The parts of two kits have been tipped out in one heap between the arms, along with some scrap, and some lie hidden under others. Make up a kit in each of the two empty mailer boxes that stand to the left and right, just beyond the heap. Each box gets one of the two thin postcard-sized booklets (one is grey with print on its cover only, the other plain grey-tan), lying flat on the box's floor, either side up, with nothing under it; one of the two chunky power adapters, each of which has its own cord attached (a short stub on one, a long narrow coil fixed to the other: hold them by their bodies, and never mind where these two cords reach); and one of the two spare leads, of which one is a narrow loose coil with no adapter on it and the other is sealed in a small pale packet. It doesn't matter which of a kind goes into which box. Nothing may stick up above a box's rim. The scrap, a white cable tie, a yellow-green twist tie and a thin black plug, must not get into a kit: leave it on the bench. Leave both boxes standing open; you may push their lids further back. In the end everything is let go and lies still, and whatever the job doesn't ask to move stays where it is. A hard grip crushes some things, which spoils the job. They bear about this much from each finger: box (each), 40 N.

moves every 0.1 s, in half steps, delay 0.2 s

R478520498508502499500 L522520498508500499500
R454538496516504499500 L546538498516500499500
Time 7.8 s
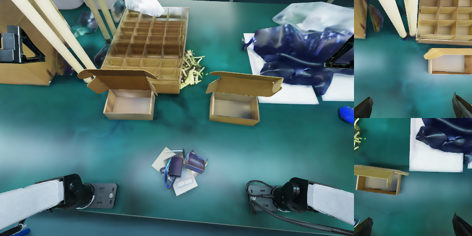C566 R591562312500590544600500499092 L414562315499589545600502499092

R437548487520506500500 L563546491522500498500
R455528485516510499500 L543524485518496499500
R459530485518514499500 L539526485518492499500
R454540492520516498500 L545534493522492500500
R445552488522516500500 L555546490522492498500
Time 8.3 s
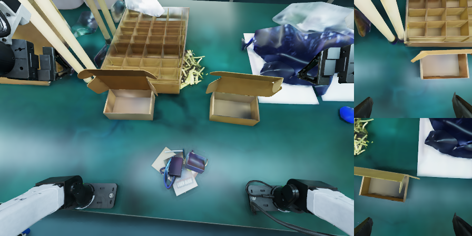C566 R582570312499585552600500502092 L423570315502585552600501494092

R467534489516518499500 L533528490516490497500
R471534490516520499500 L531528492518488497500
R464536495522520498500 L538532497524488498500
R453548490526518498500 L551544492524490498500
R475532492520520498500 L527530492518488499500
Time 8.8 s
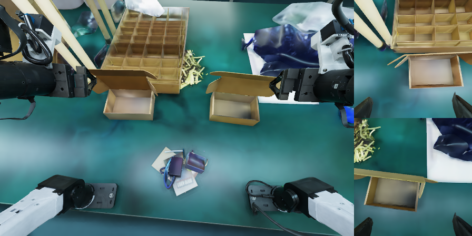C566 R569580311501577564600499499092 L435580315504577564600501492092

R478530494520522498500 L524530496518486499500
R470532502526522498500 L534530503524488500500
R458544497528520498500 L546540500526490498500
R480530496522520498500 L522528498518486499500
R494520526518520497500 L510516525516484499500
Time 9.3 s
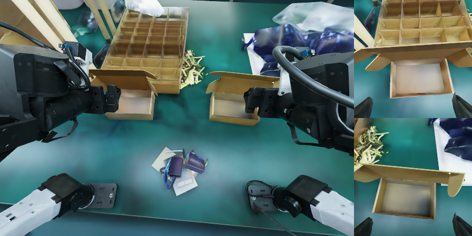C566 R557590310504567574600499496092 L448590314507567574600501490092

R494514556520518500500 L512506555518486497500
R501512566512512497500 L509508569510490501500
R517512565503508492500 L497510568502494504500
R522500558501504492500 L493494562
R510490549 L502474554
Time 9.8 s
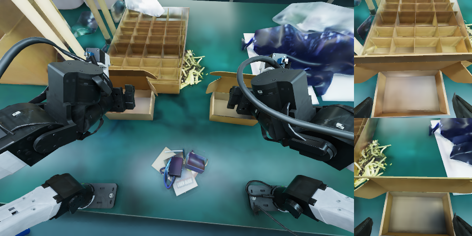C566 R553595318510559580599501487092 L453596321504561579600500495092

R499476544504494500500 L510458551508504497500
R495466544506496502500 L510456547510504497500
R493468542504496502500 L510460547508504497500
R495470542504496502500 L509462545508502497500
R495470542506496502500 L508462547508502497500
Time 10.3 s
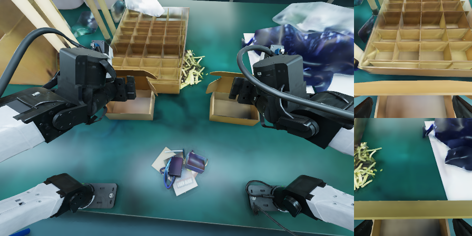C566 R556597326514560579599497485092 L452598329501562578600502497092

R497472542506496502500 L508462547508502497500
R496474546506496500500 L508462551508502497500
R496476548506496500500 L508466551510502497500
R496480548506496500500 L510470553510504497500
R498482548506496502500 L508474553508504497500
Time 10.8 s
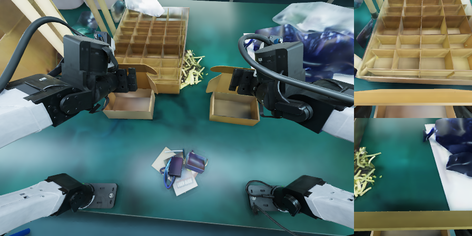C566 R557596333514560579599497485092 L452597336501563578600502497092

R498488550504496502500 L508478555508504497500
R498492552504494502500 L508482557508502497500
R498498554506494502500 L508490559508502497500
R498502554504494500500 L508494559506502496500
R498508552 L508500555506502498500
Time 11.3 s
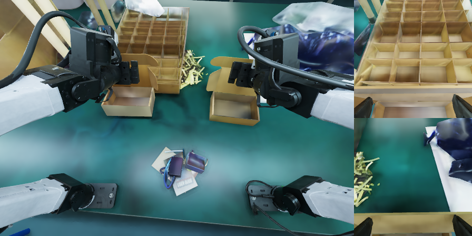C566 R558598341513560579599498485092 L453599344501562578600502497092

R496510550504496500500 L508502555508504499500
R495500536506496502500 L507492541508504499500
R496490524504496502500 L504482528506502498500
R493466491506496502500 L504458494508502497500
R489454463506498500500 L504442468508502497500
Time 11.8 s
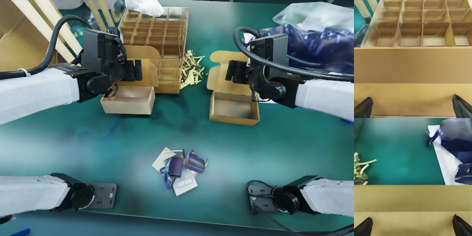C566 R558604348513560579599498486092 L453605351501563578600502497092

R486442443508498501500 L502432446508502497500
R483440431508492503500 L503434432510506497500
R488452425506490500500 L504448424506510498500
R490460423504486500500 L502460422504514498500
R486468423502474500500 L504466422504526500500
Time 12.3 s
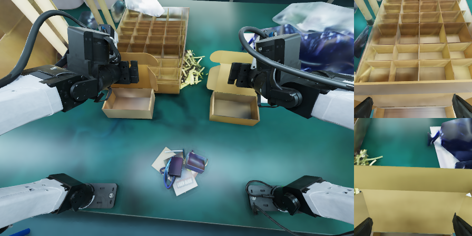C566 R557597339510560579599497490092 L453597342504562578600502494092

R486474423500464498500 L510472419502538502500
R482486446500466498500 L514482443500534502500
R476494450498460498500 L518486447500540502500
R476502446494452496500 L521496441498546504500
R477500436494446496500 L517496429498554504500
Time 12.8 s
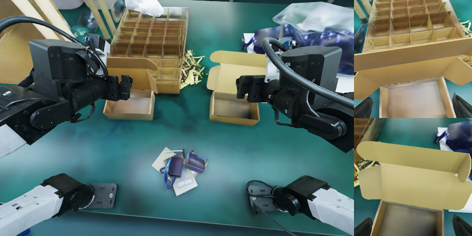C566 R557592325500560580600498502092 L452593328513562577598502481092

R475494438496442498500 L521490429500558502500
R475496436496440498500 L523490430498560502500
R473500436496436496500 L526492428498562502500
R469498433498436498500 L528490426500564500500
R467496433498434498500 L528484426504566500500
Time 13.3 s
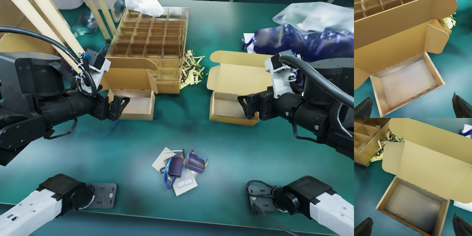C566 R555592312478565573595496532092 L453594313534568565588503452092

R469496431498434498500 L530482426504566498500
R469492433500434500500 L530478428506566498500
R467482435504434502500 L529470432510566497500
R467472437506432502500 L527458436514566495500
R467464439510432505500 L527452440517564493500
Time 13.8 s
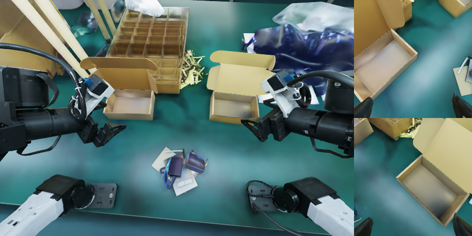C566 R553596298457572555578499562092 L455598296551575542566497425092

R468458445514434505500 L526454444519564493500
R471460466515450507500 L523458468519548493500
R474462470517454507500 L520462473519544491500
R480468470512458507500 L516464471515538493500
R482470471510460507500 L514468469513536493500
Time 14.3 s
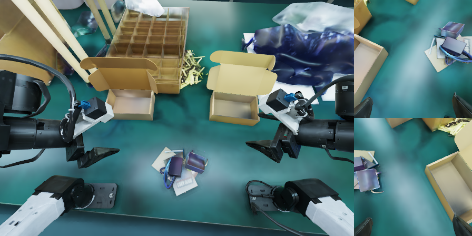C566 R551595286443574535553501584092 L457596282562575521537495407092

R481470483513468507500 L513468483517530493500
R483470485513472507500 L512468497517520491500
R485472483512474507500 L512470505515512491500
R487472485510476507500 L510470507511506493500
R487474487510478507500 L510472507509504493500
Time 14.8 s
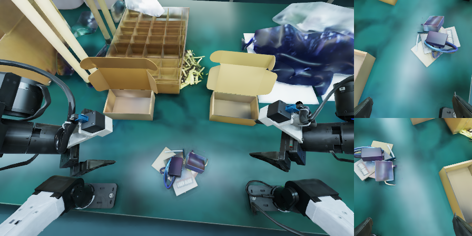C566 R550594279437574523537502593092 L458596276565575511521496402092

R487474487510478507500 L508472507509504493500
R487474487510478507500 L508474505507504492500
R488474493510482507500 L508478505506502494500
R490476499510488507500 L506488502
R490476501510492507500 L502494502
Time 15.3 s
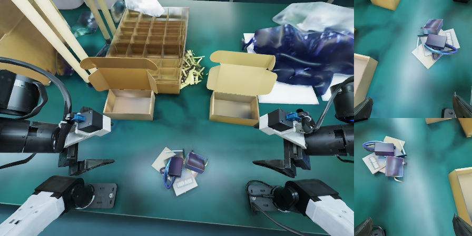C566 R549594276435575515526503596092 L458593277566574512519499402092

R490476501507494509500 L502496502
R490476501505494508500
R490476503507494509500
R492482503506496506500
R496490500
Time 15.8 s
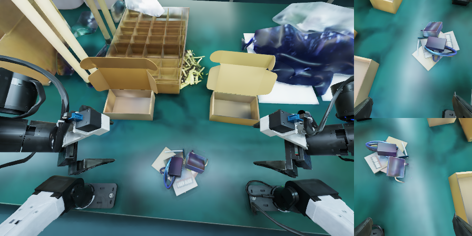C566 R548593275434574515522501597092 L459592277567573513519500402092

R498494500
hold
hold
hold
hold
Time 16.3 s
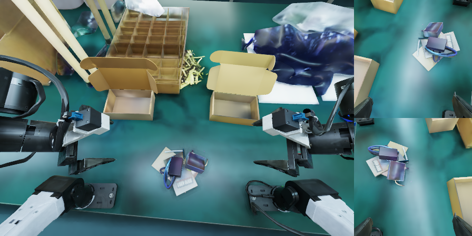C566 R548591276432572515521499598092 L459592277567573513519500402092

R482518501487500493491 L496500520502484498500
R464534501471496486491 L495500538502468496500
R452550500458498479495 L492506546498456496500
R454558502452504474500 L487518543492448497500
R456556505456506473500 L485530539486446497500
R455554507458506471500 L483536541482442497500
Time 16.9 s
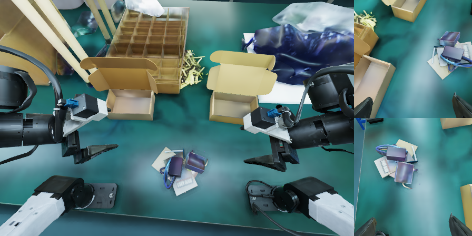C566 R541596275435576499514513598083 L459588286568568529532508406092

R452556504460504473500 L481538545482440497500
R448560502462504473500 L476538546484438497500
R454562492474504478500 L474540548486436499500
R461560489485506485500 L472540550486436499500
R469560482493506489500 L468540552488434499500
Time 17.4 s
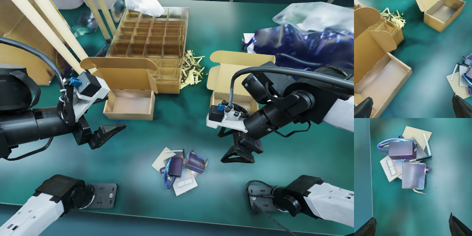C566 R531606276446581475515538591083 L459588296561563548557507418092

R478570470491506487500 L466540556490432499500
R494558469489506485500 L464540555490432501500
R506540476491506485500 L461544557490432501500
R511528485495504488500 L460542557494432502500
R511526487497502490500 L458538555496432502500
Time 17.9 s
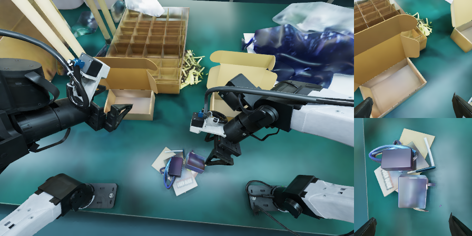C566 R522614275448581472516541590083 L459586307547559566580503441092

R511526485497502490500 L458536557496432502500
R511526485499502490500 L457530563498432502500
R511520489499502492500 L460518575500440502500
R506510496 L465498586506448502500
R502502500 L471490568508460503500
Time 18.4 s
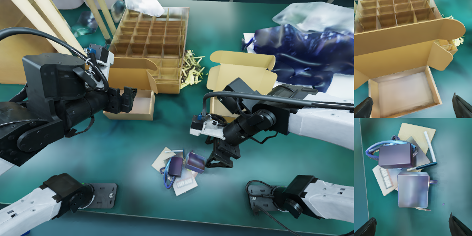C566 R522617273450582471519543588083 L457593320520562576597499475092

L473492566504472504500
L472492574504480504500
L477492558504486506500
L481500539502492506500
L486502531500496506500
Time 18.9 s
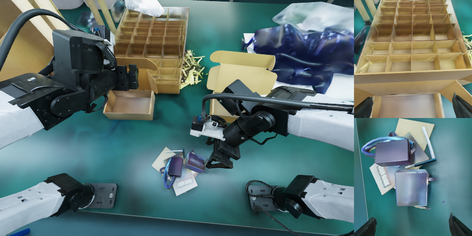C566 R523618273451583472521542588083 L456591336507560580600498492092

L487504533500496506500
L490508529500498506500
L490508527500498506500
L490508527500498506500
L490508527500498506500
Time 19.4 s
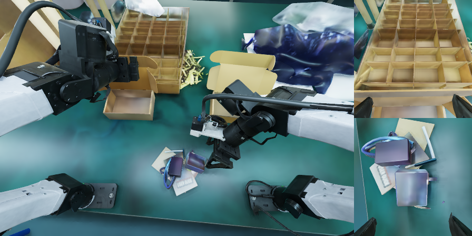C566 R523618273451583472521542588083 L455592342505559580600498495092

L490510525499498508500
L490512525499498508500
L490514527500498506500
L488514527500498506500
L488516525500498506500
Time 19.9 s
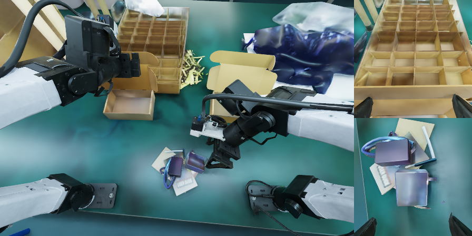C566 R523618273451583472521542588083 L455593346505560580600498495092

L488516523500498506500
L488516521500498506500
L488514519500498506500
L488514519499500508500
L488514519499500508500
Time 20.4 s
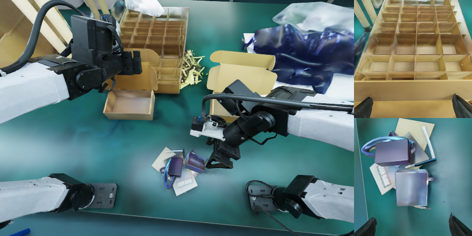C566 R523618273451583472521542588083 L455595351505559580600498495092

L488514519500498506500
L489510513500498506500
L489508507498498506500
L488504505500498506500
L488506505500498506500
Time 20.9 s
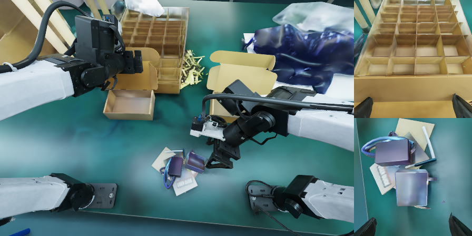C566 R523618273451583472521542588083 L455597353505559581600498495092

L488508503498498506500
L488508503498498506500
L490508503498498506500
L492506501
L494504502
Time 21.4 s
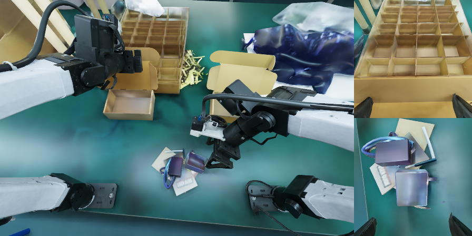C566 R523618273451583472520542588083 L455597354505559580600499495092

L496502500
hold
hold
hold
R489522491502502504500 L496492472
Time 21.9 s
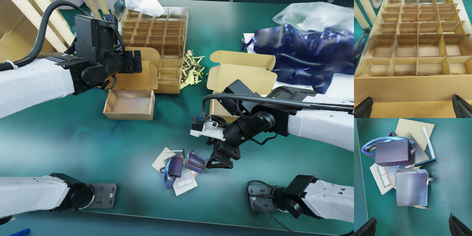C566 R523618273451583472520542588083 L455597354504560580600500494092

R475542482503504508500 L496484442
R474552470500506506500 L496474423
R482546473494508500500 L497472409504504498500
R486538479492508497500 L499484406502510500500
R485534487492508495500 L499496404498514500500
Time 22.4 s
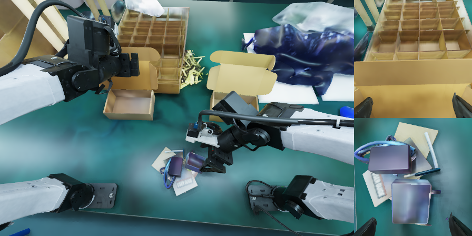C566 R519623271447581476517538591083 L453595349504561579600501495092

R489536489492506493500 L505502404496528502500
R491536491493506491500 L510506402494540504500
R498528494495504492500 L517512405492552503500
R504522498497504492500 L523516411492558503500
R506516500499504492500 L525520416492560503500
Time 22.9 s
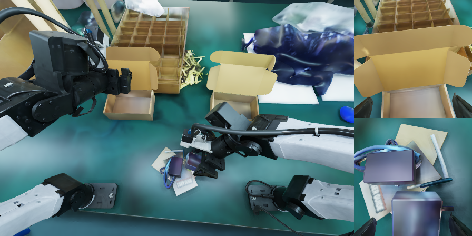C566 R514628268444579476518540590083 L452590329513561578598503482092

R506516502499502492500 L527522416492562503500
R506516502499502492500 L529520416494564504500
R506514504498502494500 L531520414494564502500
R506510504 L531520414494566502500
R504506504 L531518412494566500500
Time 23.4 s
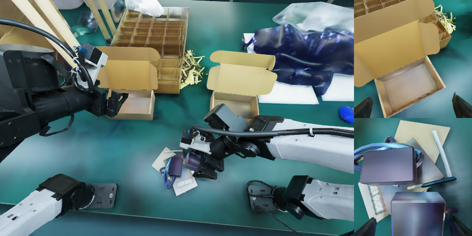C566 R514630267445580475519541589083 L453590314534566567587504452092

R502504504 L531514414496566500500
R502502504 L533504416498566498500
L532496418500566496500
L532486424504566494500
L528478452511550493500
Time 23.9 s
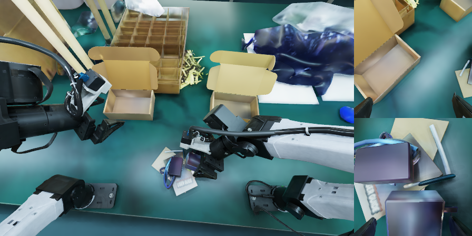C566 R515631267447581475520541589083 L454595297551574544566500425092

L527478458513546491500
L524484454509542493500
L520486453505540492500
L518486469507530492500
L518484475509526491500
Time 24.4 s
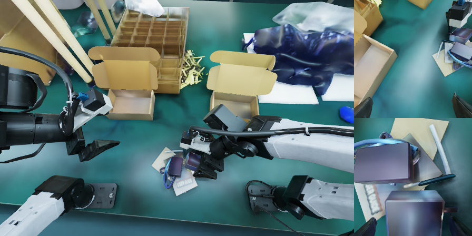C566 R515631267447581475520541589083 L456594286560575527543498410092

L516488473505524492500
L514488473505522492500
L514488479505520492500
L514488479503520492500
L514490477503520492500
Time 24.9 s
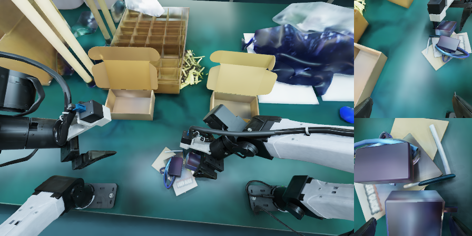C566 R515631267447581475520541589083 L457593281563575519529500404092

L514490479503518490500
L513490485503514490500
L513490491503508490500
L513490493503506490500
L513490493501504490500
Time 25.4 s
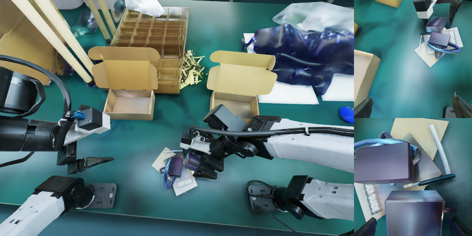C566 R515631267447581475520541589083 L457593278564575514521500402092

L513490493501504490500
L513490493501504490500
L510492495501502492500
L506496494
L504498496
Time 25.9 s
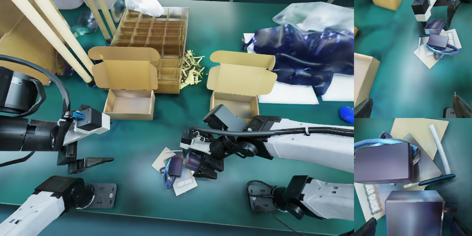C566 R515631267447581475520541589083 L458593278566574513519500402092

hold
hold
hold
hold
hold
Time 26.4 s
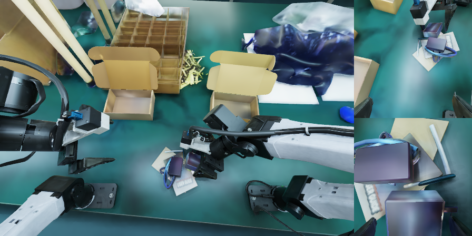C566 R515631267447581475520541589083 L459592278568573512519499402092

hold
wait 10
R500500500500500500460
R500500500500500500460
R500500500500500500483
hold
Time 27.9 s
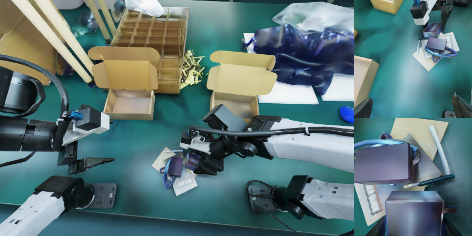C566 R515631268447581475520541589053 L459592278568573513519499402092

hold
hold
R490480503 L520514498493510510500
R479460508 L543524493487520517500
R477434512 L553530494482522523500
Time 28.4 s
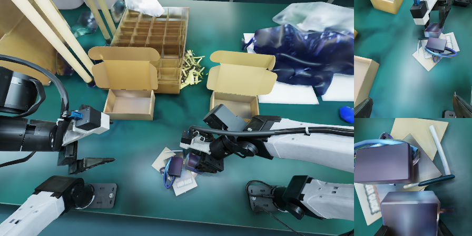C566 R515631267447581475520541589046 L459592277567573512518500402092

R479416510 L548532498478516526500
R486426505506502504500 L534518507486508521500
R511432509514498503500 L535508513492508519500
R542442505516496495500 L543500513497512518500
R551448510521494492500 L543502513495514516500
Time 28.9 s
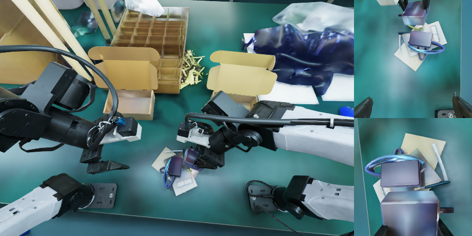C566 R513619269448581473522542588046 L468600274556582489501486401092

R558460531529492492500 L545502513495514516500
R567474543531490490500 L549502514497514514500
R577484546533488488500 L553502510497516514500
R555490536529486492500 L539498511499510508500
R555488536529484490500 L543500511500508506500
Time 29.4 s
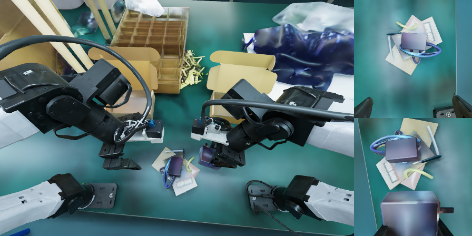C566 R526612270456587477524536590046 L477603273543587476491478403092

R567488537529486488500 L552502508500510506500
R581486542531486484500 L564508505497512508500
R558488535527486488500 L550504508500508506500
R559488537527484486500 L538508507
R571490536527484484500 L530514506
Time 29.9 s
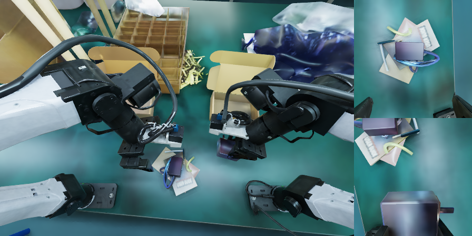C566 R539610276464592486523524595046 L484607271534589468485472405092

R585488541529486482500 L528522500
R564488531525486486500 L516522497
R564500531525484484500 L513536489498500506500
R566512529523484484500 L515542489
R562514525519486483500 L513542487
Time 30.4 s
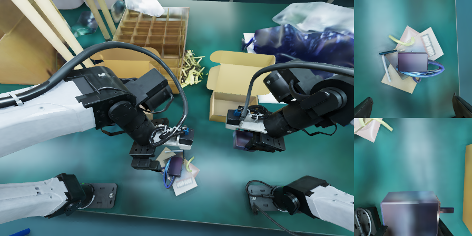C566 R551609282472596495520511597046 L490609271535589470483474405092

R543532509513488487500 L505526492
R528544498507490488500 L502514498
R521548492503494490500 L502510500
R517534491501496492500 L502508500
R517530491500496494500 L502508500
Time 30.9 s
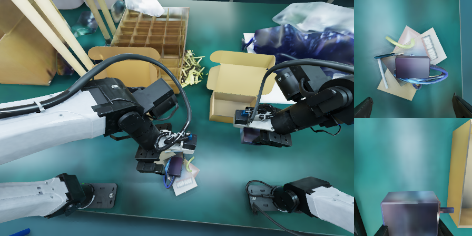C566 R558612287477597502516502599046 L491614270534589469484473405092

R515532493500498494500 L502506500
R515534491498498494500 L502504500
R513534489496498494500
R513534489496498494500
R513534489498498494500
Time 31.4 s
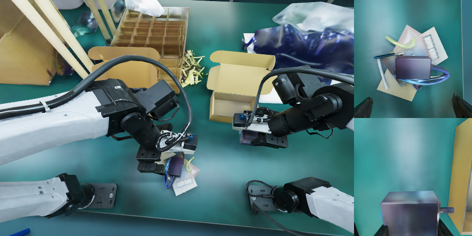C566 R559617287477597503515500599046 L491615270533589469484473405092

R513530489498498494500
R513522489498500494500
R513518489498500494500
R513516489498500494500
R513516489498500494500
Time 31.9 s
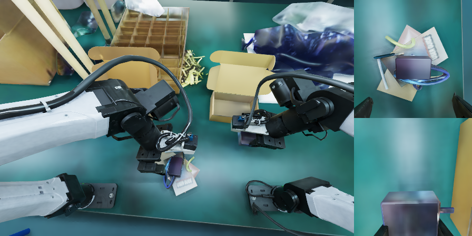C566 R559619287477597503514500599046 L491615270533589469484473405092

R513516491498500494500
R511510493
R506506496
R504502498
hold
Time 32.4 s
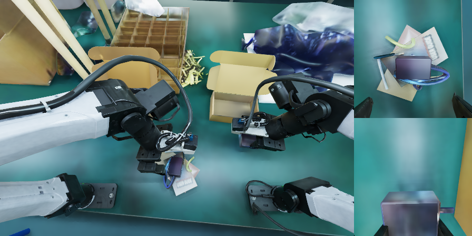C566 R561621286479598502514501599046 L491615270533589469484473405092

hold
hold
hold
hold
hold
hold
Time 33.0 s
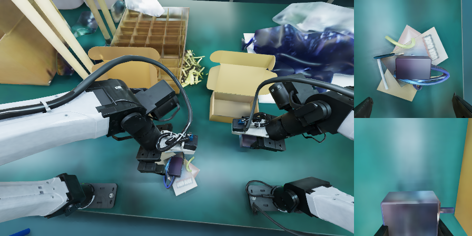C566 R561622286480598502514501599046 L491615270533589469484473405092

R500516500 L509524493498500498500
R500528498 L517542485
R500532494 L512554475494502504500
R500526494 L504542476492502505500
R500528496 L503532482494500504500
R500532498 L505526486
R500532496 L503524484
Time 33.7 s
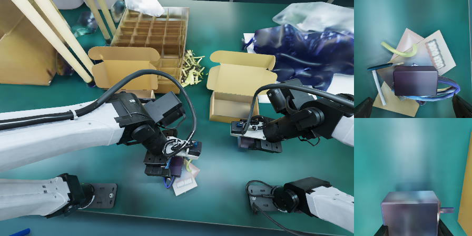C566 R561626286480598504514499599046 L495622268533589469482474405092

R500528494 L501520486
R500524494 L501518486
R500516496 L499512490
R498516496 L499514490
R498518498 L501516490
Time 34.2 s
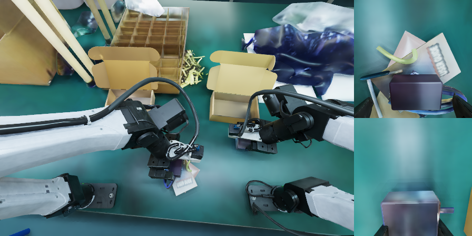C566 R561631286480598504514499599046 L497626267534589469482474405092

R498522496 L501518490
R500518494 L497514490
R500510494 L496508494
R498506496 L494506494
R498506498 L496504496
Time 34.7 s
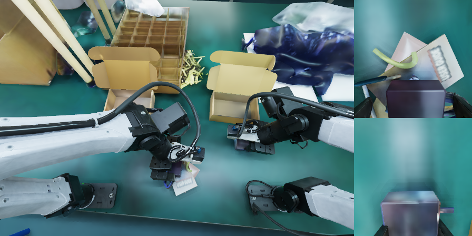C566 R561633286480598504514499599046 L498628266534589468482473405092

R498506498 L494504496
R498506498 L494504496
L494504496
L498502496
hold
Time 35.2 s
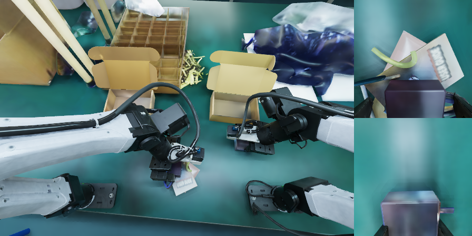C566 R561634285480598502514500599046 L497629265533589468482473405092

hold
hold
R500498502500500500518 L500500498498500498462
R500498502500500500518 L500500498498500498462
R500498502500500500509 L500498500498500498482
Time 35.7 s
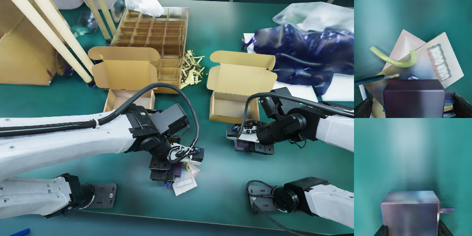C566 R561634285480598502514501599046 L497629265533589468483472405092

L502498500498500498494
L502498500500500498494
L502498500500500500494
R495478512 L512478503500500500504
R490458521 L521458508
R490426527 L527422510
R490408523 L533396513503500492500
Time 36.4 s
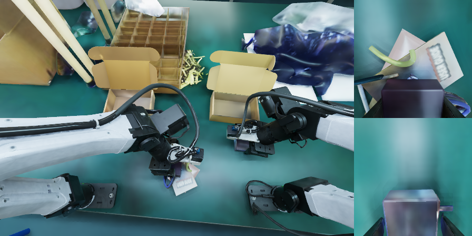C566 R561633286480598501514502599063 L497629264532589467483471406060

R493394513507502509500 L500394520511498493500
R491382507513504513500 L464398525517496493500
R490400503514508521500 L441422538523496494500
R486422503516510529500 L439448560529496494500
R484440495512510533500 L433470563528498498500
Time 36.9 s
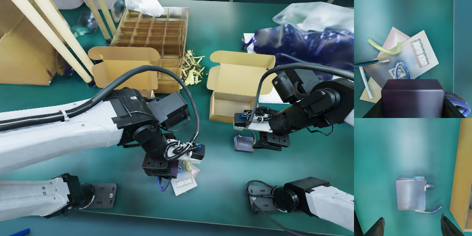C566 R561616287480598499515504599063 L494617263527589464485467407060

R484456495508506525500 L447484542522502502500
R482452497510504527500 L441490538520504506500
R482448495510504529500 L431490539520504506500
R483440493512506533500 L416490548521500508500
R482450497512502527500 L441490536520504506500
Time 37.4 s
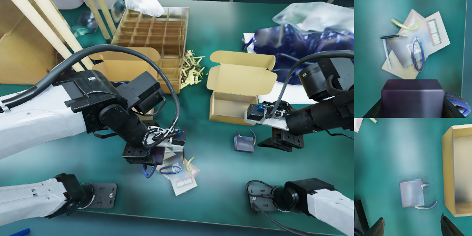C566 R560605286466594508523501597063 L482611273530592475490477403060

R480450496512502527500 L439490533520506506500
R483446493510504529500 L429492537519504508500
R483438493514506531500 L414490546521502510500
R482450499514502525500 L439490533519504508500
R482448497512502527500 L437492531519506510500
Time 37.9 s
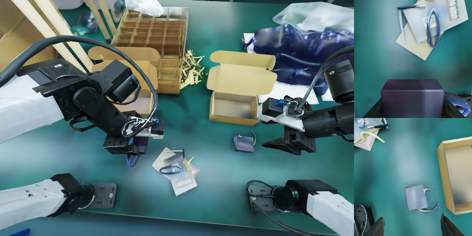C566 R559598284453587513530501595063 L469610281528595483495483402060

R483446493510504529500 L427492533519504510500
R483436493514506531500 L413492541521502512500
R482448495516502525500 L436492529517506511500
R484462499513498517500 L438506525515508511500
R488476501509496513500 L438516523513506511500
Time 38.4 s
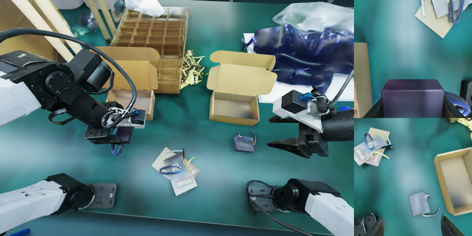C566 R558590282443579520536502593063 L456610288525596492498492400060

R490480501507498509500 L442518520513504511500
R492484501506498506500 L463522517511506509500
R492484499506498506500 L475526510510508507500
R494486500506498504500 L481528507508506507500
R496490500 L484520503506504506500
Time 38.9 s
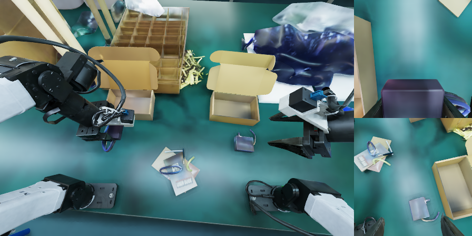C566 R557588282439576522536502593063 L448614291522597495498495400060

R498496500 L486516503504502506500
L486516505504502506500
L485516507504500506500
L486518505502500506500
L486516505502500506500
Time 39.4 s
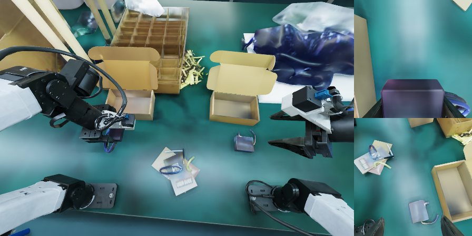C566 R556586282437574523535500594063 L448618292522597496496497400060

L486518505504502506500
L486512505504502506500
L486506503504502506500
L488502505504500506500
L488502505504500506500
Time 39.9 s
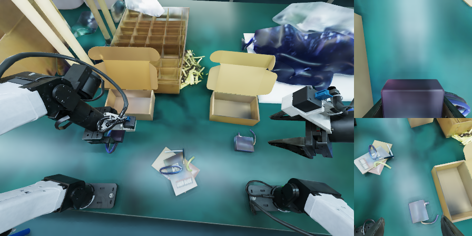C566 R556586282437574523535500594063 L447622292522597496496497400060

L488500505504500506500
L488500505504500506500
L490500505
L494498504
L496498502
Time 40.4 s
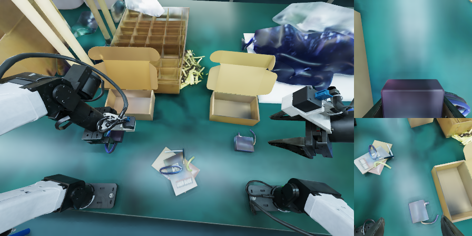C566 R556586282437574523535500594063 L446623292521598497496497400060

hold
hold
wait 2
L500518500
L500534498
L498534494
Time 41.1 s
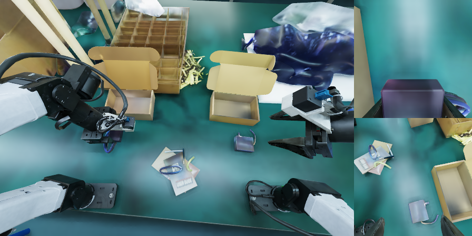C566 R556586282437574523535500594063 L445623292519598497496498400060

L499534492
L500532496
L500532494494500502500
L500528494494500502500
L500526496
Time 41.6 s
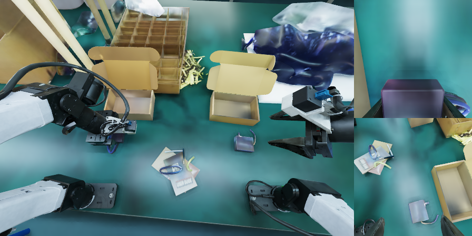C566 R556586282437574523535500594063 L445629293520598500496501400060

L500520494
L500520494494500500500
L500522496
L502524496
L502518494494500500500
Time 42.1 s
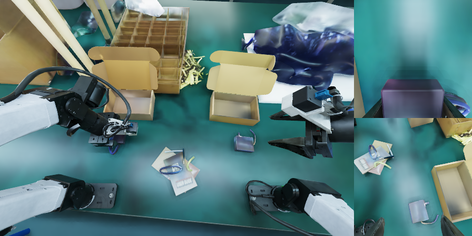C566 R556586282437574523535500594063 L445632293520598500496501400060

L502512494
L502508494
L502508494
L502506494
L502506494
L502506496
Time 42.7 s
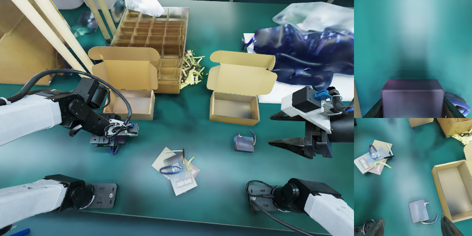C566 R556586282437574523535500594063 L445634293520598500496500400060

L502504498
hold
hold
hold
hold
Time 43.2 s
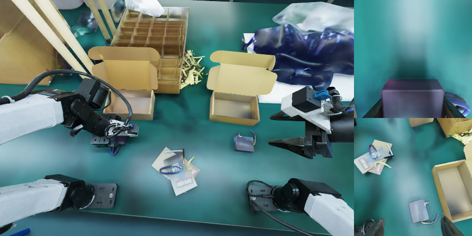C566 R556586282437574523535500594063 L445635292519598498496498400060

L502498500500500500518
L502498500500500500518
L502498500500500500511
hold
hold
hold
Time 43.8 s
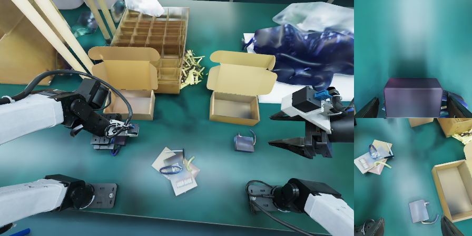C566 R556586282437574523535500594063 L445635292520598498496498400077

L505478510
L508460521
L510426529
L510404529
L519394510506500496500
L530390496508498495500
L550416480507496490500
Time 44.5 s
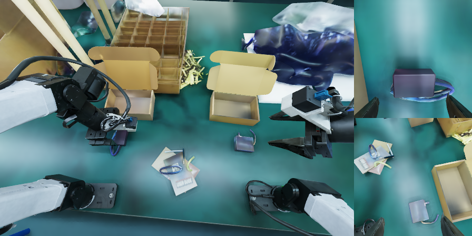C566 R556586282437574523535500594063 L446625293519598493496494400077

L562442471505492488500
L567460459499490490500
L568462453495488490500
L568462453495486490500
L568462455495484488500
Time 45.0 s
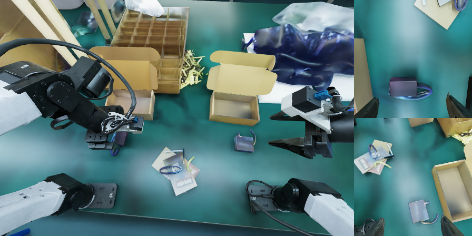C566 R556586282437574523535500594063 L456613286523597494494495400077

L570464453495482488500
L572468453495482488500
L574470456495482490500
L575482460497484490500
L573490463497484490500
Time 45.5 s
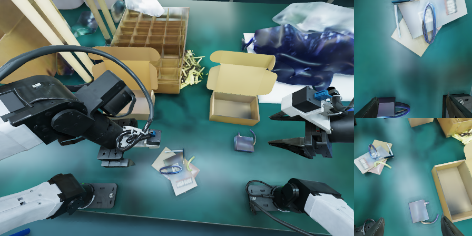C566 R556586282437574523535500594063 L470610274527596489496489401077

L563498469497484492500
L544518477496486498500
L527532486496488502500
L511542491496490506500
L502532494498492506500
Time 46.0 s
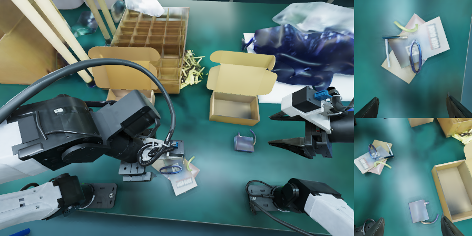C566 R556586282437574523535500594064 L484609267535593489499489401077

L500528496500494506500
L502524498
L500528498502498506500
L498526500
L498526502
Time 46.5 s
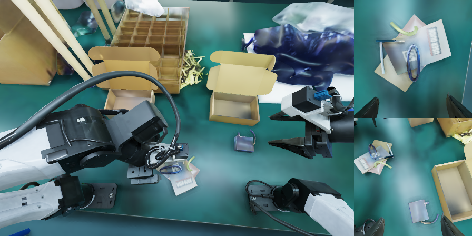C566 R556586282437574523535500594064 L486614266535593488502487401077

L500526502
L498524500
L494518502504498504500
L494514504504496504500
L494510504504498504500
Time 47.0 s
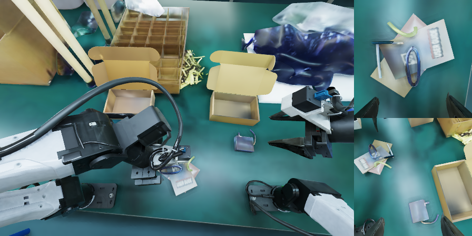C566 R556586282437574523535500594064 L487618265534593488502486401077

L494508504504498504500
L494508504504498504500
L494508504504498504500
L496508504
L498504504
L498502504
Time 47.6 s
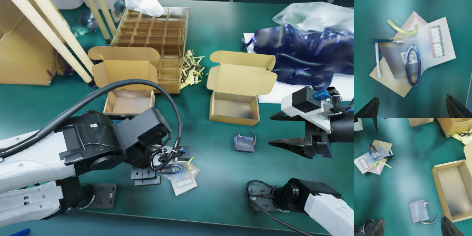C566 R556586282437574523535500594064 L487618265534593488503486401077

hold
hold
hold
hold
L511522493500500500476
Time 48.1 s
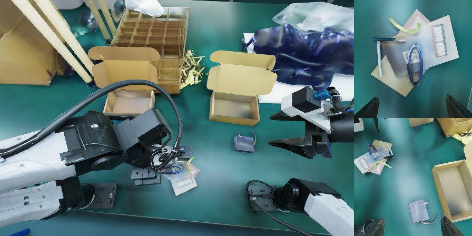C566 R556586282437574523535500594064 L487619265533594490503488401077

L519540489500498498476
L517550485498498502488
L509540487498496502500
L511530493
L508524495
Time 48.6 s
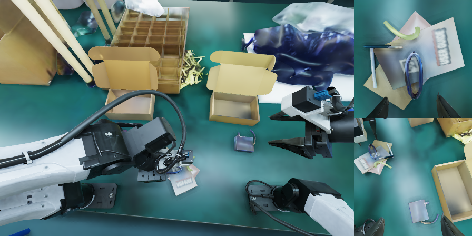C566 R556586282437574523535500594064 L489624264534593490502488401054

L508524497
L504520496
L504516496
L506514496
L506514498
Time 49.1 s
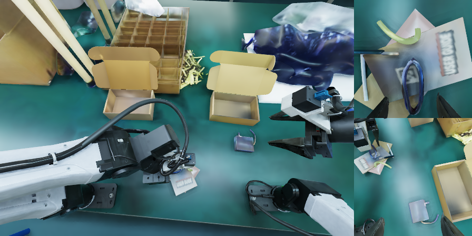C566 R556586282437574523535500594064 L491630263534594490504488401054

L506516498
L504510498
L502506498
hold
hold
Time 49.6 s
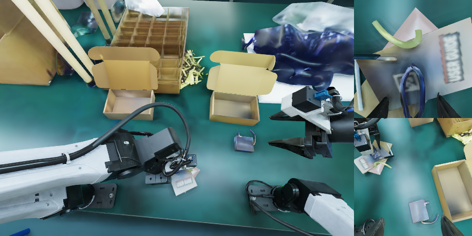C566 R556586282437574523535500594064 L493633263534594490504488401054

hold
R500500500500500500528 L500500500500500500468
R500500500500500500528 L500500500500500500468
R500500500500500500513 L500500500500500500485
L500500500500500500494
L500500500500500500494
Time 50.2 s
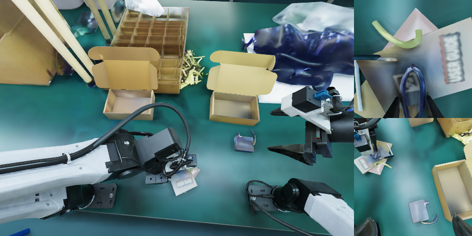C566 R556586282437574523535500594091 L493633263534594490504488401028

L500500500500500500494
R479510484496512494500 L510482503498500500505
R456518467493524487500 L518466503
R459518461487530489500 L524460506
R465526461477546488500 L531432510502500494500
R462536467475554484500 L527412508
R472532476477554484500 L527414510503500492500
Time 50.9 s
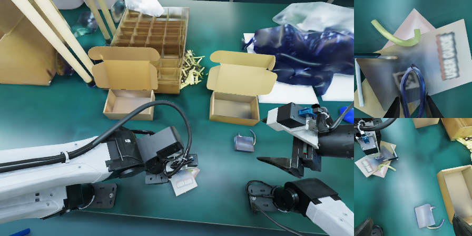C566 R549587276441576526535495594091 L492631263531595489505487401028

R479530486483564483500 L508414525507502488500
R475528492487566481500 L479420533509502493500
R471526492491560483500 L469426538511504493500
R472522500495562484500 L470436554515508493500
R466512499501558488500 L465450567514512495500
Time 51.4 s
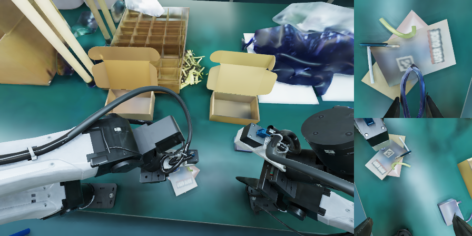C566 R539594265454586523549502587091 L489620264526596487506485401028

R458506495503554492500 L458458577516512497500
R464492501504544498500 L473462562514514495500
R460488497504542500500 L471462560514516495500
R453488488504540500500 L465462565514516497500
R441492479502538498500 L456462575516514499500
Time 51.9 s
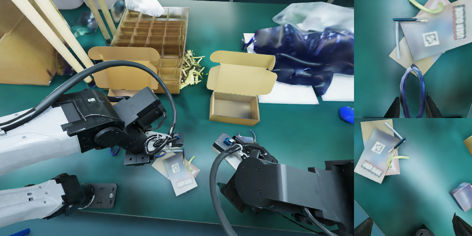C566 R532601261475593527568497573091 L479616274523597491505489401028

R455492487504532500500 L469468560514516499500
R445490482502534502500 L470480556514516501500
R434490471502534500500 L465490558512514501500
R421494462500534498500 L457494563512512503500
R419498458500534498500 L472504548510512501500
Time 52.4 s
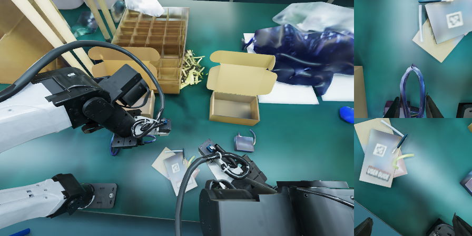C566 R524603255488595528580493560091 L471614285521598495501495400028

R419496458500534500500 L488514531508512501500
R421496456500530500500 L496520520506510498500
R442496467500522502500 L493518510502506500500
R459512483500516506500 L490528503
R472522494500512506500 L494532506
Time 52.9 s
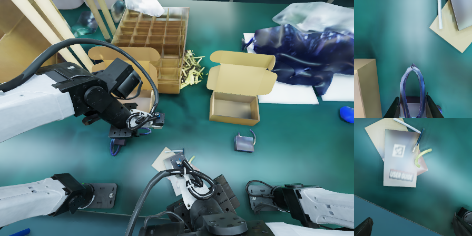C566 R511605247499596528588487546091 L467617292519598498497499400028

R476530498500508504500 L492536503
R484528499 L492524501
R494528504 L494510502
R496528506 L496502504
R498528506 L496500504
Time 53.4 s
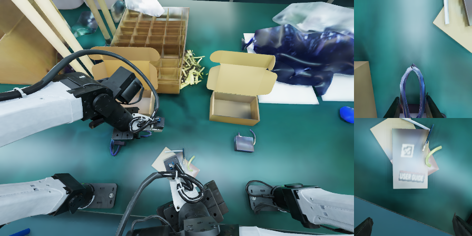C566 R506608245500596527591489540091 L466624292518598498496498400028

R499526508 L496500504
R499526508 L496500504
R497526510
R497524510
R497518508
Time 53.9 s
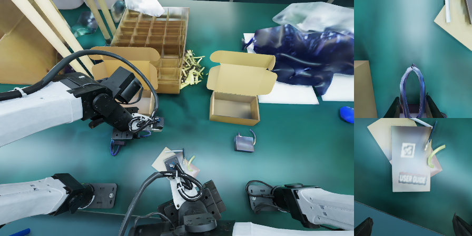C566 R506612245499596527591490540091 L465624293518598498496498400028

R498512506
R498510506
R498510506
R498510506
R500506504
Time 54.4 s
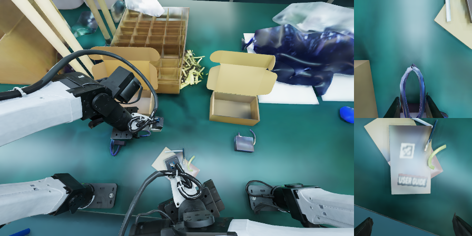C566 R506614246500596527591489539091 L465624293518598498496499400028

R500504504
R498500504
hold
hold
hold
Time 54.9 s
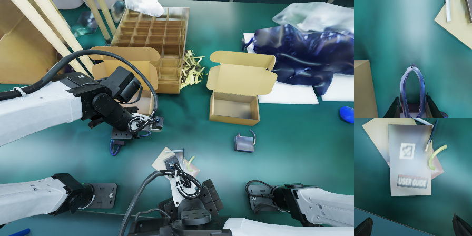C566 R506616246501596527591489539091 L465624293518598498496499400028

hold
R499526508505500508500 L500514498
R499548512507500515500 L500526498
R509554515507502515500 L496532494
R509534513505502512500 L497526492
R503518512503500510500 L498526494
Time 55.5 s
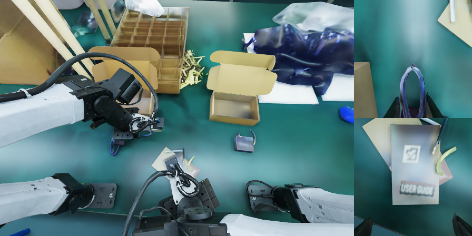C566 R505623247496596529592492540091 L465627293519598499496500400028

R499510512503500508500 L500528496
R497508512502500506500 L498528496
R497508510 L498524494
R497508508 L500518496
R500510506 L500516496
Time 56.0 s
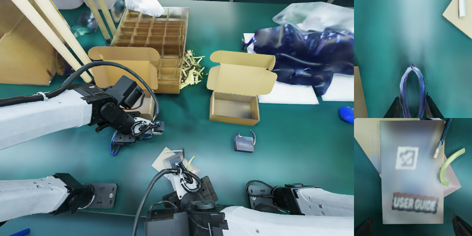C566 R505629249492595530592496539091 L465632293519598498496499400028

R500514506 L500516496
R502516506 L500518496
R502514504 L500514496
R504508502 L500508496
R502504500 L500502496
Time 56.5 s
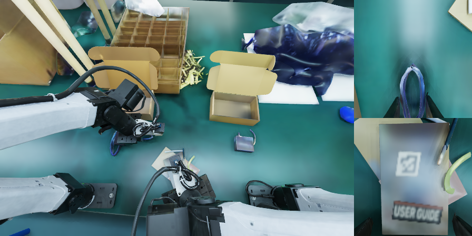C566 R505632250491595530592497539092 L465636293519598498496499400028

hold
hold
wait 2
R502500500502500500479 L500500498498500500518
R500500500500500500479 L500500498500500500518
R500500500500500500490 L500500498500500500511
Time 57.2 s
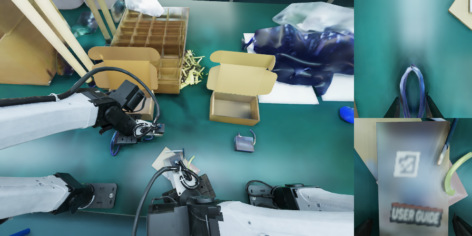C566 R505632250491595530592496539092 L465636293519598498496499400028

hold
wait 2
R488480501500500500507 L507480509
R478460502 L513460517
R472426502 L518426523
R466400501499500508500 L522398532506500494500
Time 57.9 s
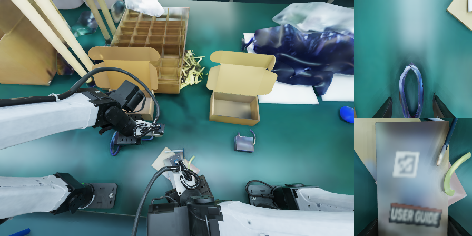C566 R505632251492595531592495539074 L465636292518598496496497400045

R492412519493496508500 L516392523511498489500
R517428537487492507500 L513394517513496485500
R540442547484486503500 L507400509511496483500
R534460527484484499500 L507424511509496485500
R544472521480480494500 L504436504512492479500
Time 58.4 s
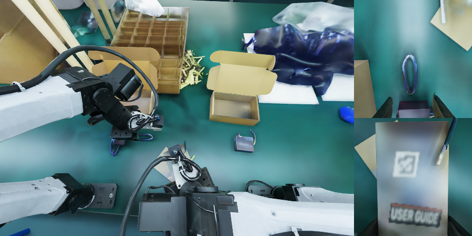C566 R506619256495595529592493539074 L465621292519598494496495400045

R552476524479478492500 L498442494510490475500
R562470535477478492500 L493440481508488471500
R542472521480480498500 L494460477504492476500
R541474519480478498500 L494468473500492476500
R548474524478478496500 L490466469498492476500
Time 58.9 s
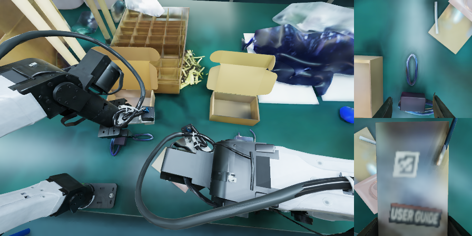C566 R518615266501598520589490545074 L465609291532595502502501400045

R558468533478476496500 L488458467500490472500
R536470523482478503500 L496464476502494476500
R532470523478472500500 L494458467502492470500
R536468529472470496500 L487452457503490462500
R518470525478474502500 L491458465504494468500
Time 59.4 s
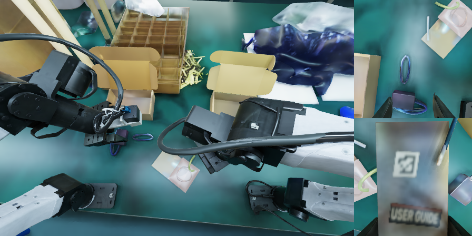C566 R529613273508599510585488552074 L462604287544590505509501400045

R497488514476470500500 L497450466507496464500
R490498499470468494500 L493448459503492460500
R486506497465466489500 L496458468504496468500
R482510497463468491500 L507470483508504479500
R480506496466472493500 L511484493505506488500
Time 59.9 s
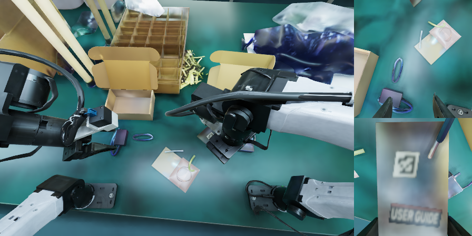C566 R537612278520598494573489567074 L458595279562578512521498402045

R480502496470476496500 L506492494502504494500
R480492496480484502500 L504494496
R480486496489492509500 L502496496
R482480497493498512500 L502498496
R484480497495500510500
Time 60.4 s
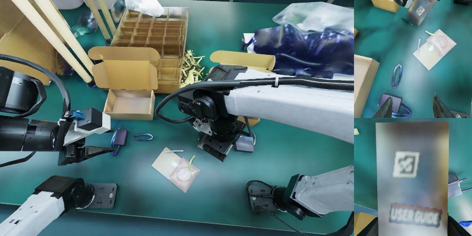C566 R537615278533592481560494580074 L459592278567573513519500402045

R501472516500494520500
R517466535506488531500
R534458551513480539500
R544456552515472539500
R535466535512472529500
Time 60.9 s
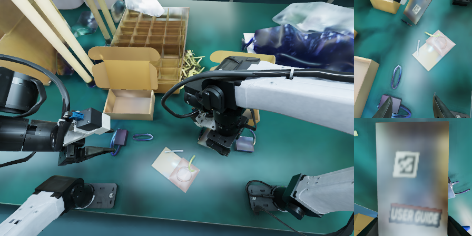C566 R538614281529594482559497581074 L459592278567573512519499402045

R537470535510470527500
R541470541512468531500
R533472535512472527500
R532468533512468529500
R531470539512466533500
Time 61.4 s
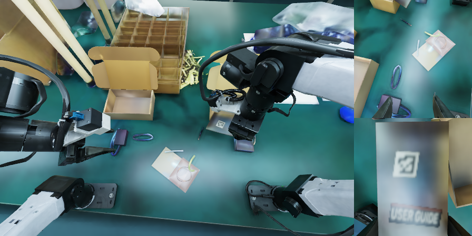C566 R550607293510599495549499587074 L459592277567573512519499402045

R524472532510470531500
R517472535508466529500
R514472547506464527500
R517468565508462527500
R502470554508468523500
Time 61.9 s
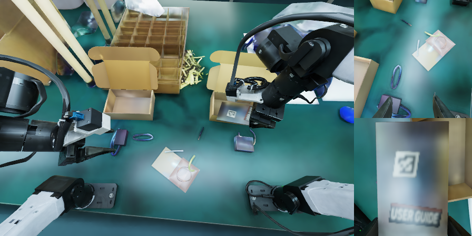C566 R560605301498600501537500593074 L459592277567573512519499402045

R498484556505468518500
R497494562503470514500
R501498562501474512500
R495510542501480512500
R488514527505486512500
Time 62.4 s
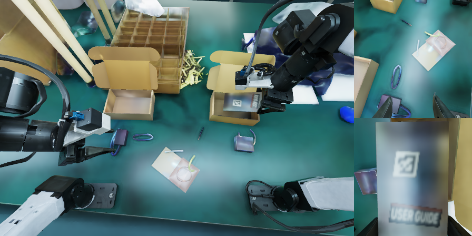C566 R565604312493600501523501597074 L459592277567573512519499402045

R485516517505492512500
R484512503501496512500
R486518495497498512500
R484518497497498512500
R484518497497498512500
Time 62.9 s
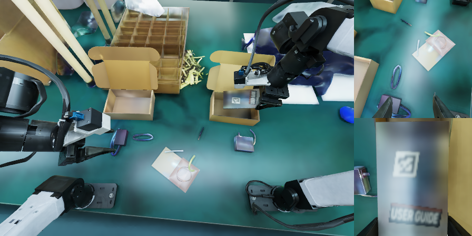C566 R567609318492600502515499599074 L459592277567573512519499402045

R484518495497498512500
R484516495497500512500
R486516495497500512500
R486514497497500512500
R484508495497500512500
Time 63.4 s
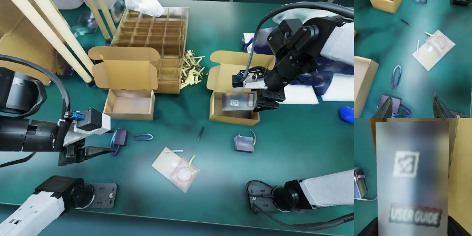C566 R567613318492600502514499599074 L459592277567573512519499402045

R484502497497500512500
R482498497497500512500
R482498497497498512500
R484498497497500512500
R484496497499500512500
R486496499499500510500
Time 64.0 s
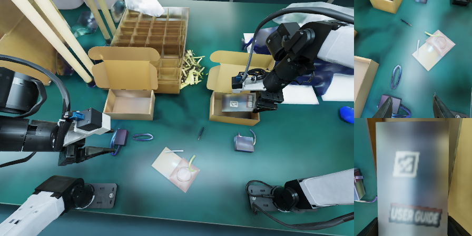C566 R567614318492600501514500599074 L459592277567573512519499402045

R490496499500500506500
R494498500
hold
hold
hold
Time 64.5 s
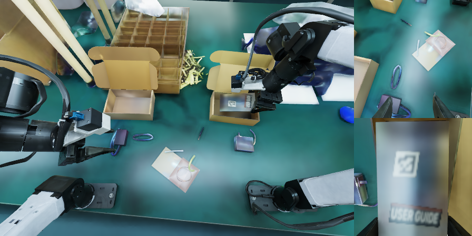C566 R565614318487599501514501599074 L459592277567573512519499402045

hold
R504520502
R506540504
R506538498
R507542492
R504540496
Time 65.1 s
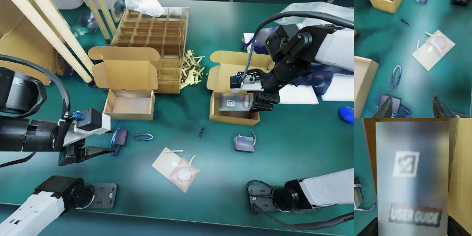C566 R565617319487599502514499599074 L459592277567573512519499402045

R504540494
R505534492
R504528494
R504524496
R504524496
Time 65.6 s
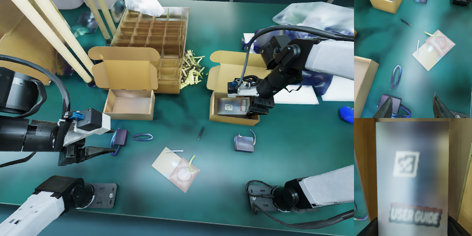C566 R565623319487599502514500599074 L459592277567573512519499402045

R504524494
R504526494
R504526494
R504520494
R504512494
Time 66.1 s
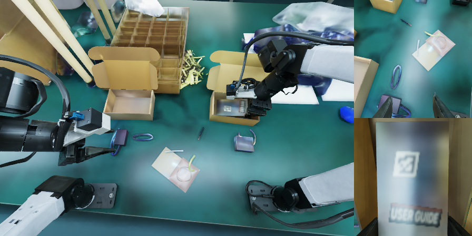C566 R565626319487599502514500599074 L459592277567573512519499402045

R504508496
R504508496
R504508496
R504508496
R502508496
R502504498
hold
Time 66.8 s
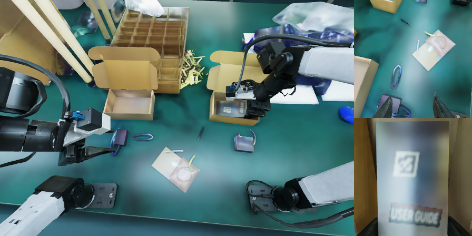C566 R565628319487599501514501599074 L459592277567573512519499402045

hold
hold
R502500500500500500514
hold
R502500500500500500496
R500500498500500500494
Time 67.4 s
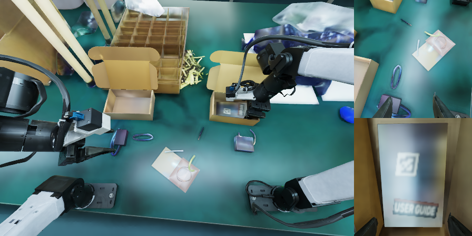C566 R565629319487599501514501599082 L459592277567573512519499402045

hold
hold
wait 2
R497480512
R496460522
R494424530
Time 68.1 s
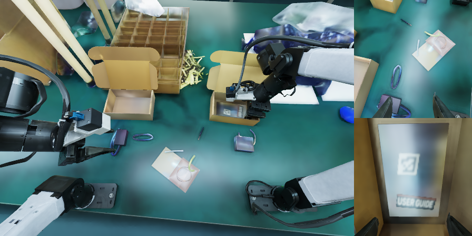C566 R565629318487599501514501599078 L459592277567573512519499402045

R493400534506500500500
R487388519508496503500
R482382505510490503500
R461410483512476507500
R440438471513464511500
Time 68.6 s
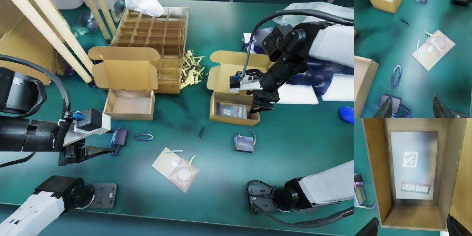C566 R565616319488599495514507599078 L459592277567573512519499402045

R444462472509468511500
R441478457503466510500
R438486443501462510500
R446486450501466510500
R444482450501464510500
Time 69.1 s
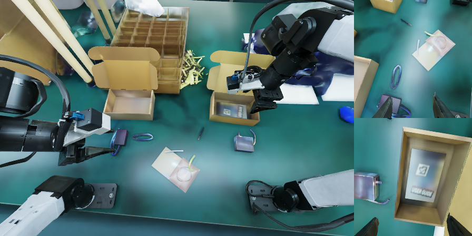C566 R558608314486599495496504600078 L459592277567573512519499402045

R440484443501462512500
R448486450499468510500
R446484448499466512500
R440486441499462512500
R448486448499466510500
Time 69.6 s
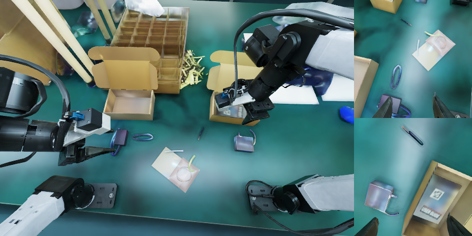C566 R548608304483598490473505596078 L459592277567573512519499402045

R446486446499466512500
R440486441499462512500
R448486446499468510500
R446486446499468512500
R442488439499466512500
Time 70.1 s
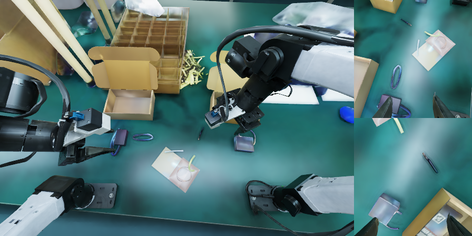C566 R538609295483597484451505587078 L459592277567573512519499402045

R444488444499468512500
R442488441499470512500
R438488439499472512500
R431490433497470512500
R429494430497472510500
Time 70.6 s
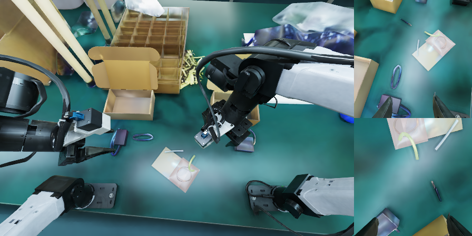C566 R529609285483596479434505575078 L459592277567573512519499402045

R431500433495476510500
R435506439495480508500
R451520454494490504500
R467528465494496502500
R480532470
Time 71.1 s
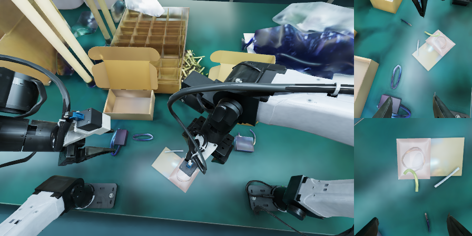C566 R517610274483596476420501561078 L459592277567573512519499402045

R488522473494502500500
R490518477
R490516479
R492518479
R492518479494502498500
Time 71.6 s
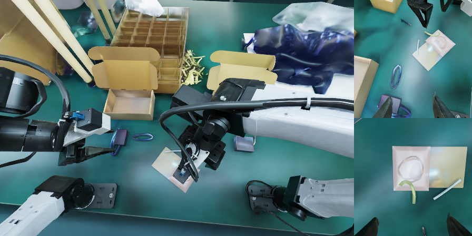C566 R513615271482595476419500559078 L459592277567573512519499402045

R492516479
R492516479
R493516481
R493510483
R495504484
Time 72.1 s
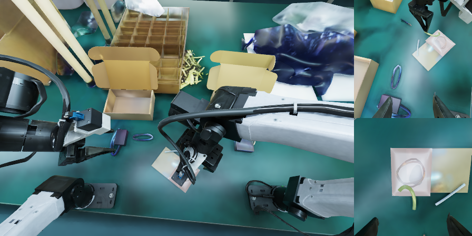C566 R512619270483595476419500559078 L459592277567573512519499402045

R493500485
R493500485
R493500485
R493500485
R495500490
R496500494
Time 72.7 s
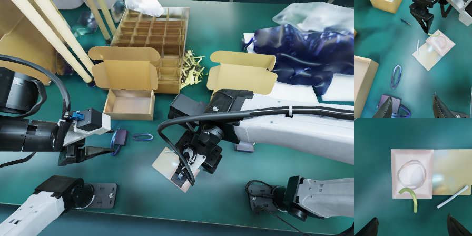C566 R512620269483595475419501559078 L459592277567573512519499402045

R498500496
hold
hold
hold
hold
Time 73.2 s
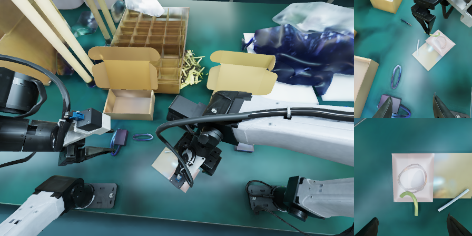C566 R511620267483595474420502560078 L459592277567573512519499402045

R494524494500500502514
R491544487500500502514
R498554480498500498506
R501544482
R499534488
R497526492
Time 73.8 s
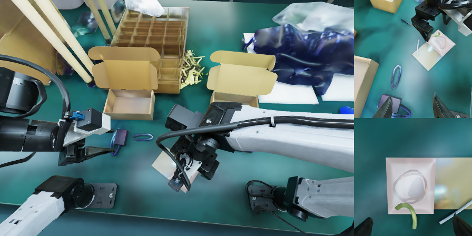C566 R510627266481595474419500559091 L459592277567573512519499402045

R498524494
R500522494
R500518496
R500516496
R498516496
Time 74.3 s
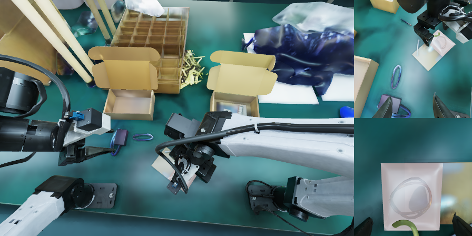C566 R509632264481595474419500559091 L459592277567573512519499402045

R498516496
R500512496
R502508498
hold
hold
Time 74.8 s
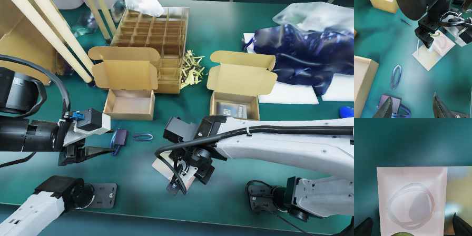C566 R508635263482595474419501559091 L459592277567573512519499402045

hold
R502502500500500500473 L500500500500500500540
R500502500500500500473 L500498500500500500540
R502502500500500498488 L500498500500500500525
R502500500500500498495 L500498500500500500507
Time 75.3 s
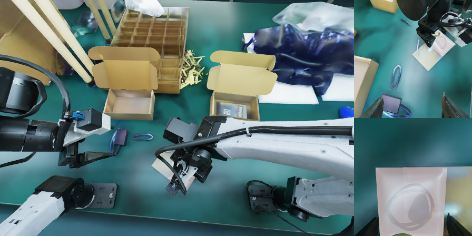C566 R508635263481595474420500559077 L459592277567573512519499402066

R502500500500500500495
R500500502500500500495
R502500500500500500505
hold
R490480503 L510510503502516506500
R479460506 L522522506503530512500
R473432510 L527528508507538517500
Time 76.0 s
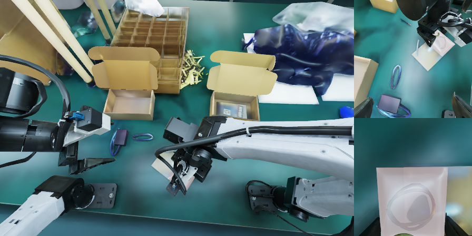C566 R508635263482595474420501559071 L459593277567573512518499402091

R465410515503500508500 L527528512509540517500
R469416514505500510500 L519520513511530515500
R496438526500510522500 L519516515513532513500
R525454536494518532500 L523514518515536513500
R538466533490518529500 L521512518513532511500
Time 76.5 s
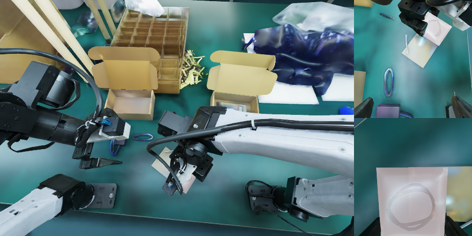C566 R508628263487595471420507559071 L464599277561579495497496400091

R548474534488518529500 L521514518513532513500
R552478532485516535500 L525514520515536513500
R544478527488512531500 L523512520513532511500
R542478529489514537500 L525516520513536511500
R548478532487516541500 L529520520515540513500
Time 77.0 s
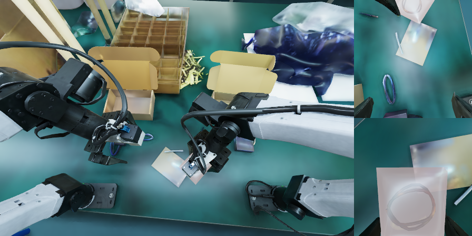C566 R519625269469589466431504573071 L468604277551585483474497403091

R534478525491512533500 L525514520513532509500
R511482517493510538500 L525520518513534511500
R499488508491514539500 L533528521513540511500
R499496508485522543500 L537546513513536511500
R494498506481526543500 L534558507512528507500
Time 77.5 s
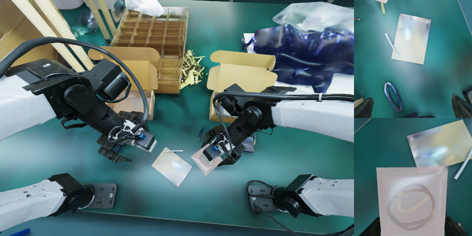C566 R528626273451578463442502581071 L472609278538589475453496412091

R490500501479528542500 L526560496508516505500
R490500499475528540500 L517570483502508506500
R492490497478522530500 L505552482498502506500
R492482499484514521500 L499530488498500506500
R492476505493508515500 L498514496
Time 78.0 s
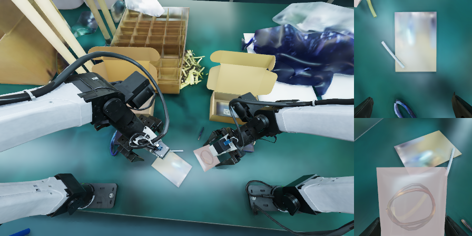C566 R528629274428561466457500590071 L479620279532591476440500420091

R495478510497506510500 L498512498
R503478516502508502500 L498512498
R510474523504508496500 L498512498
R527462540509514483500 L498510496
R539454563518516469500 L498506498
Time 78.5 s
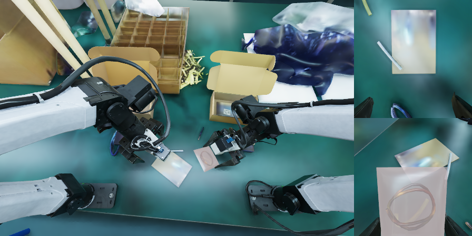C566 R527628272424555464460505592071 L479621278531592475440499420091

R548450582525518462500
R556454585527518456500
R562458581526518452500
R564456581526520450500
R568456581524520448500
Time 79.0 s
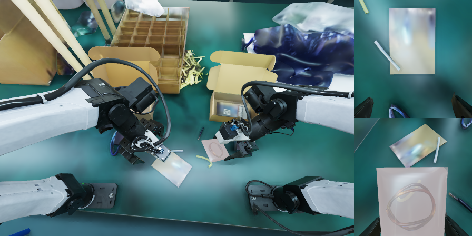C566 R535620279435570471470511595071 L479622278530592475440498420091

R570454580524520448500
R572452580524522448500
R574452578524522446500
R576450578522524446500
R580452580522524446500
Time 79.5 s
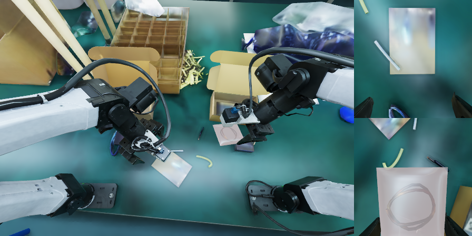C566 R546613290458589483482511598071 L479622278530592475440498420091

R577462588518526453500
R575468592515528461500
R569470590515528467500
R563484589514528475500
R558494587512526481500
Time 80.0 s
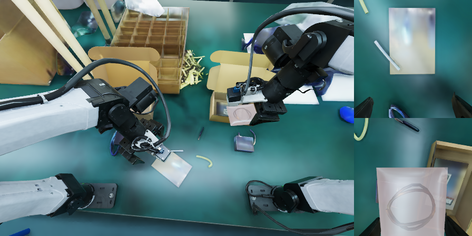C566 R556607303481598492497507600071 L479622278530592475440498420091

R550500574509524487500
R536510553511516491500
R525514536513510493500
R520518524509506493500
R521518508502504494500
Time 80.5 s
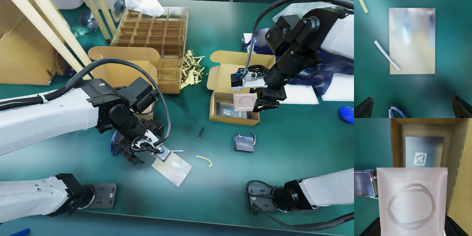C566 R564609316490599497512504599071 L479622278530592475440498420091

R522518506502504494500
R519516508502504494500
R519516508502504494500
R519516508502502494500
R520516506502502494500
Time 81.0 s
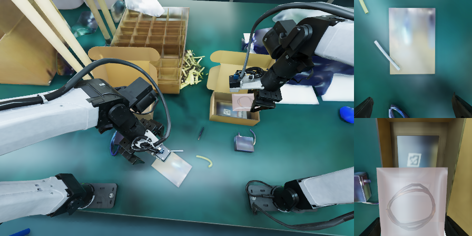C566 R564613318490599499513503599071 L479622278530592475440498420091

R519514508502502494500
R519512508502502494500
R519506508504504494500
R520502506504504494500
R520498506504502494500
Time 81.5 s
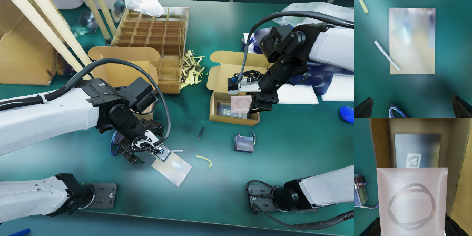C566 R564617318490600498513503599071 L479622278530592475440498420091

R519496508504502494500
R519494508504502496500
R519494508504502496500
R513494507
R508494505
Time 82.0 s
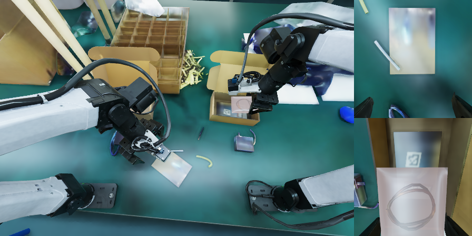C566 R565617318491600498514503599071 L479622278530592475440498420091

R504494504
R502494504
R500494502
R500494504
R500494502
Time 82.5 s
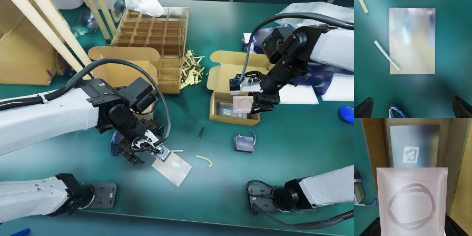C566 R566617318492600499514502599071 L479622278530592475440498420091

R500494502
R498494502
R498494502
R500496502
hold
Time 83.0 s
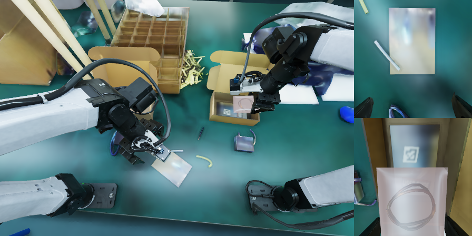C566 R567617318492600499514502599071 L479622278530592475440498420091

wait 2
R498518502500502498500 L509522493
R496534502 L513538489500500496500
R496542494 L509542483
R499550484490502495500 L507532483
R499550484490502495500 L509520487
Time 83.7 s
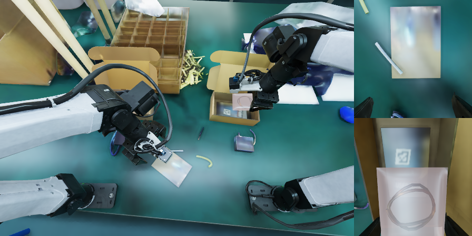C566 R566618321492600504514498599071 L481627278532592477440501420091

R499552484488502495500 L509516489
R500554480486502497500 L507514488
R498550480486502497500 L507512488
R498542480488502497500 L505508490
R497540482488502497500 L507508492
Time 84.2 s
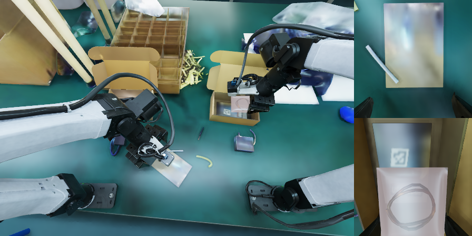C566 R567623321493600505514496599071 L482631276532592476440500420091

R497544484488502497500 L507510492
R497546482488502497500 L507512490
R498544480486502497500 L505508490
R498536480486502497500 L505504492
R497532482488502497500 L504502494
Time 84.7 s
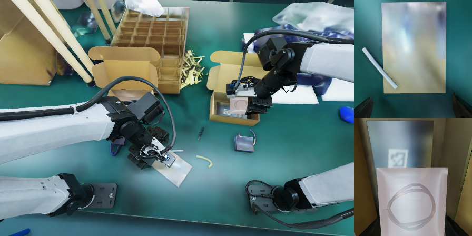C566 R567626321493600505514496599071 L483633276532592476440500420091

R497528482488502497500 L502500494
R497528482488502497500 L502500494
R497528482488502497500 L502500494
R497524484490502497500 L502500496
R497512490
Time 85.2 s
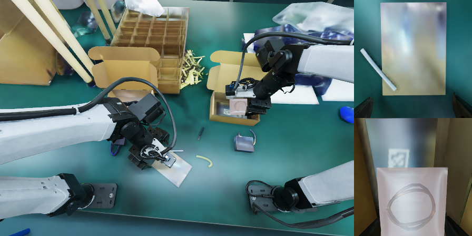C566 R567628321493600503514498599071 L483634275532592476440500420091

R496504496
hold
hold
hold
hold
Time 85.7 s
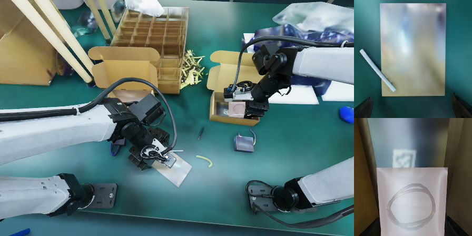C566 R566630319494600500515501599071 L483634275532592476440499420091

R500500500500500500514
R500500500500500500505
hold
hold
hold
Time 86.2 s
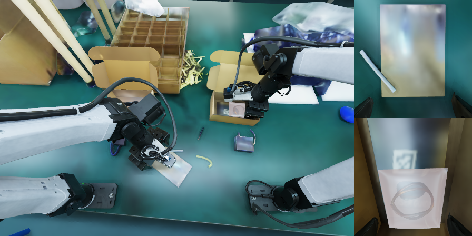C566 R566630319494600500515501599077 L483634275532592475440499420091

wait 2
R499480510 L502504498
R496460522 L502510496
R496430530 L502514494
R495410536510500501500 L502514494
R496422530510500501500 L502510496
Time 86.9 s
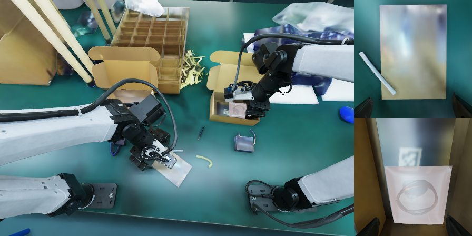C566 R567629318495600496515505599076 L484634275532591476440500420091

R497416518512500503500 L502508498
R498404506512500503500 L502510498
R498396504516500505500 L502510498
R497414484519500508500 L500506498
R497440458517500511500 L500504498
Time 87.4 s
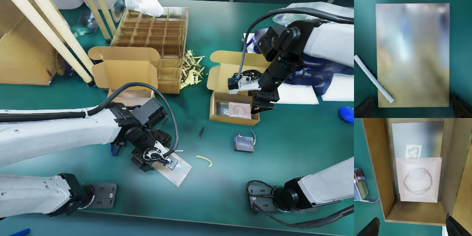C566 R567615318496600492515508599076 L484637274532591476440500420091

R498462428511500513500 L498504498
R494478445507498513500 L498504498
R494482443507498515500 L498504498
R495486433505500516500 L498504498
R494486419507500519500 L498504498
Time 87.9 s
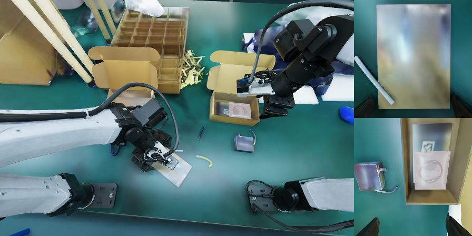C566 R567608309493600499515502599076 L485637274533591476440500420091

R492482447509498517500 L496504498
R492488447509498517500 L496504500
R495496435505498516500 L496504500
R496498425505498516500 L496504500
R494492451507498515500 L496504500
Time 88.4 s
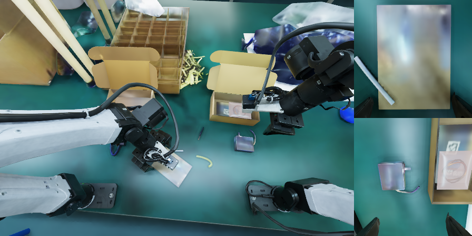C566 R567607296488599500515502599076 L485637274533591475440500420091

R490508473505498512500 L496504500
R487524487503498510500 L496504500
R487530489501498510500 L496504500
R488516493503500510500 L496504500
R488512497505500508500 L496504500
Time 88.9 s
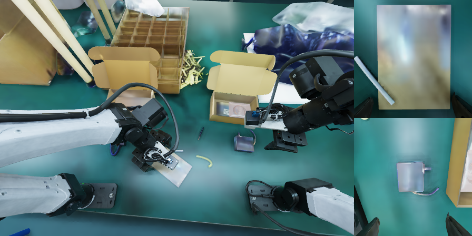C566 R567611286484599500514502599075 L485637274533591475440500420091

R488510501505500508500 L496504500
R486510501505500508500 L496504500
R486508501503500508500 L496504500
R486508499503500508500 L496504500
R486508501504500506500 L496504500
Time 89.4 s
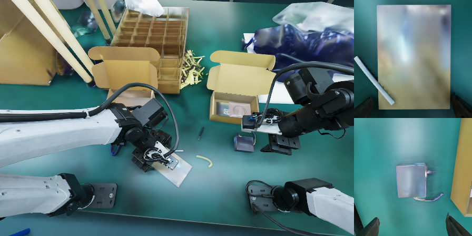C566 R567616285483599501514502599075 L485637274533591475440500420091

R486510499502500506500 L496504498
R488504499502500506500 L496504500
R490500499502500506500 L496504500
R490498501502500506500 L496504500
R490496501502500506500 L496504500
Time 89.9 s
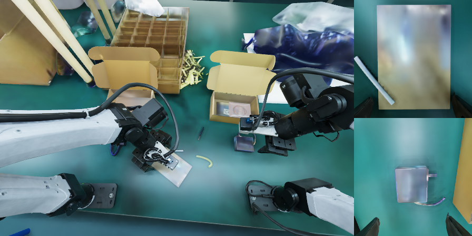C566 R566618285483598501514501599075 L485637274533591475440500420091

R490496501502500506500 L496504500
R490496501502500506500 L496504500
R492496501502500506500 L498504500
R494496500 L496504500
R496498500 L496504500
L496504500
L496504500
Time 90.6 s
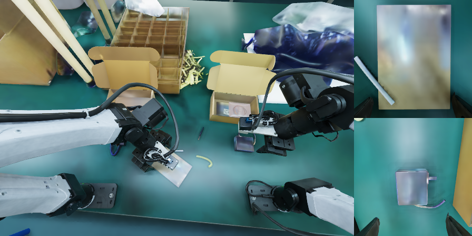C566 R565618285480598501514502599075 L485637274533591475440500420091

L496504500
L496504500
L496504500
L496504500
L496504500
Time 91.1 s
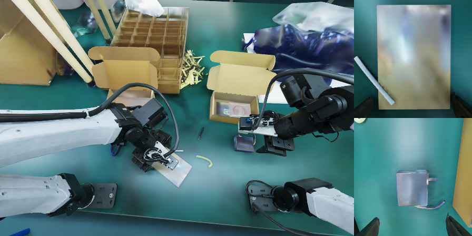C566 R564618285480598502514501599075 L485637274533591475440500420091

R502500500500500500507 L496504500502500502489
R500500502500500500507 L496504500502500502489
L496504500502500504494
L496504500
L496504502
L494504502
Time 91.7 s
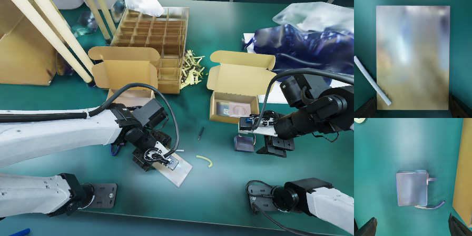C566 R564618285480598502514501599082 L485637274533591475440500420083

R496530500502500504500 L496504502502500504507
R490558497504500506500 L496504502
R489566487497500508500 L496504502
R489560485494500506500 L496504502
R487556491494500504500 L496504502
R487546491 L506484506
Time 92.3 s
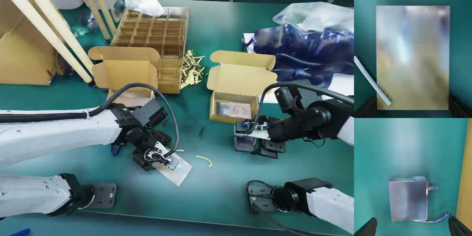C566 R563626286477597506514497599082 L485637274533591475440500420083

R487538489494500500500 L515464511
R491522491 L519436515
R495512492 L524420526508498497500
R496506494 L524416530511498491500
R496506494 L524428528513498489500
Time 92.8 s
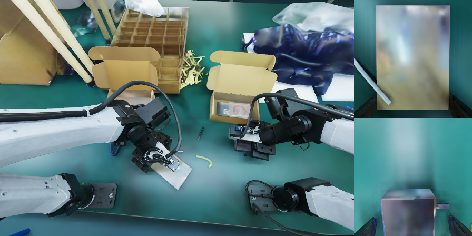C566 R561634286476597505514498599082 L485635272529592472440494420083

R498506494 L514436531515496491500
R498506494 L504444532512494495500
R498504496 L501444536512494495500
L503446538514494495500
L503450538515494493500
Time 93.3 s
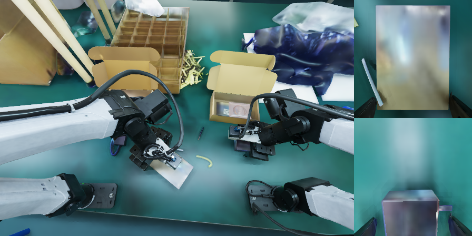C566 R561634285476597504514499599082 L485627273527592472440493420083

L503452538515494493500
L501452536514494495500
L501452536514494495500
L501454536515494493500
L505458535515494493500
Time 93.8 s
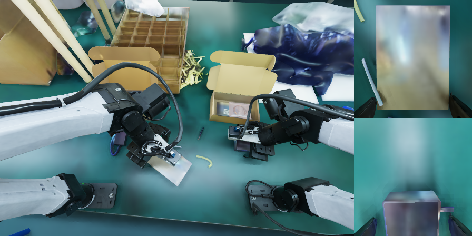C566 R561634285476597504514500599082 L484623274526593473442492419083

L506462529513496493500
L508464527513496491500
L508464527513496491500
L508466527513496491500
L506466525513496493500
L506472521508498495500
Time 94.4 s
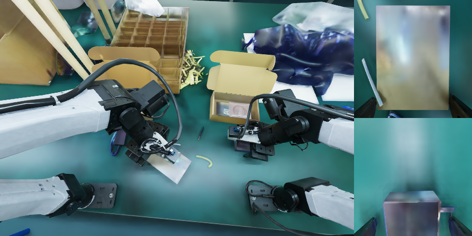C566 R561635285476597504514500599082 L483622276526593475444493418083

L503484512504500496500
L502494506
hold
hold
hold
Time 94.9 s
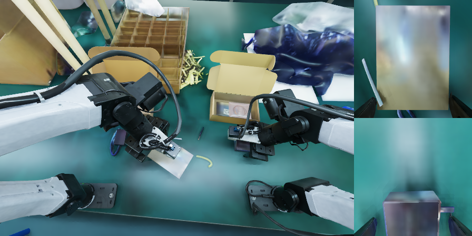C566 R561635285476597504514500599082 L484618279529593479445498417083

R500500500500500500461
R500500500500500500461
R500500500500500500483
hold
hold
hold
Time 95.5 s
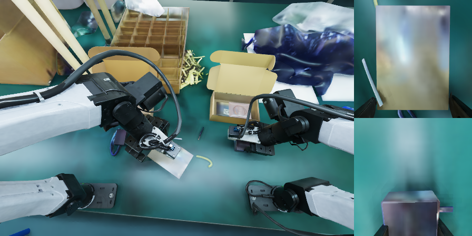C566 R561635285476597504514500599047 L484618279529593479444499417083

R497480510 L494496496507504515500
R492460519 L491492489512508531500
R490430527 L491492491517510539500
R489408537508500503500 L490500495517508543500
R491420533510502503500 L488510501513502537500
R494414526514502503500 L486512501515502537500
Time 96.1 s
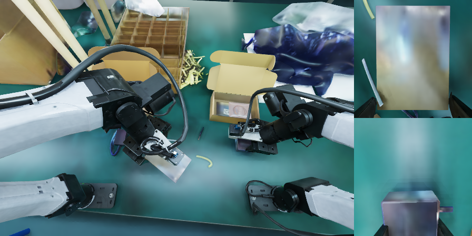C566 R561631284477597500514504599047 L483614277518597482440496420083

R497408514510502503500 L484508497515502537500
R499408514512500503500 L488508497515504535500
R483424545514500501500 L488508499515504535500
R471438566512500499500 L488508499515504537500
R464448575506502498500 L490508499515504537500
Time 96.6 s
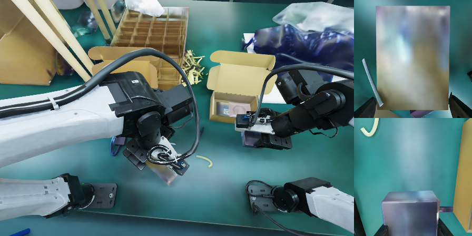C566 R561616285477597499514505599047 L481613275496599489437489423083

R466456576504504496500 L490508499517504537500
R466460580504506496500 L490506499517504537500
R466462582504506496500 L490504499517504535500
R473466586504506496500 L490504499517506535500
R479470591504504496500 L490504499519506536500
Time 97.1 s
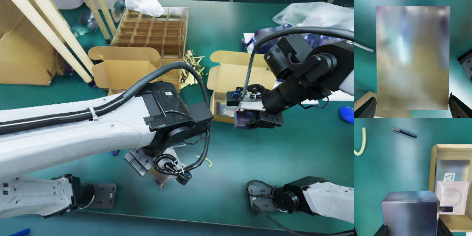C566 R553607300478597501513502599047 L478611273471596497436479426083

R485472591506502498500 L492504499519506536500
R491492586506502498500 L496508504516504525500
R498506576506502498500 L498510506513500515500
R504508556 L498510506509500511500
R507514541506502498500 L498510504505500508500
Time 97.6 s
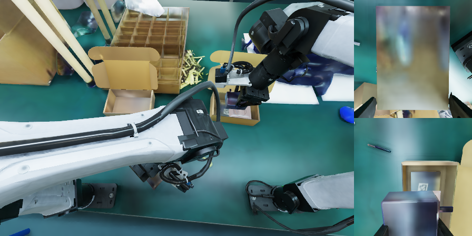C566 R547605315479598500514503599047 L477610272455589506437473427083

R508514533508500499500 L498512502503500508500
R510520525508500499500 L498512502503500508500
R513518515 L498510500504500506500
R513520507 L498506500
R513520507
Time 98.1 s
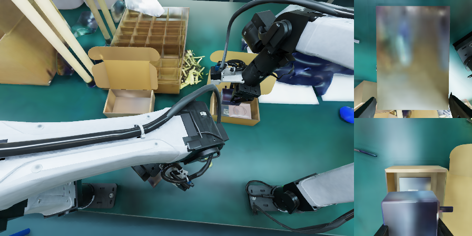C566 R546609320479598502514501599047 L477610272452588508438473426083

R513522507 L496502500
R513522507
R513522507 L498502500
R513522507 L498502500
R513516507
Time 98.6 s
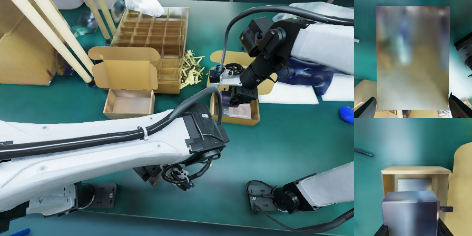C566 R546613321479598502514501599047 L477611273452587509439474426083

R514510505
R513506507
R513504507
R513504507
R513504507
R512504505
R508504503
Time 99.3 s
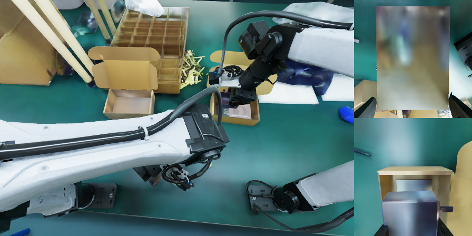C566 R546615321479598502514501599047 L477611273452587509439473426083

R504502502
hold
hold
hold
hold
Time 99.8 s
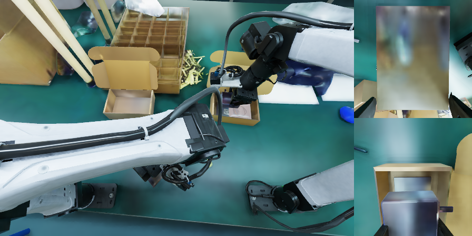C566 R548616322480598502514501599047 L477611273452587509439473426083

R500516500 L480492521500490494500
R500532498 L463484541503480486500
R502538494 L462478547503478482500
R501542492 L464466553506478474500
R496542496 L461464557508478473500
R496538494 L464468551506480476500
R492538493 L462466553506480474500
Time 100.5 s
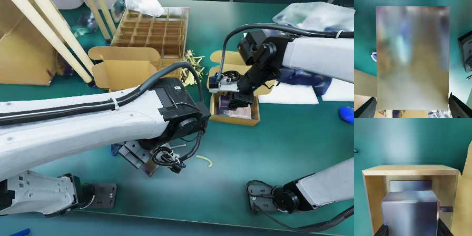C566 R548622322480598503514500599047 L469609280456590503449477417083

R486538495 L462468555506478474500
R486534497 L464470549506480474500
R488528493 L466468550506480474500
R488524493 L468466554506478470500
R488518493 L474464550508480473500
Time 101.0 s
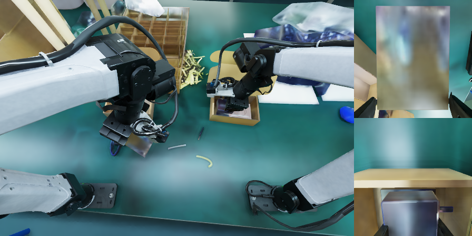C566 R547630323480598503514500599047 L458604292465594498464485408083

R488514493 L479458559510480469500
R489510491 L481454567513480467500
R489510491 L481454567515480467500
R489510491 L486460573512484471500
R489510491 L490466579512486473500
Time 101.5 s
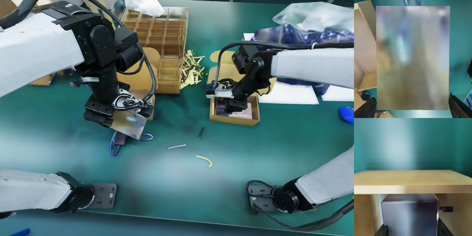C566 R547632323480598504514499599047 L449601302477597494481489402083

R493508489 L489472589510486475500
R497506492 L497480564508492481500
R500504494 L499494564508494481500
L501502566510494481500
L499504566507492483500
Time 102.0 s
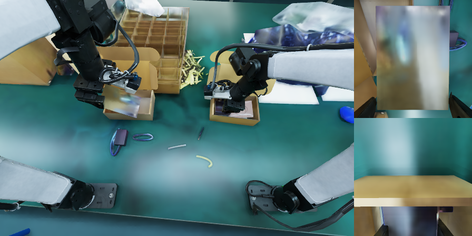C566 R546633322480598503514500599047 L443598315487599495493494400083

L505512544507498487500
L512516531509500489500
L511518519507502490500
L508518505501502492500
L506516504501502492500
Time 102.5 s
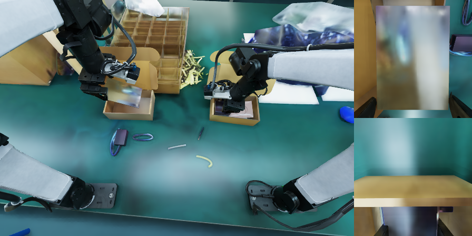C566 R546633322480598503515500599046 L442602324492600498496498400083

L506516504501500492500
L506518504501500492500
L506518504501500492500
L506518504500500494500
L506516504500500494500
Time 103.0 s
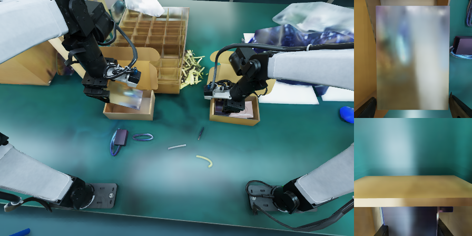C566 R546633322480598503515500599046 L442606324493600498496498400083

L508514505500500494500
L508508505500500494500
L508504505500500494500
L508502505502500494500
L508500507502500494500
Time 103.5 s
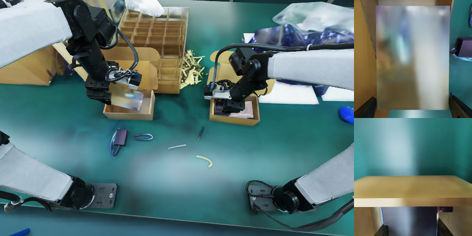C566 R546633322480598503515500599046 L442609324493600497496497400083

L506500504502500494500
L508498505502500494500
L506498504500500494500
L504498502
L502498502
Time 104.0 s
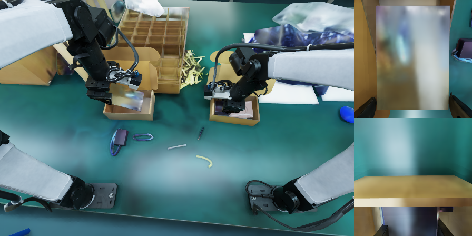C566 R546633322480598503515500599046 L442610325494600498496497400083

L502498504
L502498504
L500498504
L500498504
L500498504
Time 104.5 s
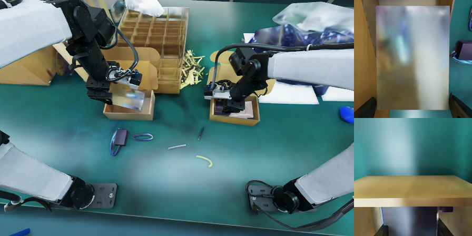C566 R546633322480598503515500599047 L443610325495600497496497400083

L500498504
L500498504
L500496502
L502496502
L502496502
L502496502
L502496502
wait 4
R500500498498500500508
R500500500498500502508
R498496502500500502505
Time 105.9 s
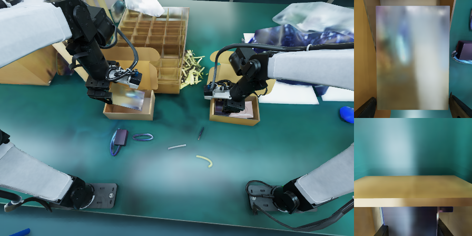C566 R546633322480598503515500599048 L443609325496600498496497400083

R495486508
R495486508
R495486508
R491466517 L498524502
R486448529 L498546504
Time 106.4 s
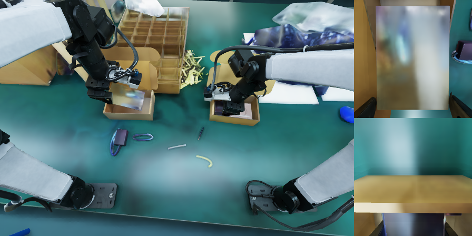C566 R546634321481598501515502599054 L443609325496600498496497400083

R485422535508500503500 L496566496
R487408535512500503500 L494580479490500503500
R492420527510500503500 L494572477488500503500
R492410523514502505500 L494562473486500503500
R495398518514504505500 L494554473488502503500
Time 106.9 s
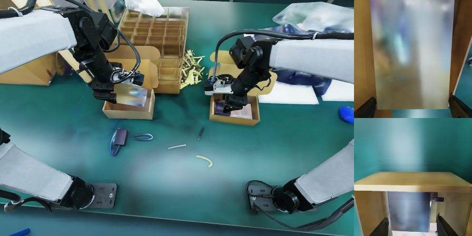C566 R545626322481598497515506599054 L443615329497600504496504400084

R497394516514504505500 L494546477490500503500
R503400508519518510500 L494548477490500503500
R513410493521532516500 L494552477490500503500
R520426477517544517500 L494546475488500503500
R527446468511548519500 L494536473488500503500
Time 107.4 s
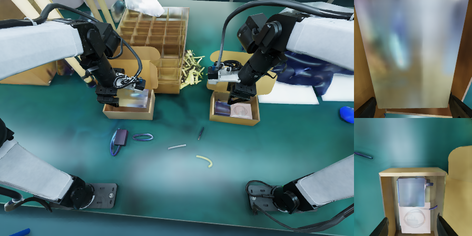C566 R545610322479598501517503598054 L443621329497600503496503400084

R518472479505536514500 L494530475488500503500
R515480481505534512500 L494528475490500503500
R513482483507534513500 L494528475490500503500
R518478479507534513500 L494528475490500503500
R513478489505526510500 L494524479490500501500
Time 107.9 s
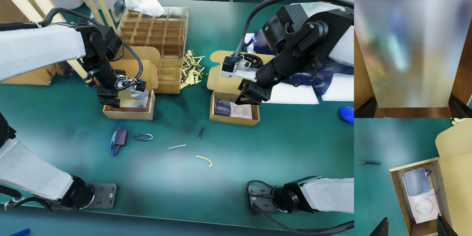C566 R549602316472595512539500592054 L443623328497600503496502400083

R511482493505522508500 L497510492
R509486493503520508500
R511484491506520506500
R511482493507520509500
R513484493507520509500
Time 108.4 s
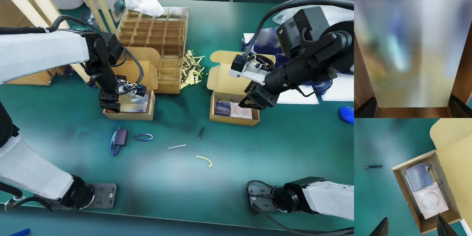C566 R551600313469593518552501585054 L443626326496600498496498400083

R513486491506520506500
R508488497504514504500
R504490500504510502500
R504494504504506502500
R504494504504506502500
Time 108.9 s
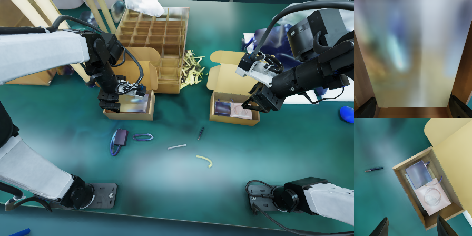C566 R552598311467592523559501580054 L443626325496600498496497400083

R504494504504504500500
R504494504504504500500
R504496502
R504496502
hold
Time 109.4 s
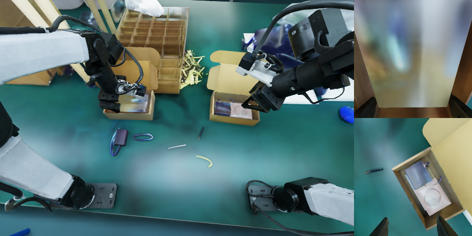C566 R552597311467591524561501579054 L443626325496600498496497400083

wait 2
L498496500503502508500
L496496500505500516500
L494494502508500527500
L492492503511500535500
L490490503513498539500
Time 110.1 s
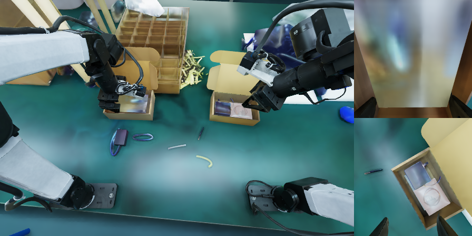C566 R553597311467591525561501579054 L442626325493600498496498400083

L484490505513496541500
L481492507513494539500
L481492507515492537500
L484496505512494533500
L484498503510494529500
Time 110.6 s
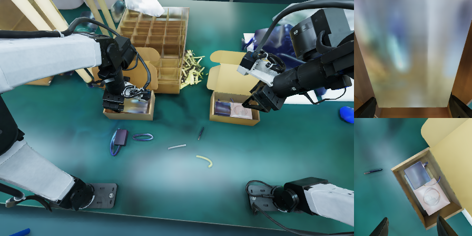C566 R553597311467591525561501579054 L442625326476597505495504400083

L484502501506494523500
L486504499503496518500
L490506499501498514500
L494506500499498512500
L494508498499498510500
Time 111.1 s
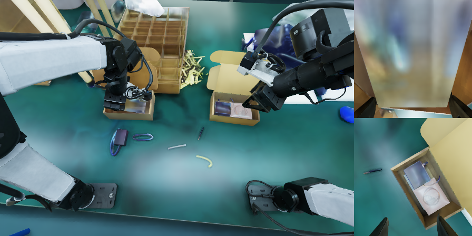C566 R553597311467591525561500579054 L441624327466594509496509400083

L496504500499500508500
hold
hold
hold
hold
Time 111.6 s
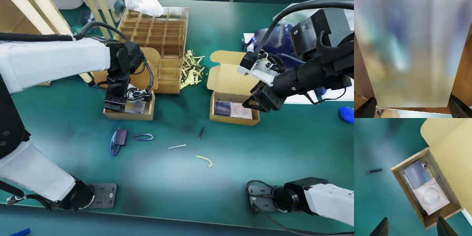C566 R553597311467591525561500579054 L440625326462592509496508400083

hold
hold
L502500502500500498514
hold
hold
L502498502500500498496
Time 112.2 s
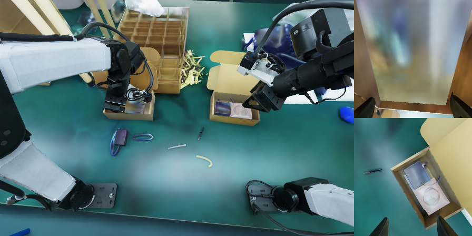C566 R553597311467591525561500579054 L440625326461592508496508400088

hold
hold
hold
hold
hold
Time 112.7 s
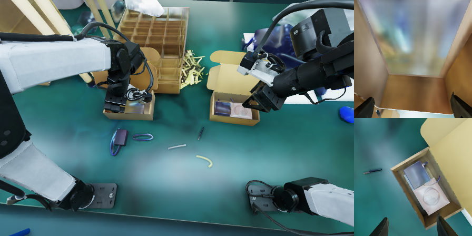C566 R553597311467591525561500579054 L440625326461592508496508400088

L505480512
L506460525
L508430527
L506412521
L510414495503502490500
L518420475504502480500
L530446446501502466500
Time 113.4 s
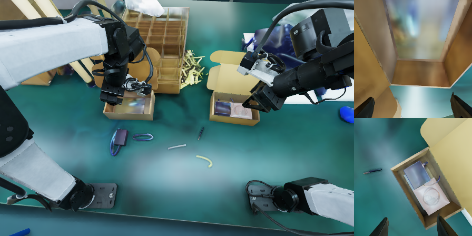C566 R553597311467591525561500579054 L441614328460592506496505400088

L543462435503502456500
L534482444501502464500
L535502435493502463500
L542510427491504457500
L533506436493504465500
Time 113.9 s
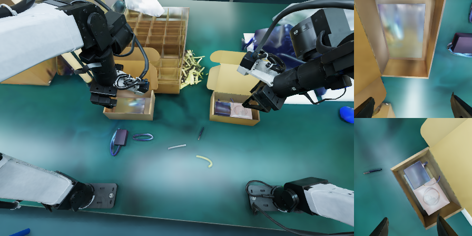C566 R553597311467591525561500579054 L445605319477597505498505400088

L539500435495504461500
L544504427495504458500
L539504433495504463500
L545506431495504463500
L552514428495502465500
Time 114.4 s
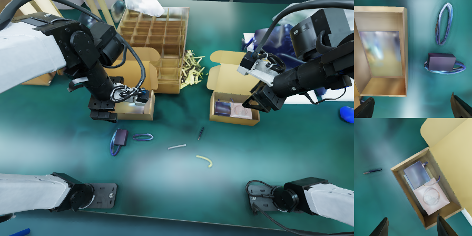C566 R553597311467591525561500579054 L450607307498600501498501400088

L548516421494502467500
L540526443496500476500
L531534464497498482500
L522540474495498488500
L514528477495498492500
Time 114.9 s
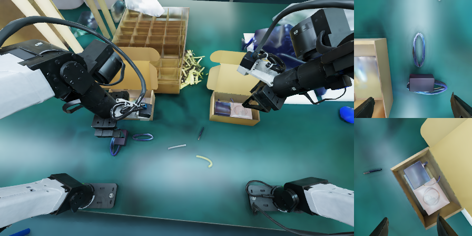C566 R553597311467591525561500579054 L458611296515599500495500400088

L512524481496498494500
L509524487
L507526485
L507524487
L507526485
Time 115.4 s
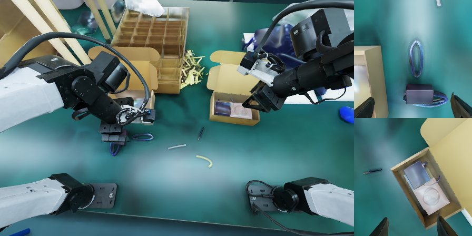C566 R553597311467591525561500579054 L460616295518598499496500400088

L507526487
L505528484
L505522484
L503516484
L503512486
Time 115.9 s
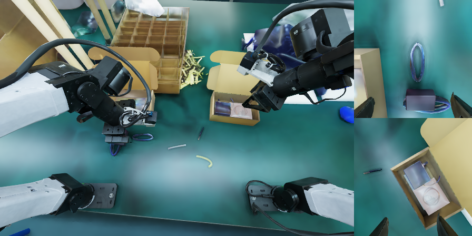C566 R553597311467591525561500579054 L461618295518598500496501400088

L503512486
L503512486
L503512486
L503508490
L502502494
hold
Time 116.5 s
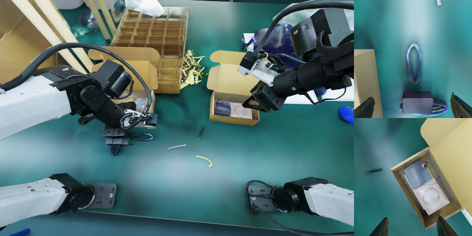C566 R553597311467591525561500579054 L461620294518598498496499400088

hold
hold
hold
hold
L506524500502498500466
L512544501502498500466
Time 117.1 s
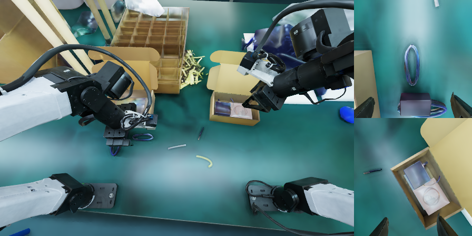C566 R553597311467591525561500579054 L462621293519598497496498400088

L508556495498498502484
L505550492494496504500
L501542492494498506500
L502536496496498504500
L500532496
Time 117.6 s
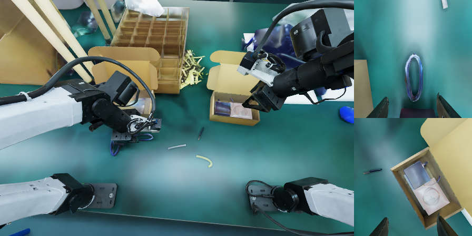C566 R553597311467591525561500579054 L464628293521598499497500400054

L498530496496498504500
L498524496
L500524498
L500524498
L500524498
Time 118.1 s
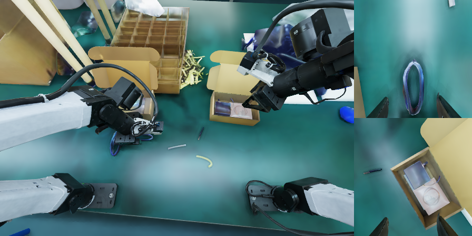C566 R553597311467591525561500579054 L465633293521598499497500400054

L498520496
L496514496
L496510498
L496508500
L496508500
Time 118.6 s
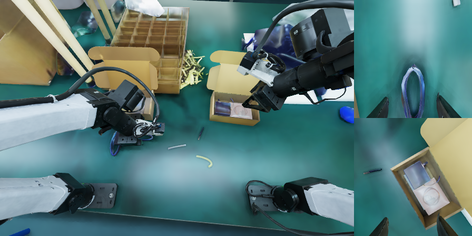C566 R553597311467591525561500579054 L466636293521598499497499400054

L496508500
L496506500
hold
hold
hold
L498500502502500502468
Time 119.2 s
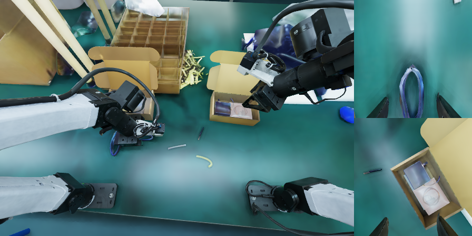C566 R553597311467591525561500579054 L466637293520598498497498400054

L498500502502500502468
L498500502502500502485
L498500500500500502494
L498500500500500502494
L500500500500500500494
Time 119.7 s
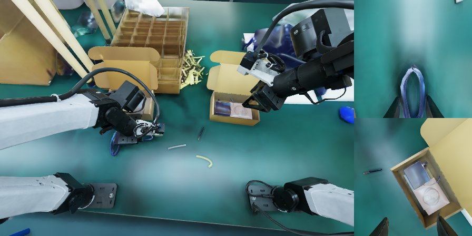C566 R553597311467591525561500579054 L466637293520598498497498400028

L505480508500500500505
L513460517
L518424523
L522398530506500496500
L510380521508500495500
L501368516513500491500
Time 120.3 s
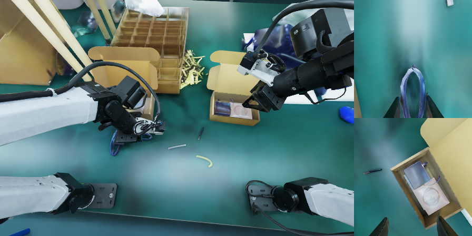C566 R553597311467591525561500579054 L465633292517598494497495400028

L481388535515500489500
L468412556515502491500
L457434563511504493500
L455446567509508493500
L454458571506510494500
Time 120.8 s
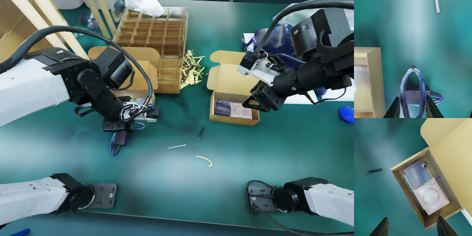C566 R553597311467591525561500579054 L461613296517598496500496400028

L452462571506510494500
L462464575507512492500
L468466582507512492500
L473470586507510492500
L480488583505510492500
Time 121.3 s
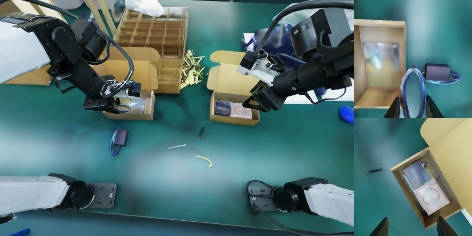C566 R553597311467591525561500579054 L450607310517599497500497400028

L486500575505508492500
L494504554503508492500
L499512534505506492500
L502514524507504490500
L503520516507502492500
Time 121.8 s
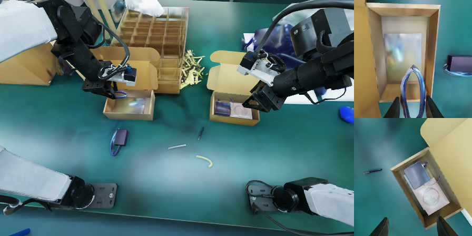C566 R553597311467591525561500579054 L445609323516599495497495400028

L502520504499502492500
L502520498496502494500
L502518500498502494500
L502520500498502494500
L500520500498502494500
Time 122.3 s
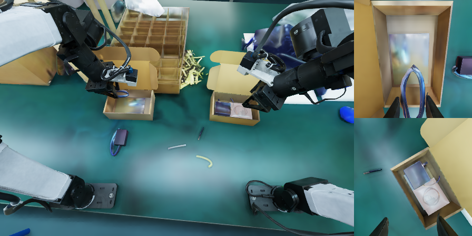C566 R553597311467591525561500579054 L446612325517599498496498400028

L500520500498502494500
L500520500498502494500
L500516500498500494500
L500510500498500494500
L500506500498500494500
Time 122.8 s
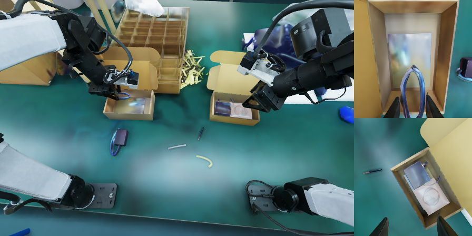C566 R553597311467591525561500579054 L446616326517599498496499400028

L500504500498500494500
L500504500498500494500
L500504500498500494500
L502502500498502494500
hold
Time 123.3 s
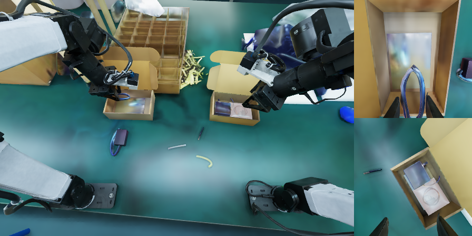C566 R553597311467591525561500579054 L445616325517598498496498400028

hold
hold
hold
hold
hold
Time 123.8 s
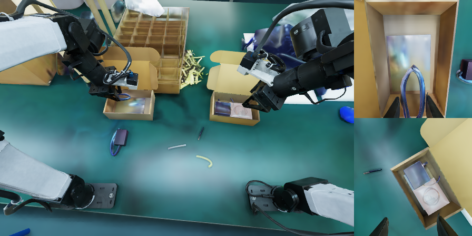C566 R553597311467591525561500579054 L446617325520598497495498400028

L498522500
L498544498
L496562494
L497562490
L497542492
L494532494
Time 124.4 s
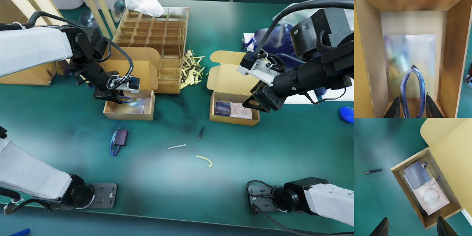C566 R553597311467591525561500579054 L446624326520598498496499400028

L494528498
L494530498
L496526496
L496520496
L498518498
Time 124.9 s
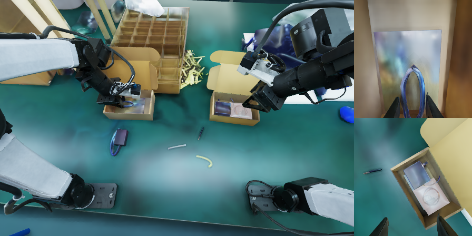C566 R553597311467591525561500579054 L445631325520598497496498400028

L498518498
L498520498
L498518498
L498512498
L500506496
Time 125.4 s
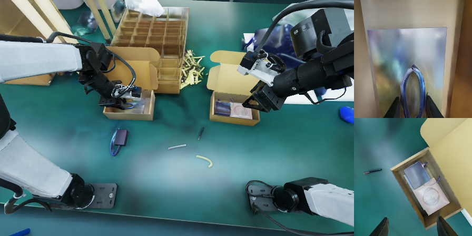C566 R553597311467591525561500579054 L445634326520598497496498400028

hold
hold
hold
hold
hold
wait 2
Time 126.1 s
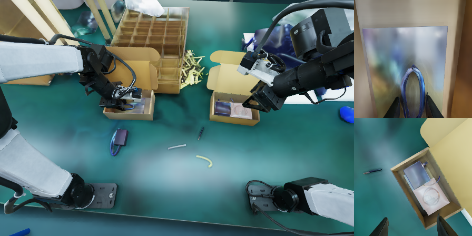C566 R553597311467591525561500579054 L444636325520598497496498400028

hold
L500500500500500500523
L500500500500500500523
L500500500500500500513
hold
hold
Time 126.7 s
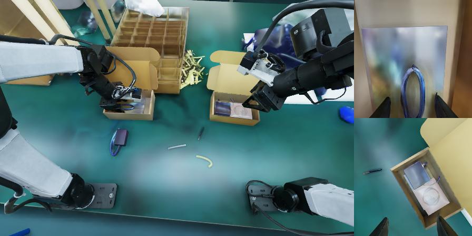C566 R553597311467591525561500579054 L444636325520598497496498400050

hold
L501480512
L504460522
L506424529
L505402535508498501500
L502382522508498501500
L501362518512498499500
L496376494516498499500
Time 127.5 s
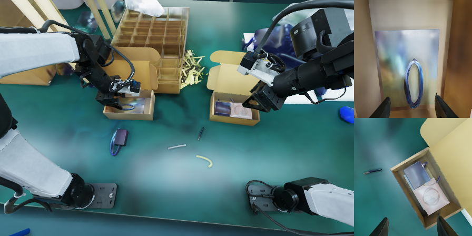C566 R553597311467591525561500579054 L444629326520598493496494400050

L492404469518500499500
L490432445512500499500
L488462425
L486480417
L485486411
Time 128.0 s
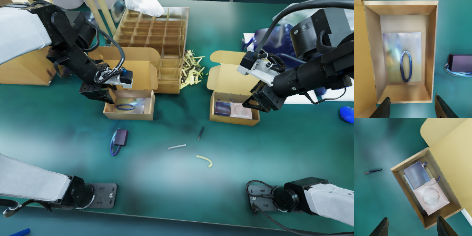C566 R553597311467591525561500579054 L444610322520598497496498400050

L489486437
L489488439
L485496429
L484496419
L488492443
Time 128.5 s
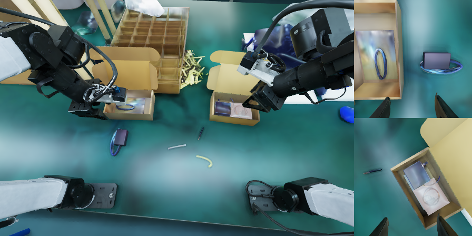C566 R553597311467591525561500579054 L442608306520598497496498400050

L495510465
L500528478
L502532480
L503518490
L502512494
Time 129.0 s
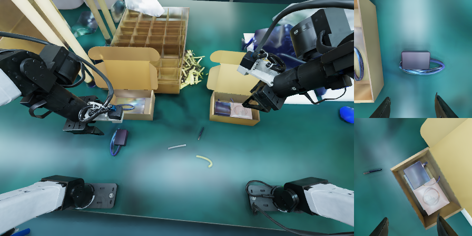C566 R553597311467591525561500579054 L441612294520598496496497400050

L504512498
L504512498
L504510498
L506510498
L506512498
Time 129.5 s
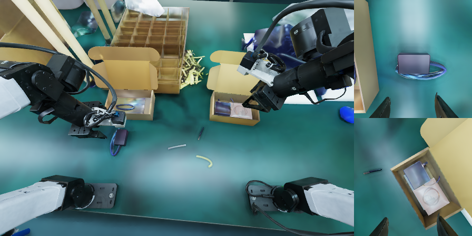C566 R553597311467591525561500579054 L441617293520598497496497400050

L504512498
L502506498
hold
hold
hold
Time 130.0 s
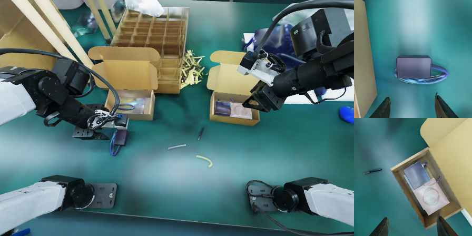C566 R553597311467591525561500579054 L442620293520598497496498400050

L504514500502502500532
L506530498502502500532
L509542493498502500515
L509546491
L507534492
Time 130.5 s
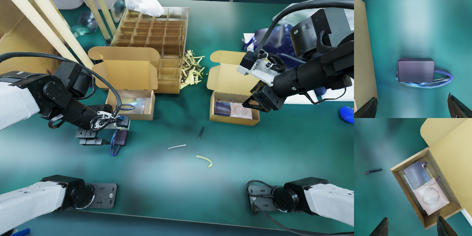C566 R553597311467591525561500579054 L442623293521598499495500400081

L507530492
L506528496
L506528494
L504526494
L504520496
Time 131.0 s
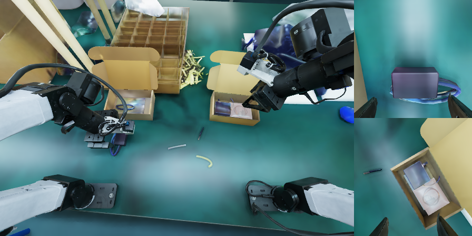C566 R553597311467591525561500579054 L444630293521598499494500400081

L504518496
L504518496
L504518496
L504518496
L502512498
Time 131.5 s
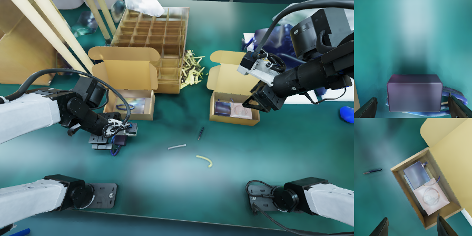C566 R553597311467591525561500579054 L445634293521598498494500400081

L500506498
hold
hold
hold
L500502498498500500474
L500502498498500500474
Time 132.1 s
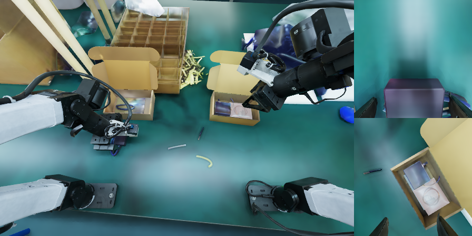C566 R553597311467591525561500579054 L445636292521598498494499400081

L500500500500500498487
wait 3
L505480510500502500506
L511460519
L512426527
L511398535508500497500
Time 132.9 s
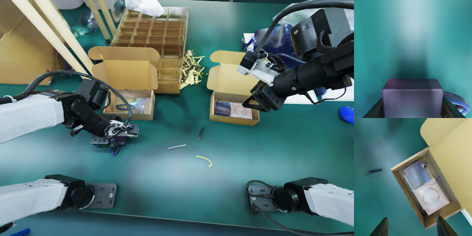C566 R553597311467591525561500579054 L445635292520598496494497400060

L508380527512498497500
L505370516514498495500
L521382544514498497500
L538398575514498497500
L547424592512496499500
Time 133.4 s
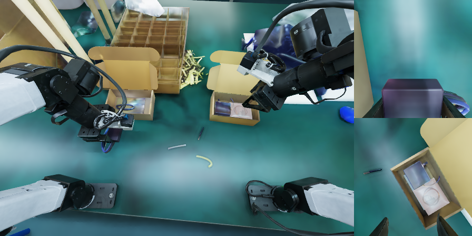C566 R553597311467591525561500579054 L446617292520598492494493400060

L546446584506494500500
L540456573504494500500
L532462579504496500500
L525464586506496500500
L521470586506496500500
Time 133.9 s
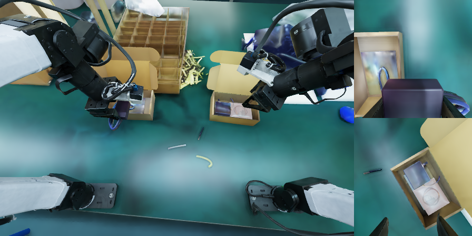C566 R553597311467591525561500579054 L454606308520598496494497400060

L516488575506496500500
L511504565
L507506545
L505510535506498500500
L504510526508500501500
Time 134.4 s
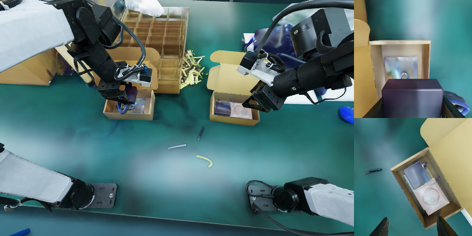C566 R553597311467591525561500579054 L458607320520598495495495400060

L502512520508500501500
L497510512
L496514504
L496516504
L496518502
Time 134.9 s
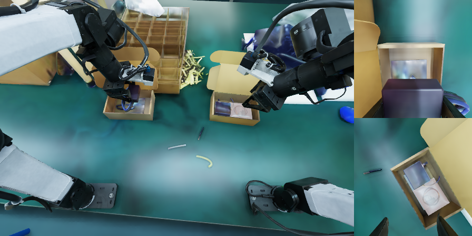C566 R553597311467591525561500579054 L460611325521598497495498400060

L496518502
L496518504
L496518504
L494512502
L494506502
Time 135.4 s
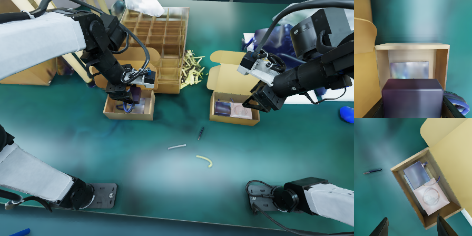C566 R553597311467591525561500579054 L460614325521598497495498400060

L496502504
L496500504
L496500504
L496500504
L496500502
L496500502
L496500502
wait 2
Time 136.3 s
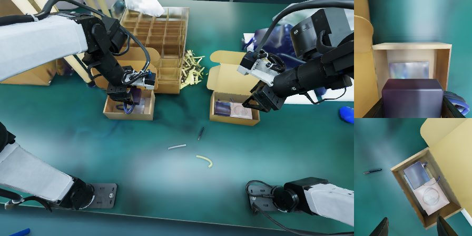C566 R553597311467591525561500579054 L459616325520598497495498400060

hold
hold
L500522500
L498544498
L500558494
L503558490
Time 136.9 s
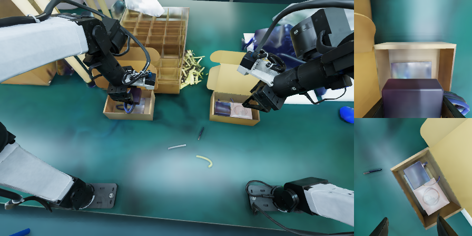C566 R553597311467591525561500579054 L459616326520598499495500400060

L503542492
L504532494
L508528497
L510528497
L509526493
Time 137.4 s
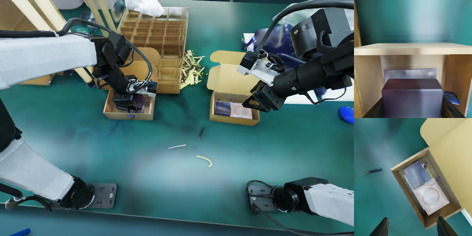C566 R553597311467591525561500579054 L459627325520598498496499400060

L509520493
L506518494
L506518496
L506520496
L504516494
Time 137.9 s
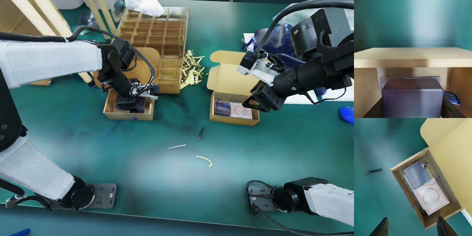C566 R553597311467591525561500579054 L460631325520598499496499400060

L504510494
L504506496
L504504496
L504504496
L504504496
L502504496
hold
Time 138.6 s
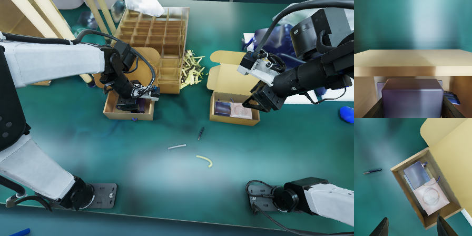C566 R553597311467591525561500579054 L461633325519598498496499400060

hold
hold
hold
L500500500498498500514
L500500500500498500506
hold
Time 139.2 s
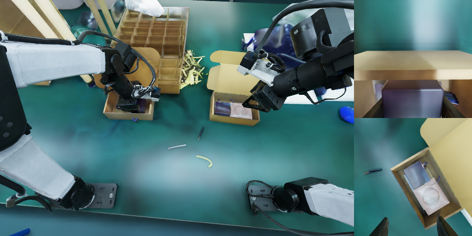C566 R553597311467591525561500579054 L461634325519598498496498400060

hold
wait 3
L505480510
L508460521
L512424527
L512400531
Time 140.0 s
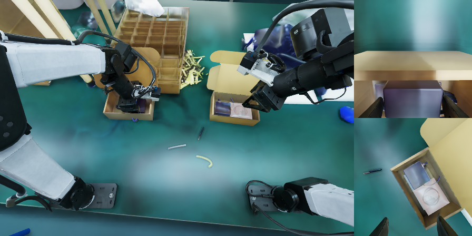C566 R553597311467591525561500579054 L461633325519598497497497400067

L508382521506498496500
L503366514510496495500
L496372504515482487500
L486384497519468481500
L481410483516458477500
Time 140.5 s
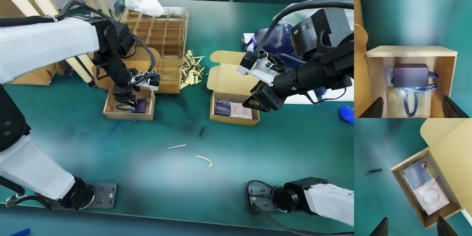C566 R553597311467591525561500579054 L461617325518598493498493400067

L474434470510452477500
L475456464504454476500
L482462473504460478500
L486466477504466480500
L493472487503476484500
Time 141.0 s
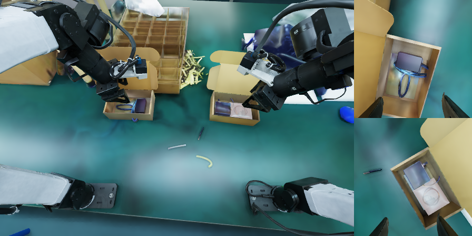C566 R553597311467591525561500579054 L457604321527596506522500403067

L493474489503480486500
L493476489505482486500
L491474487505482486500
L491470487507482487500
L493472489507482487500
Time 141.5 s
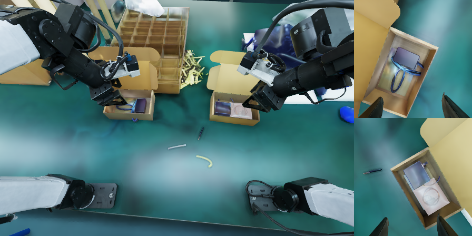C566 R553597311467591525561500579054 L455602318532594511537498407067

L493474489505482488500
L496478494505488490500
L498482496505492492500
L498484498504496494500
L498484498504498494500
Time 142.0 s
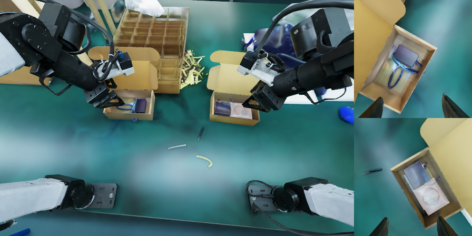C566 R553597311467591525561500579054 L453600316534593515545498411067

L498482500504498494500
L500484500504498494500
L500486500504500496500
L502490500
L500496500
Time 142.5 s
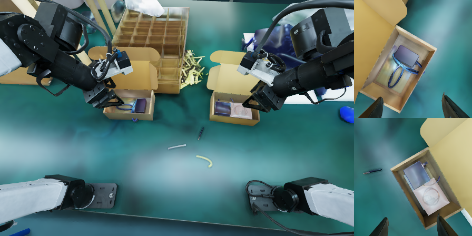C566 R553597311467591525561500579054 L453599316536592517546498411067

hold
hold
hold
hold
hold
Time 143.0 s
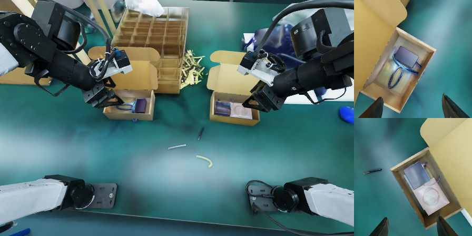C566 R553597311467591525561500579054 L453599316536591517546498411067

hold
hold
hold
hold
hold
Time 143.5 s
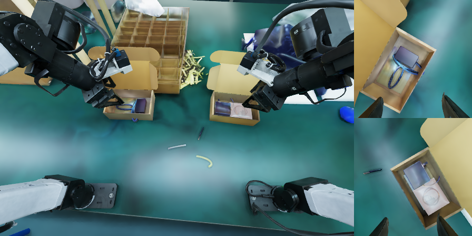C566 R553597311467591525561500579054 L453599316536591517546498411067

hold
hold
hold
hold
hold
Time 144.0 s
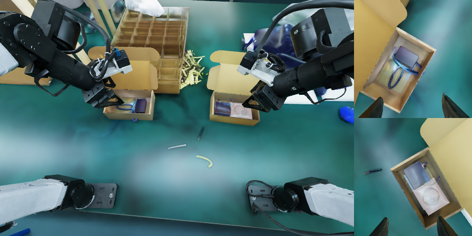C566 R553597311467591525561500579054 L453599316536591517546498411067

done
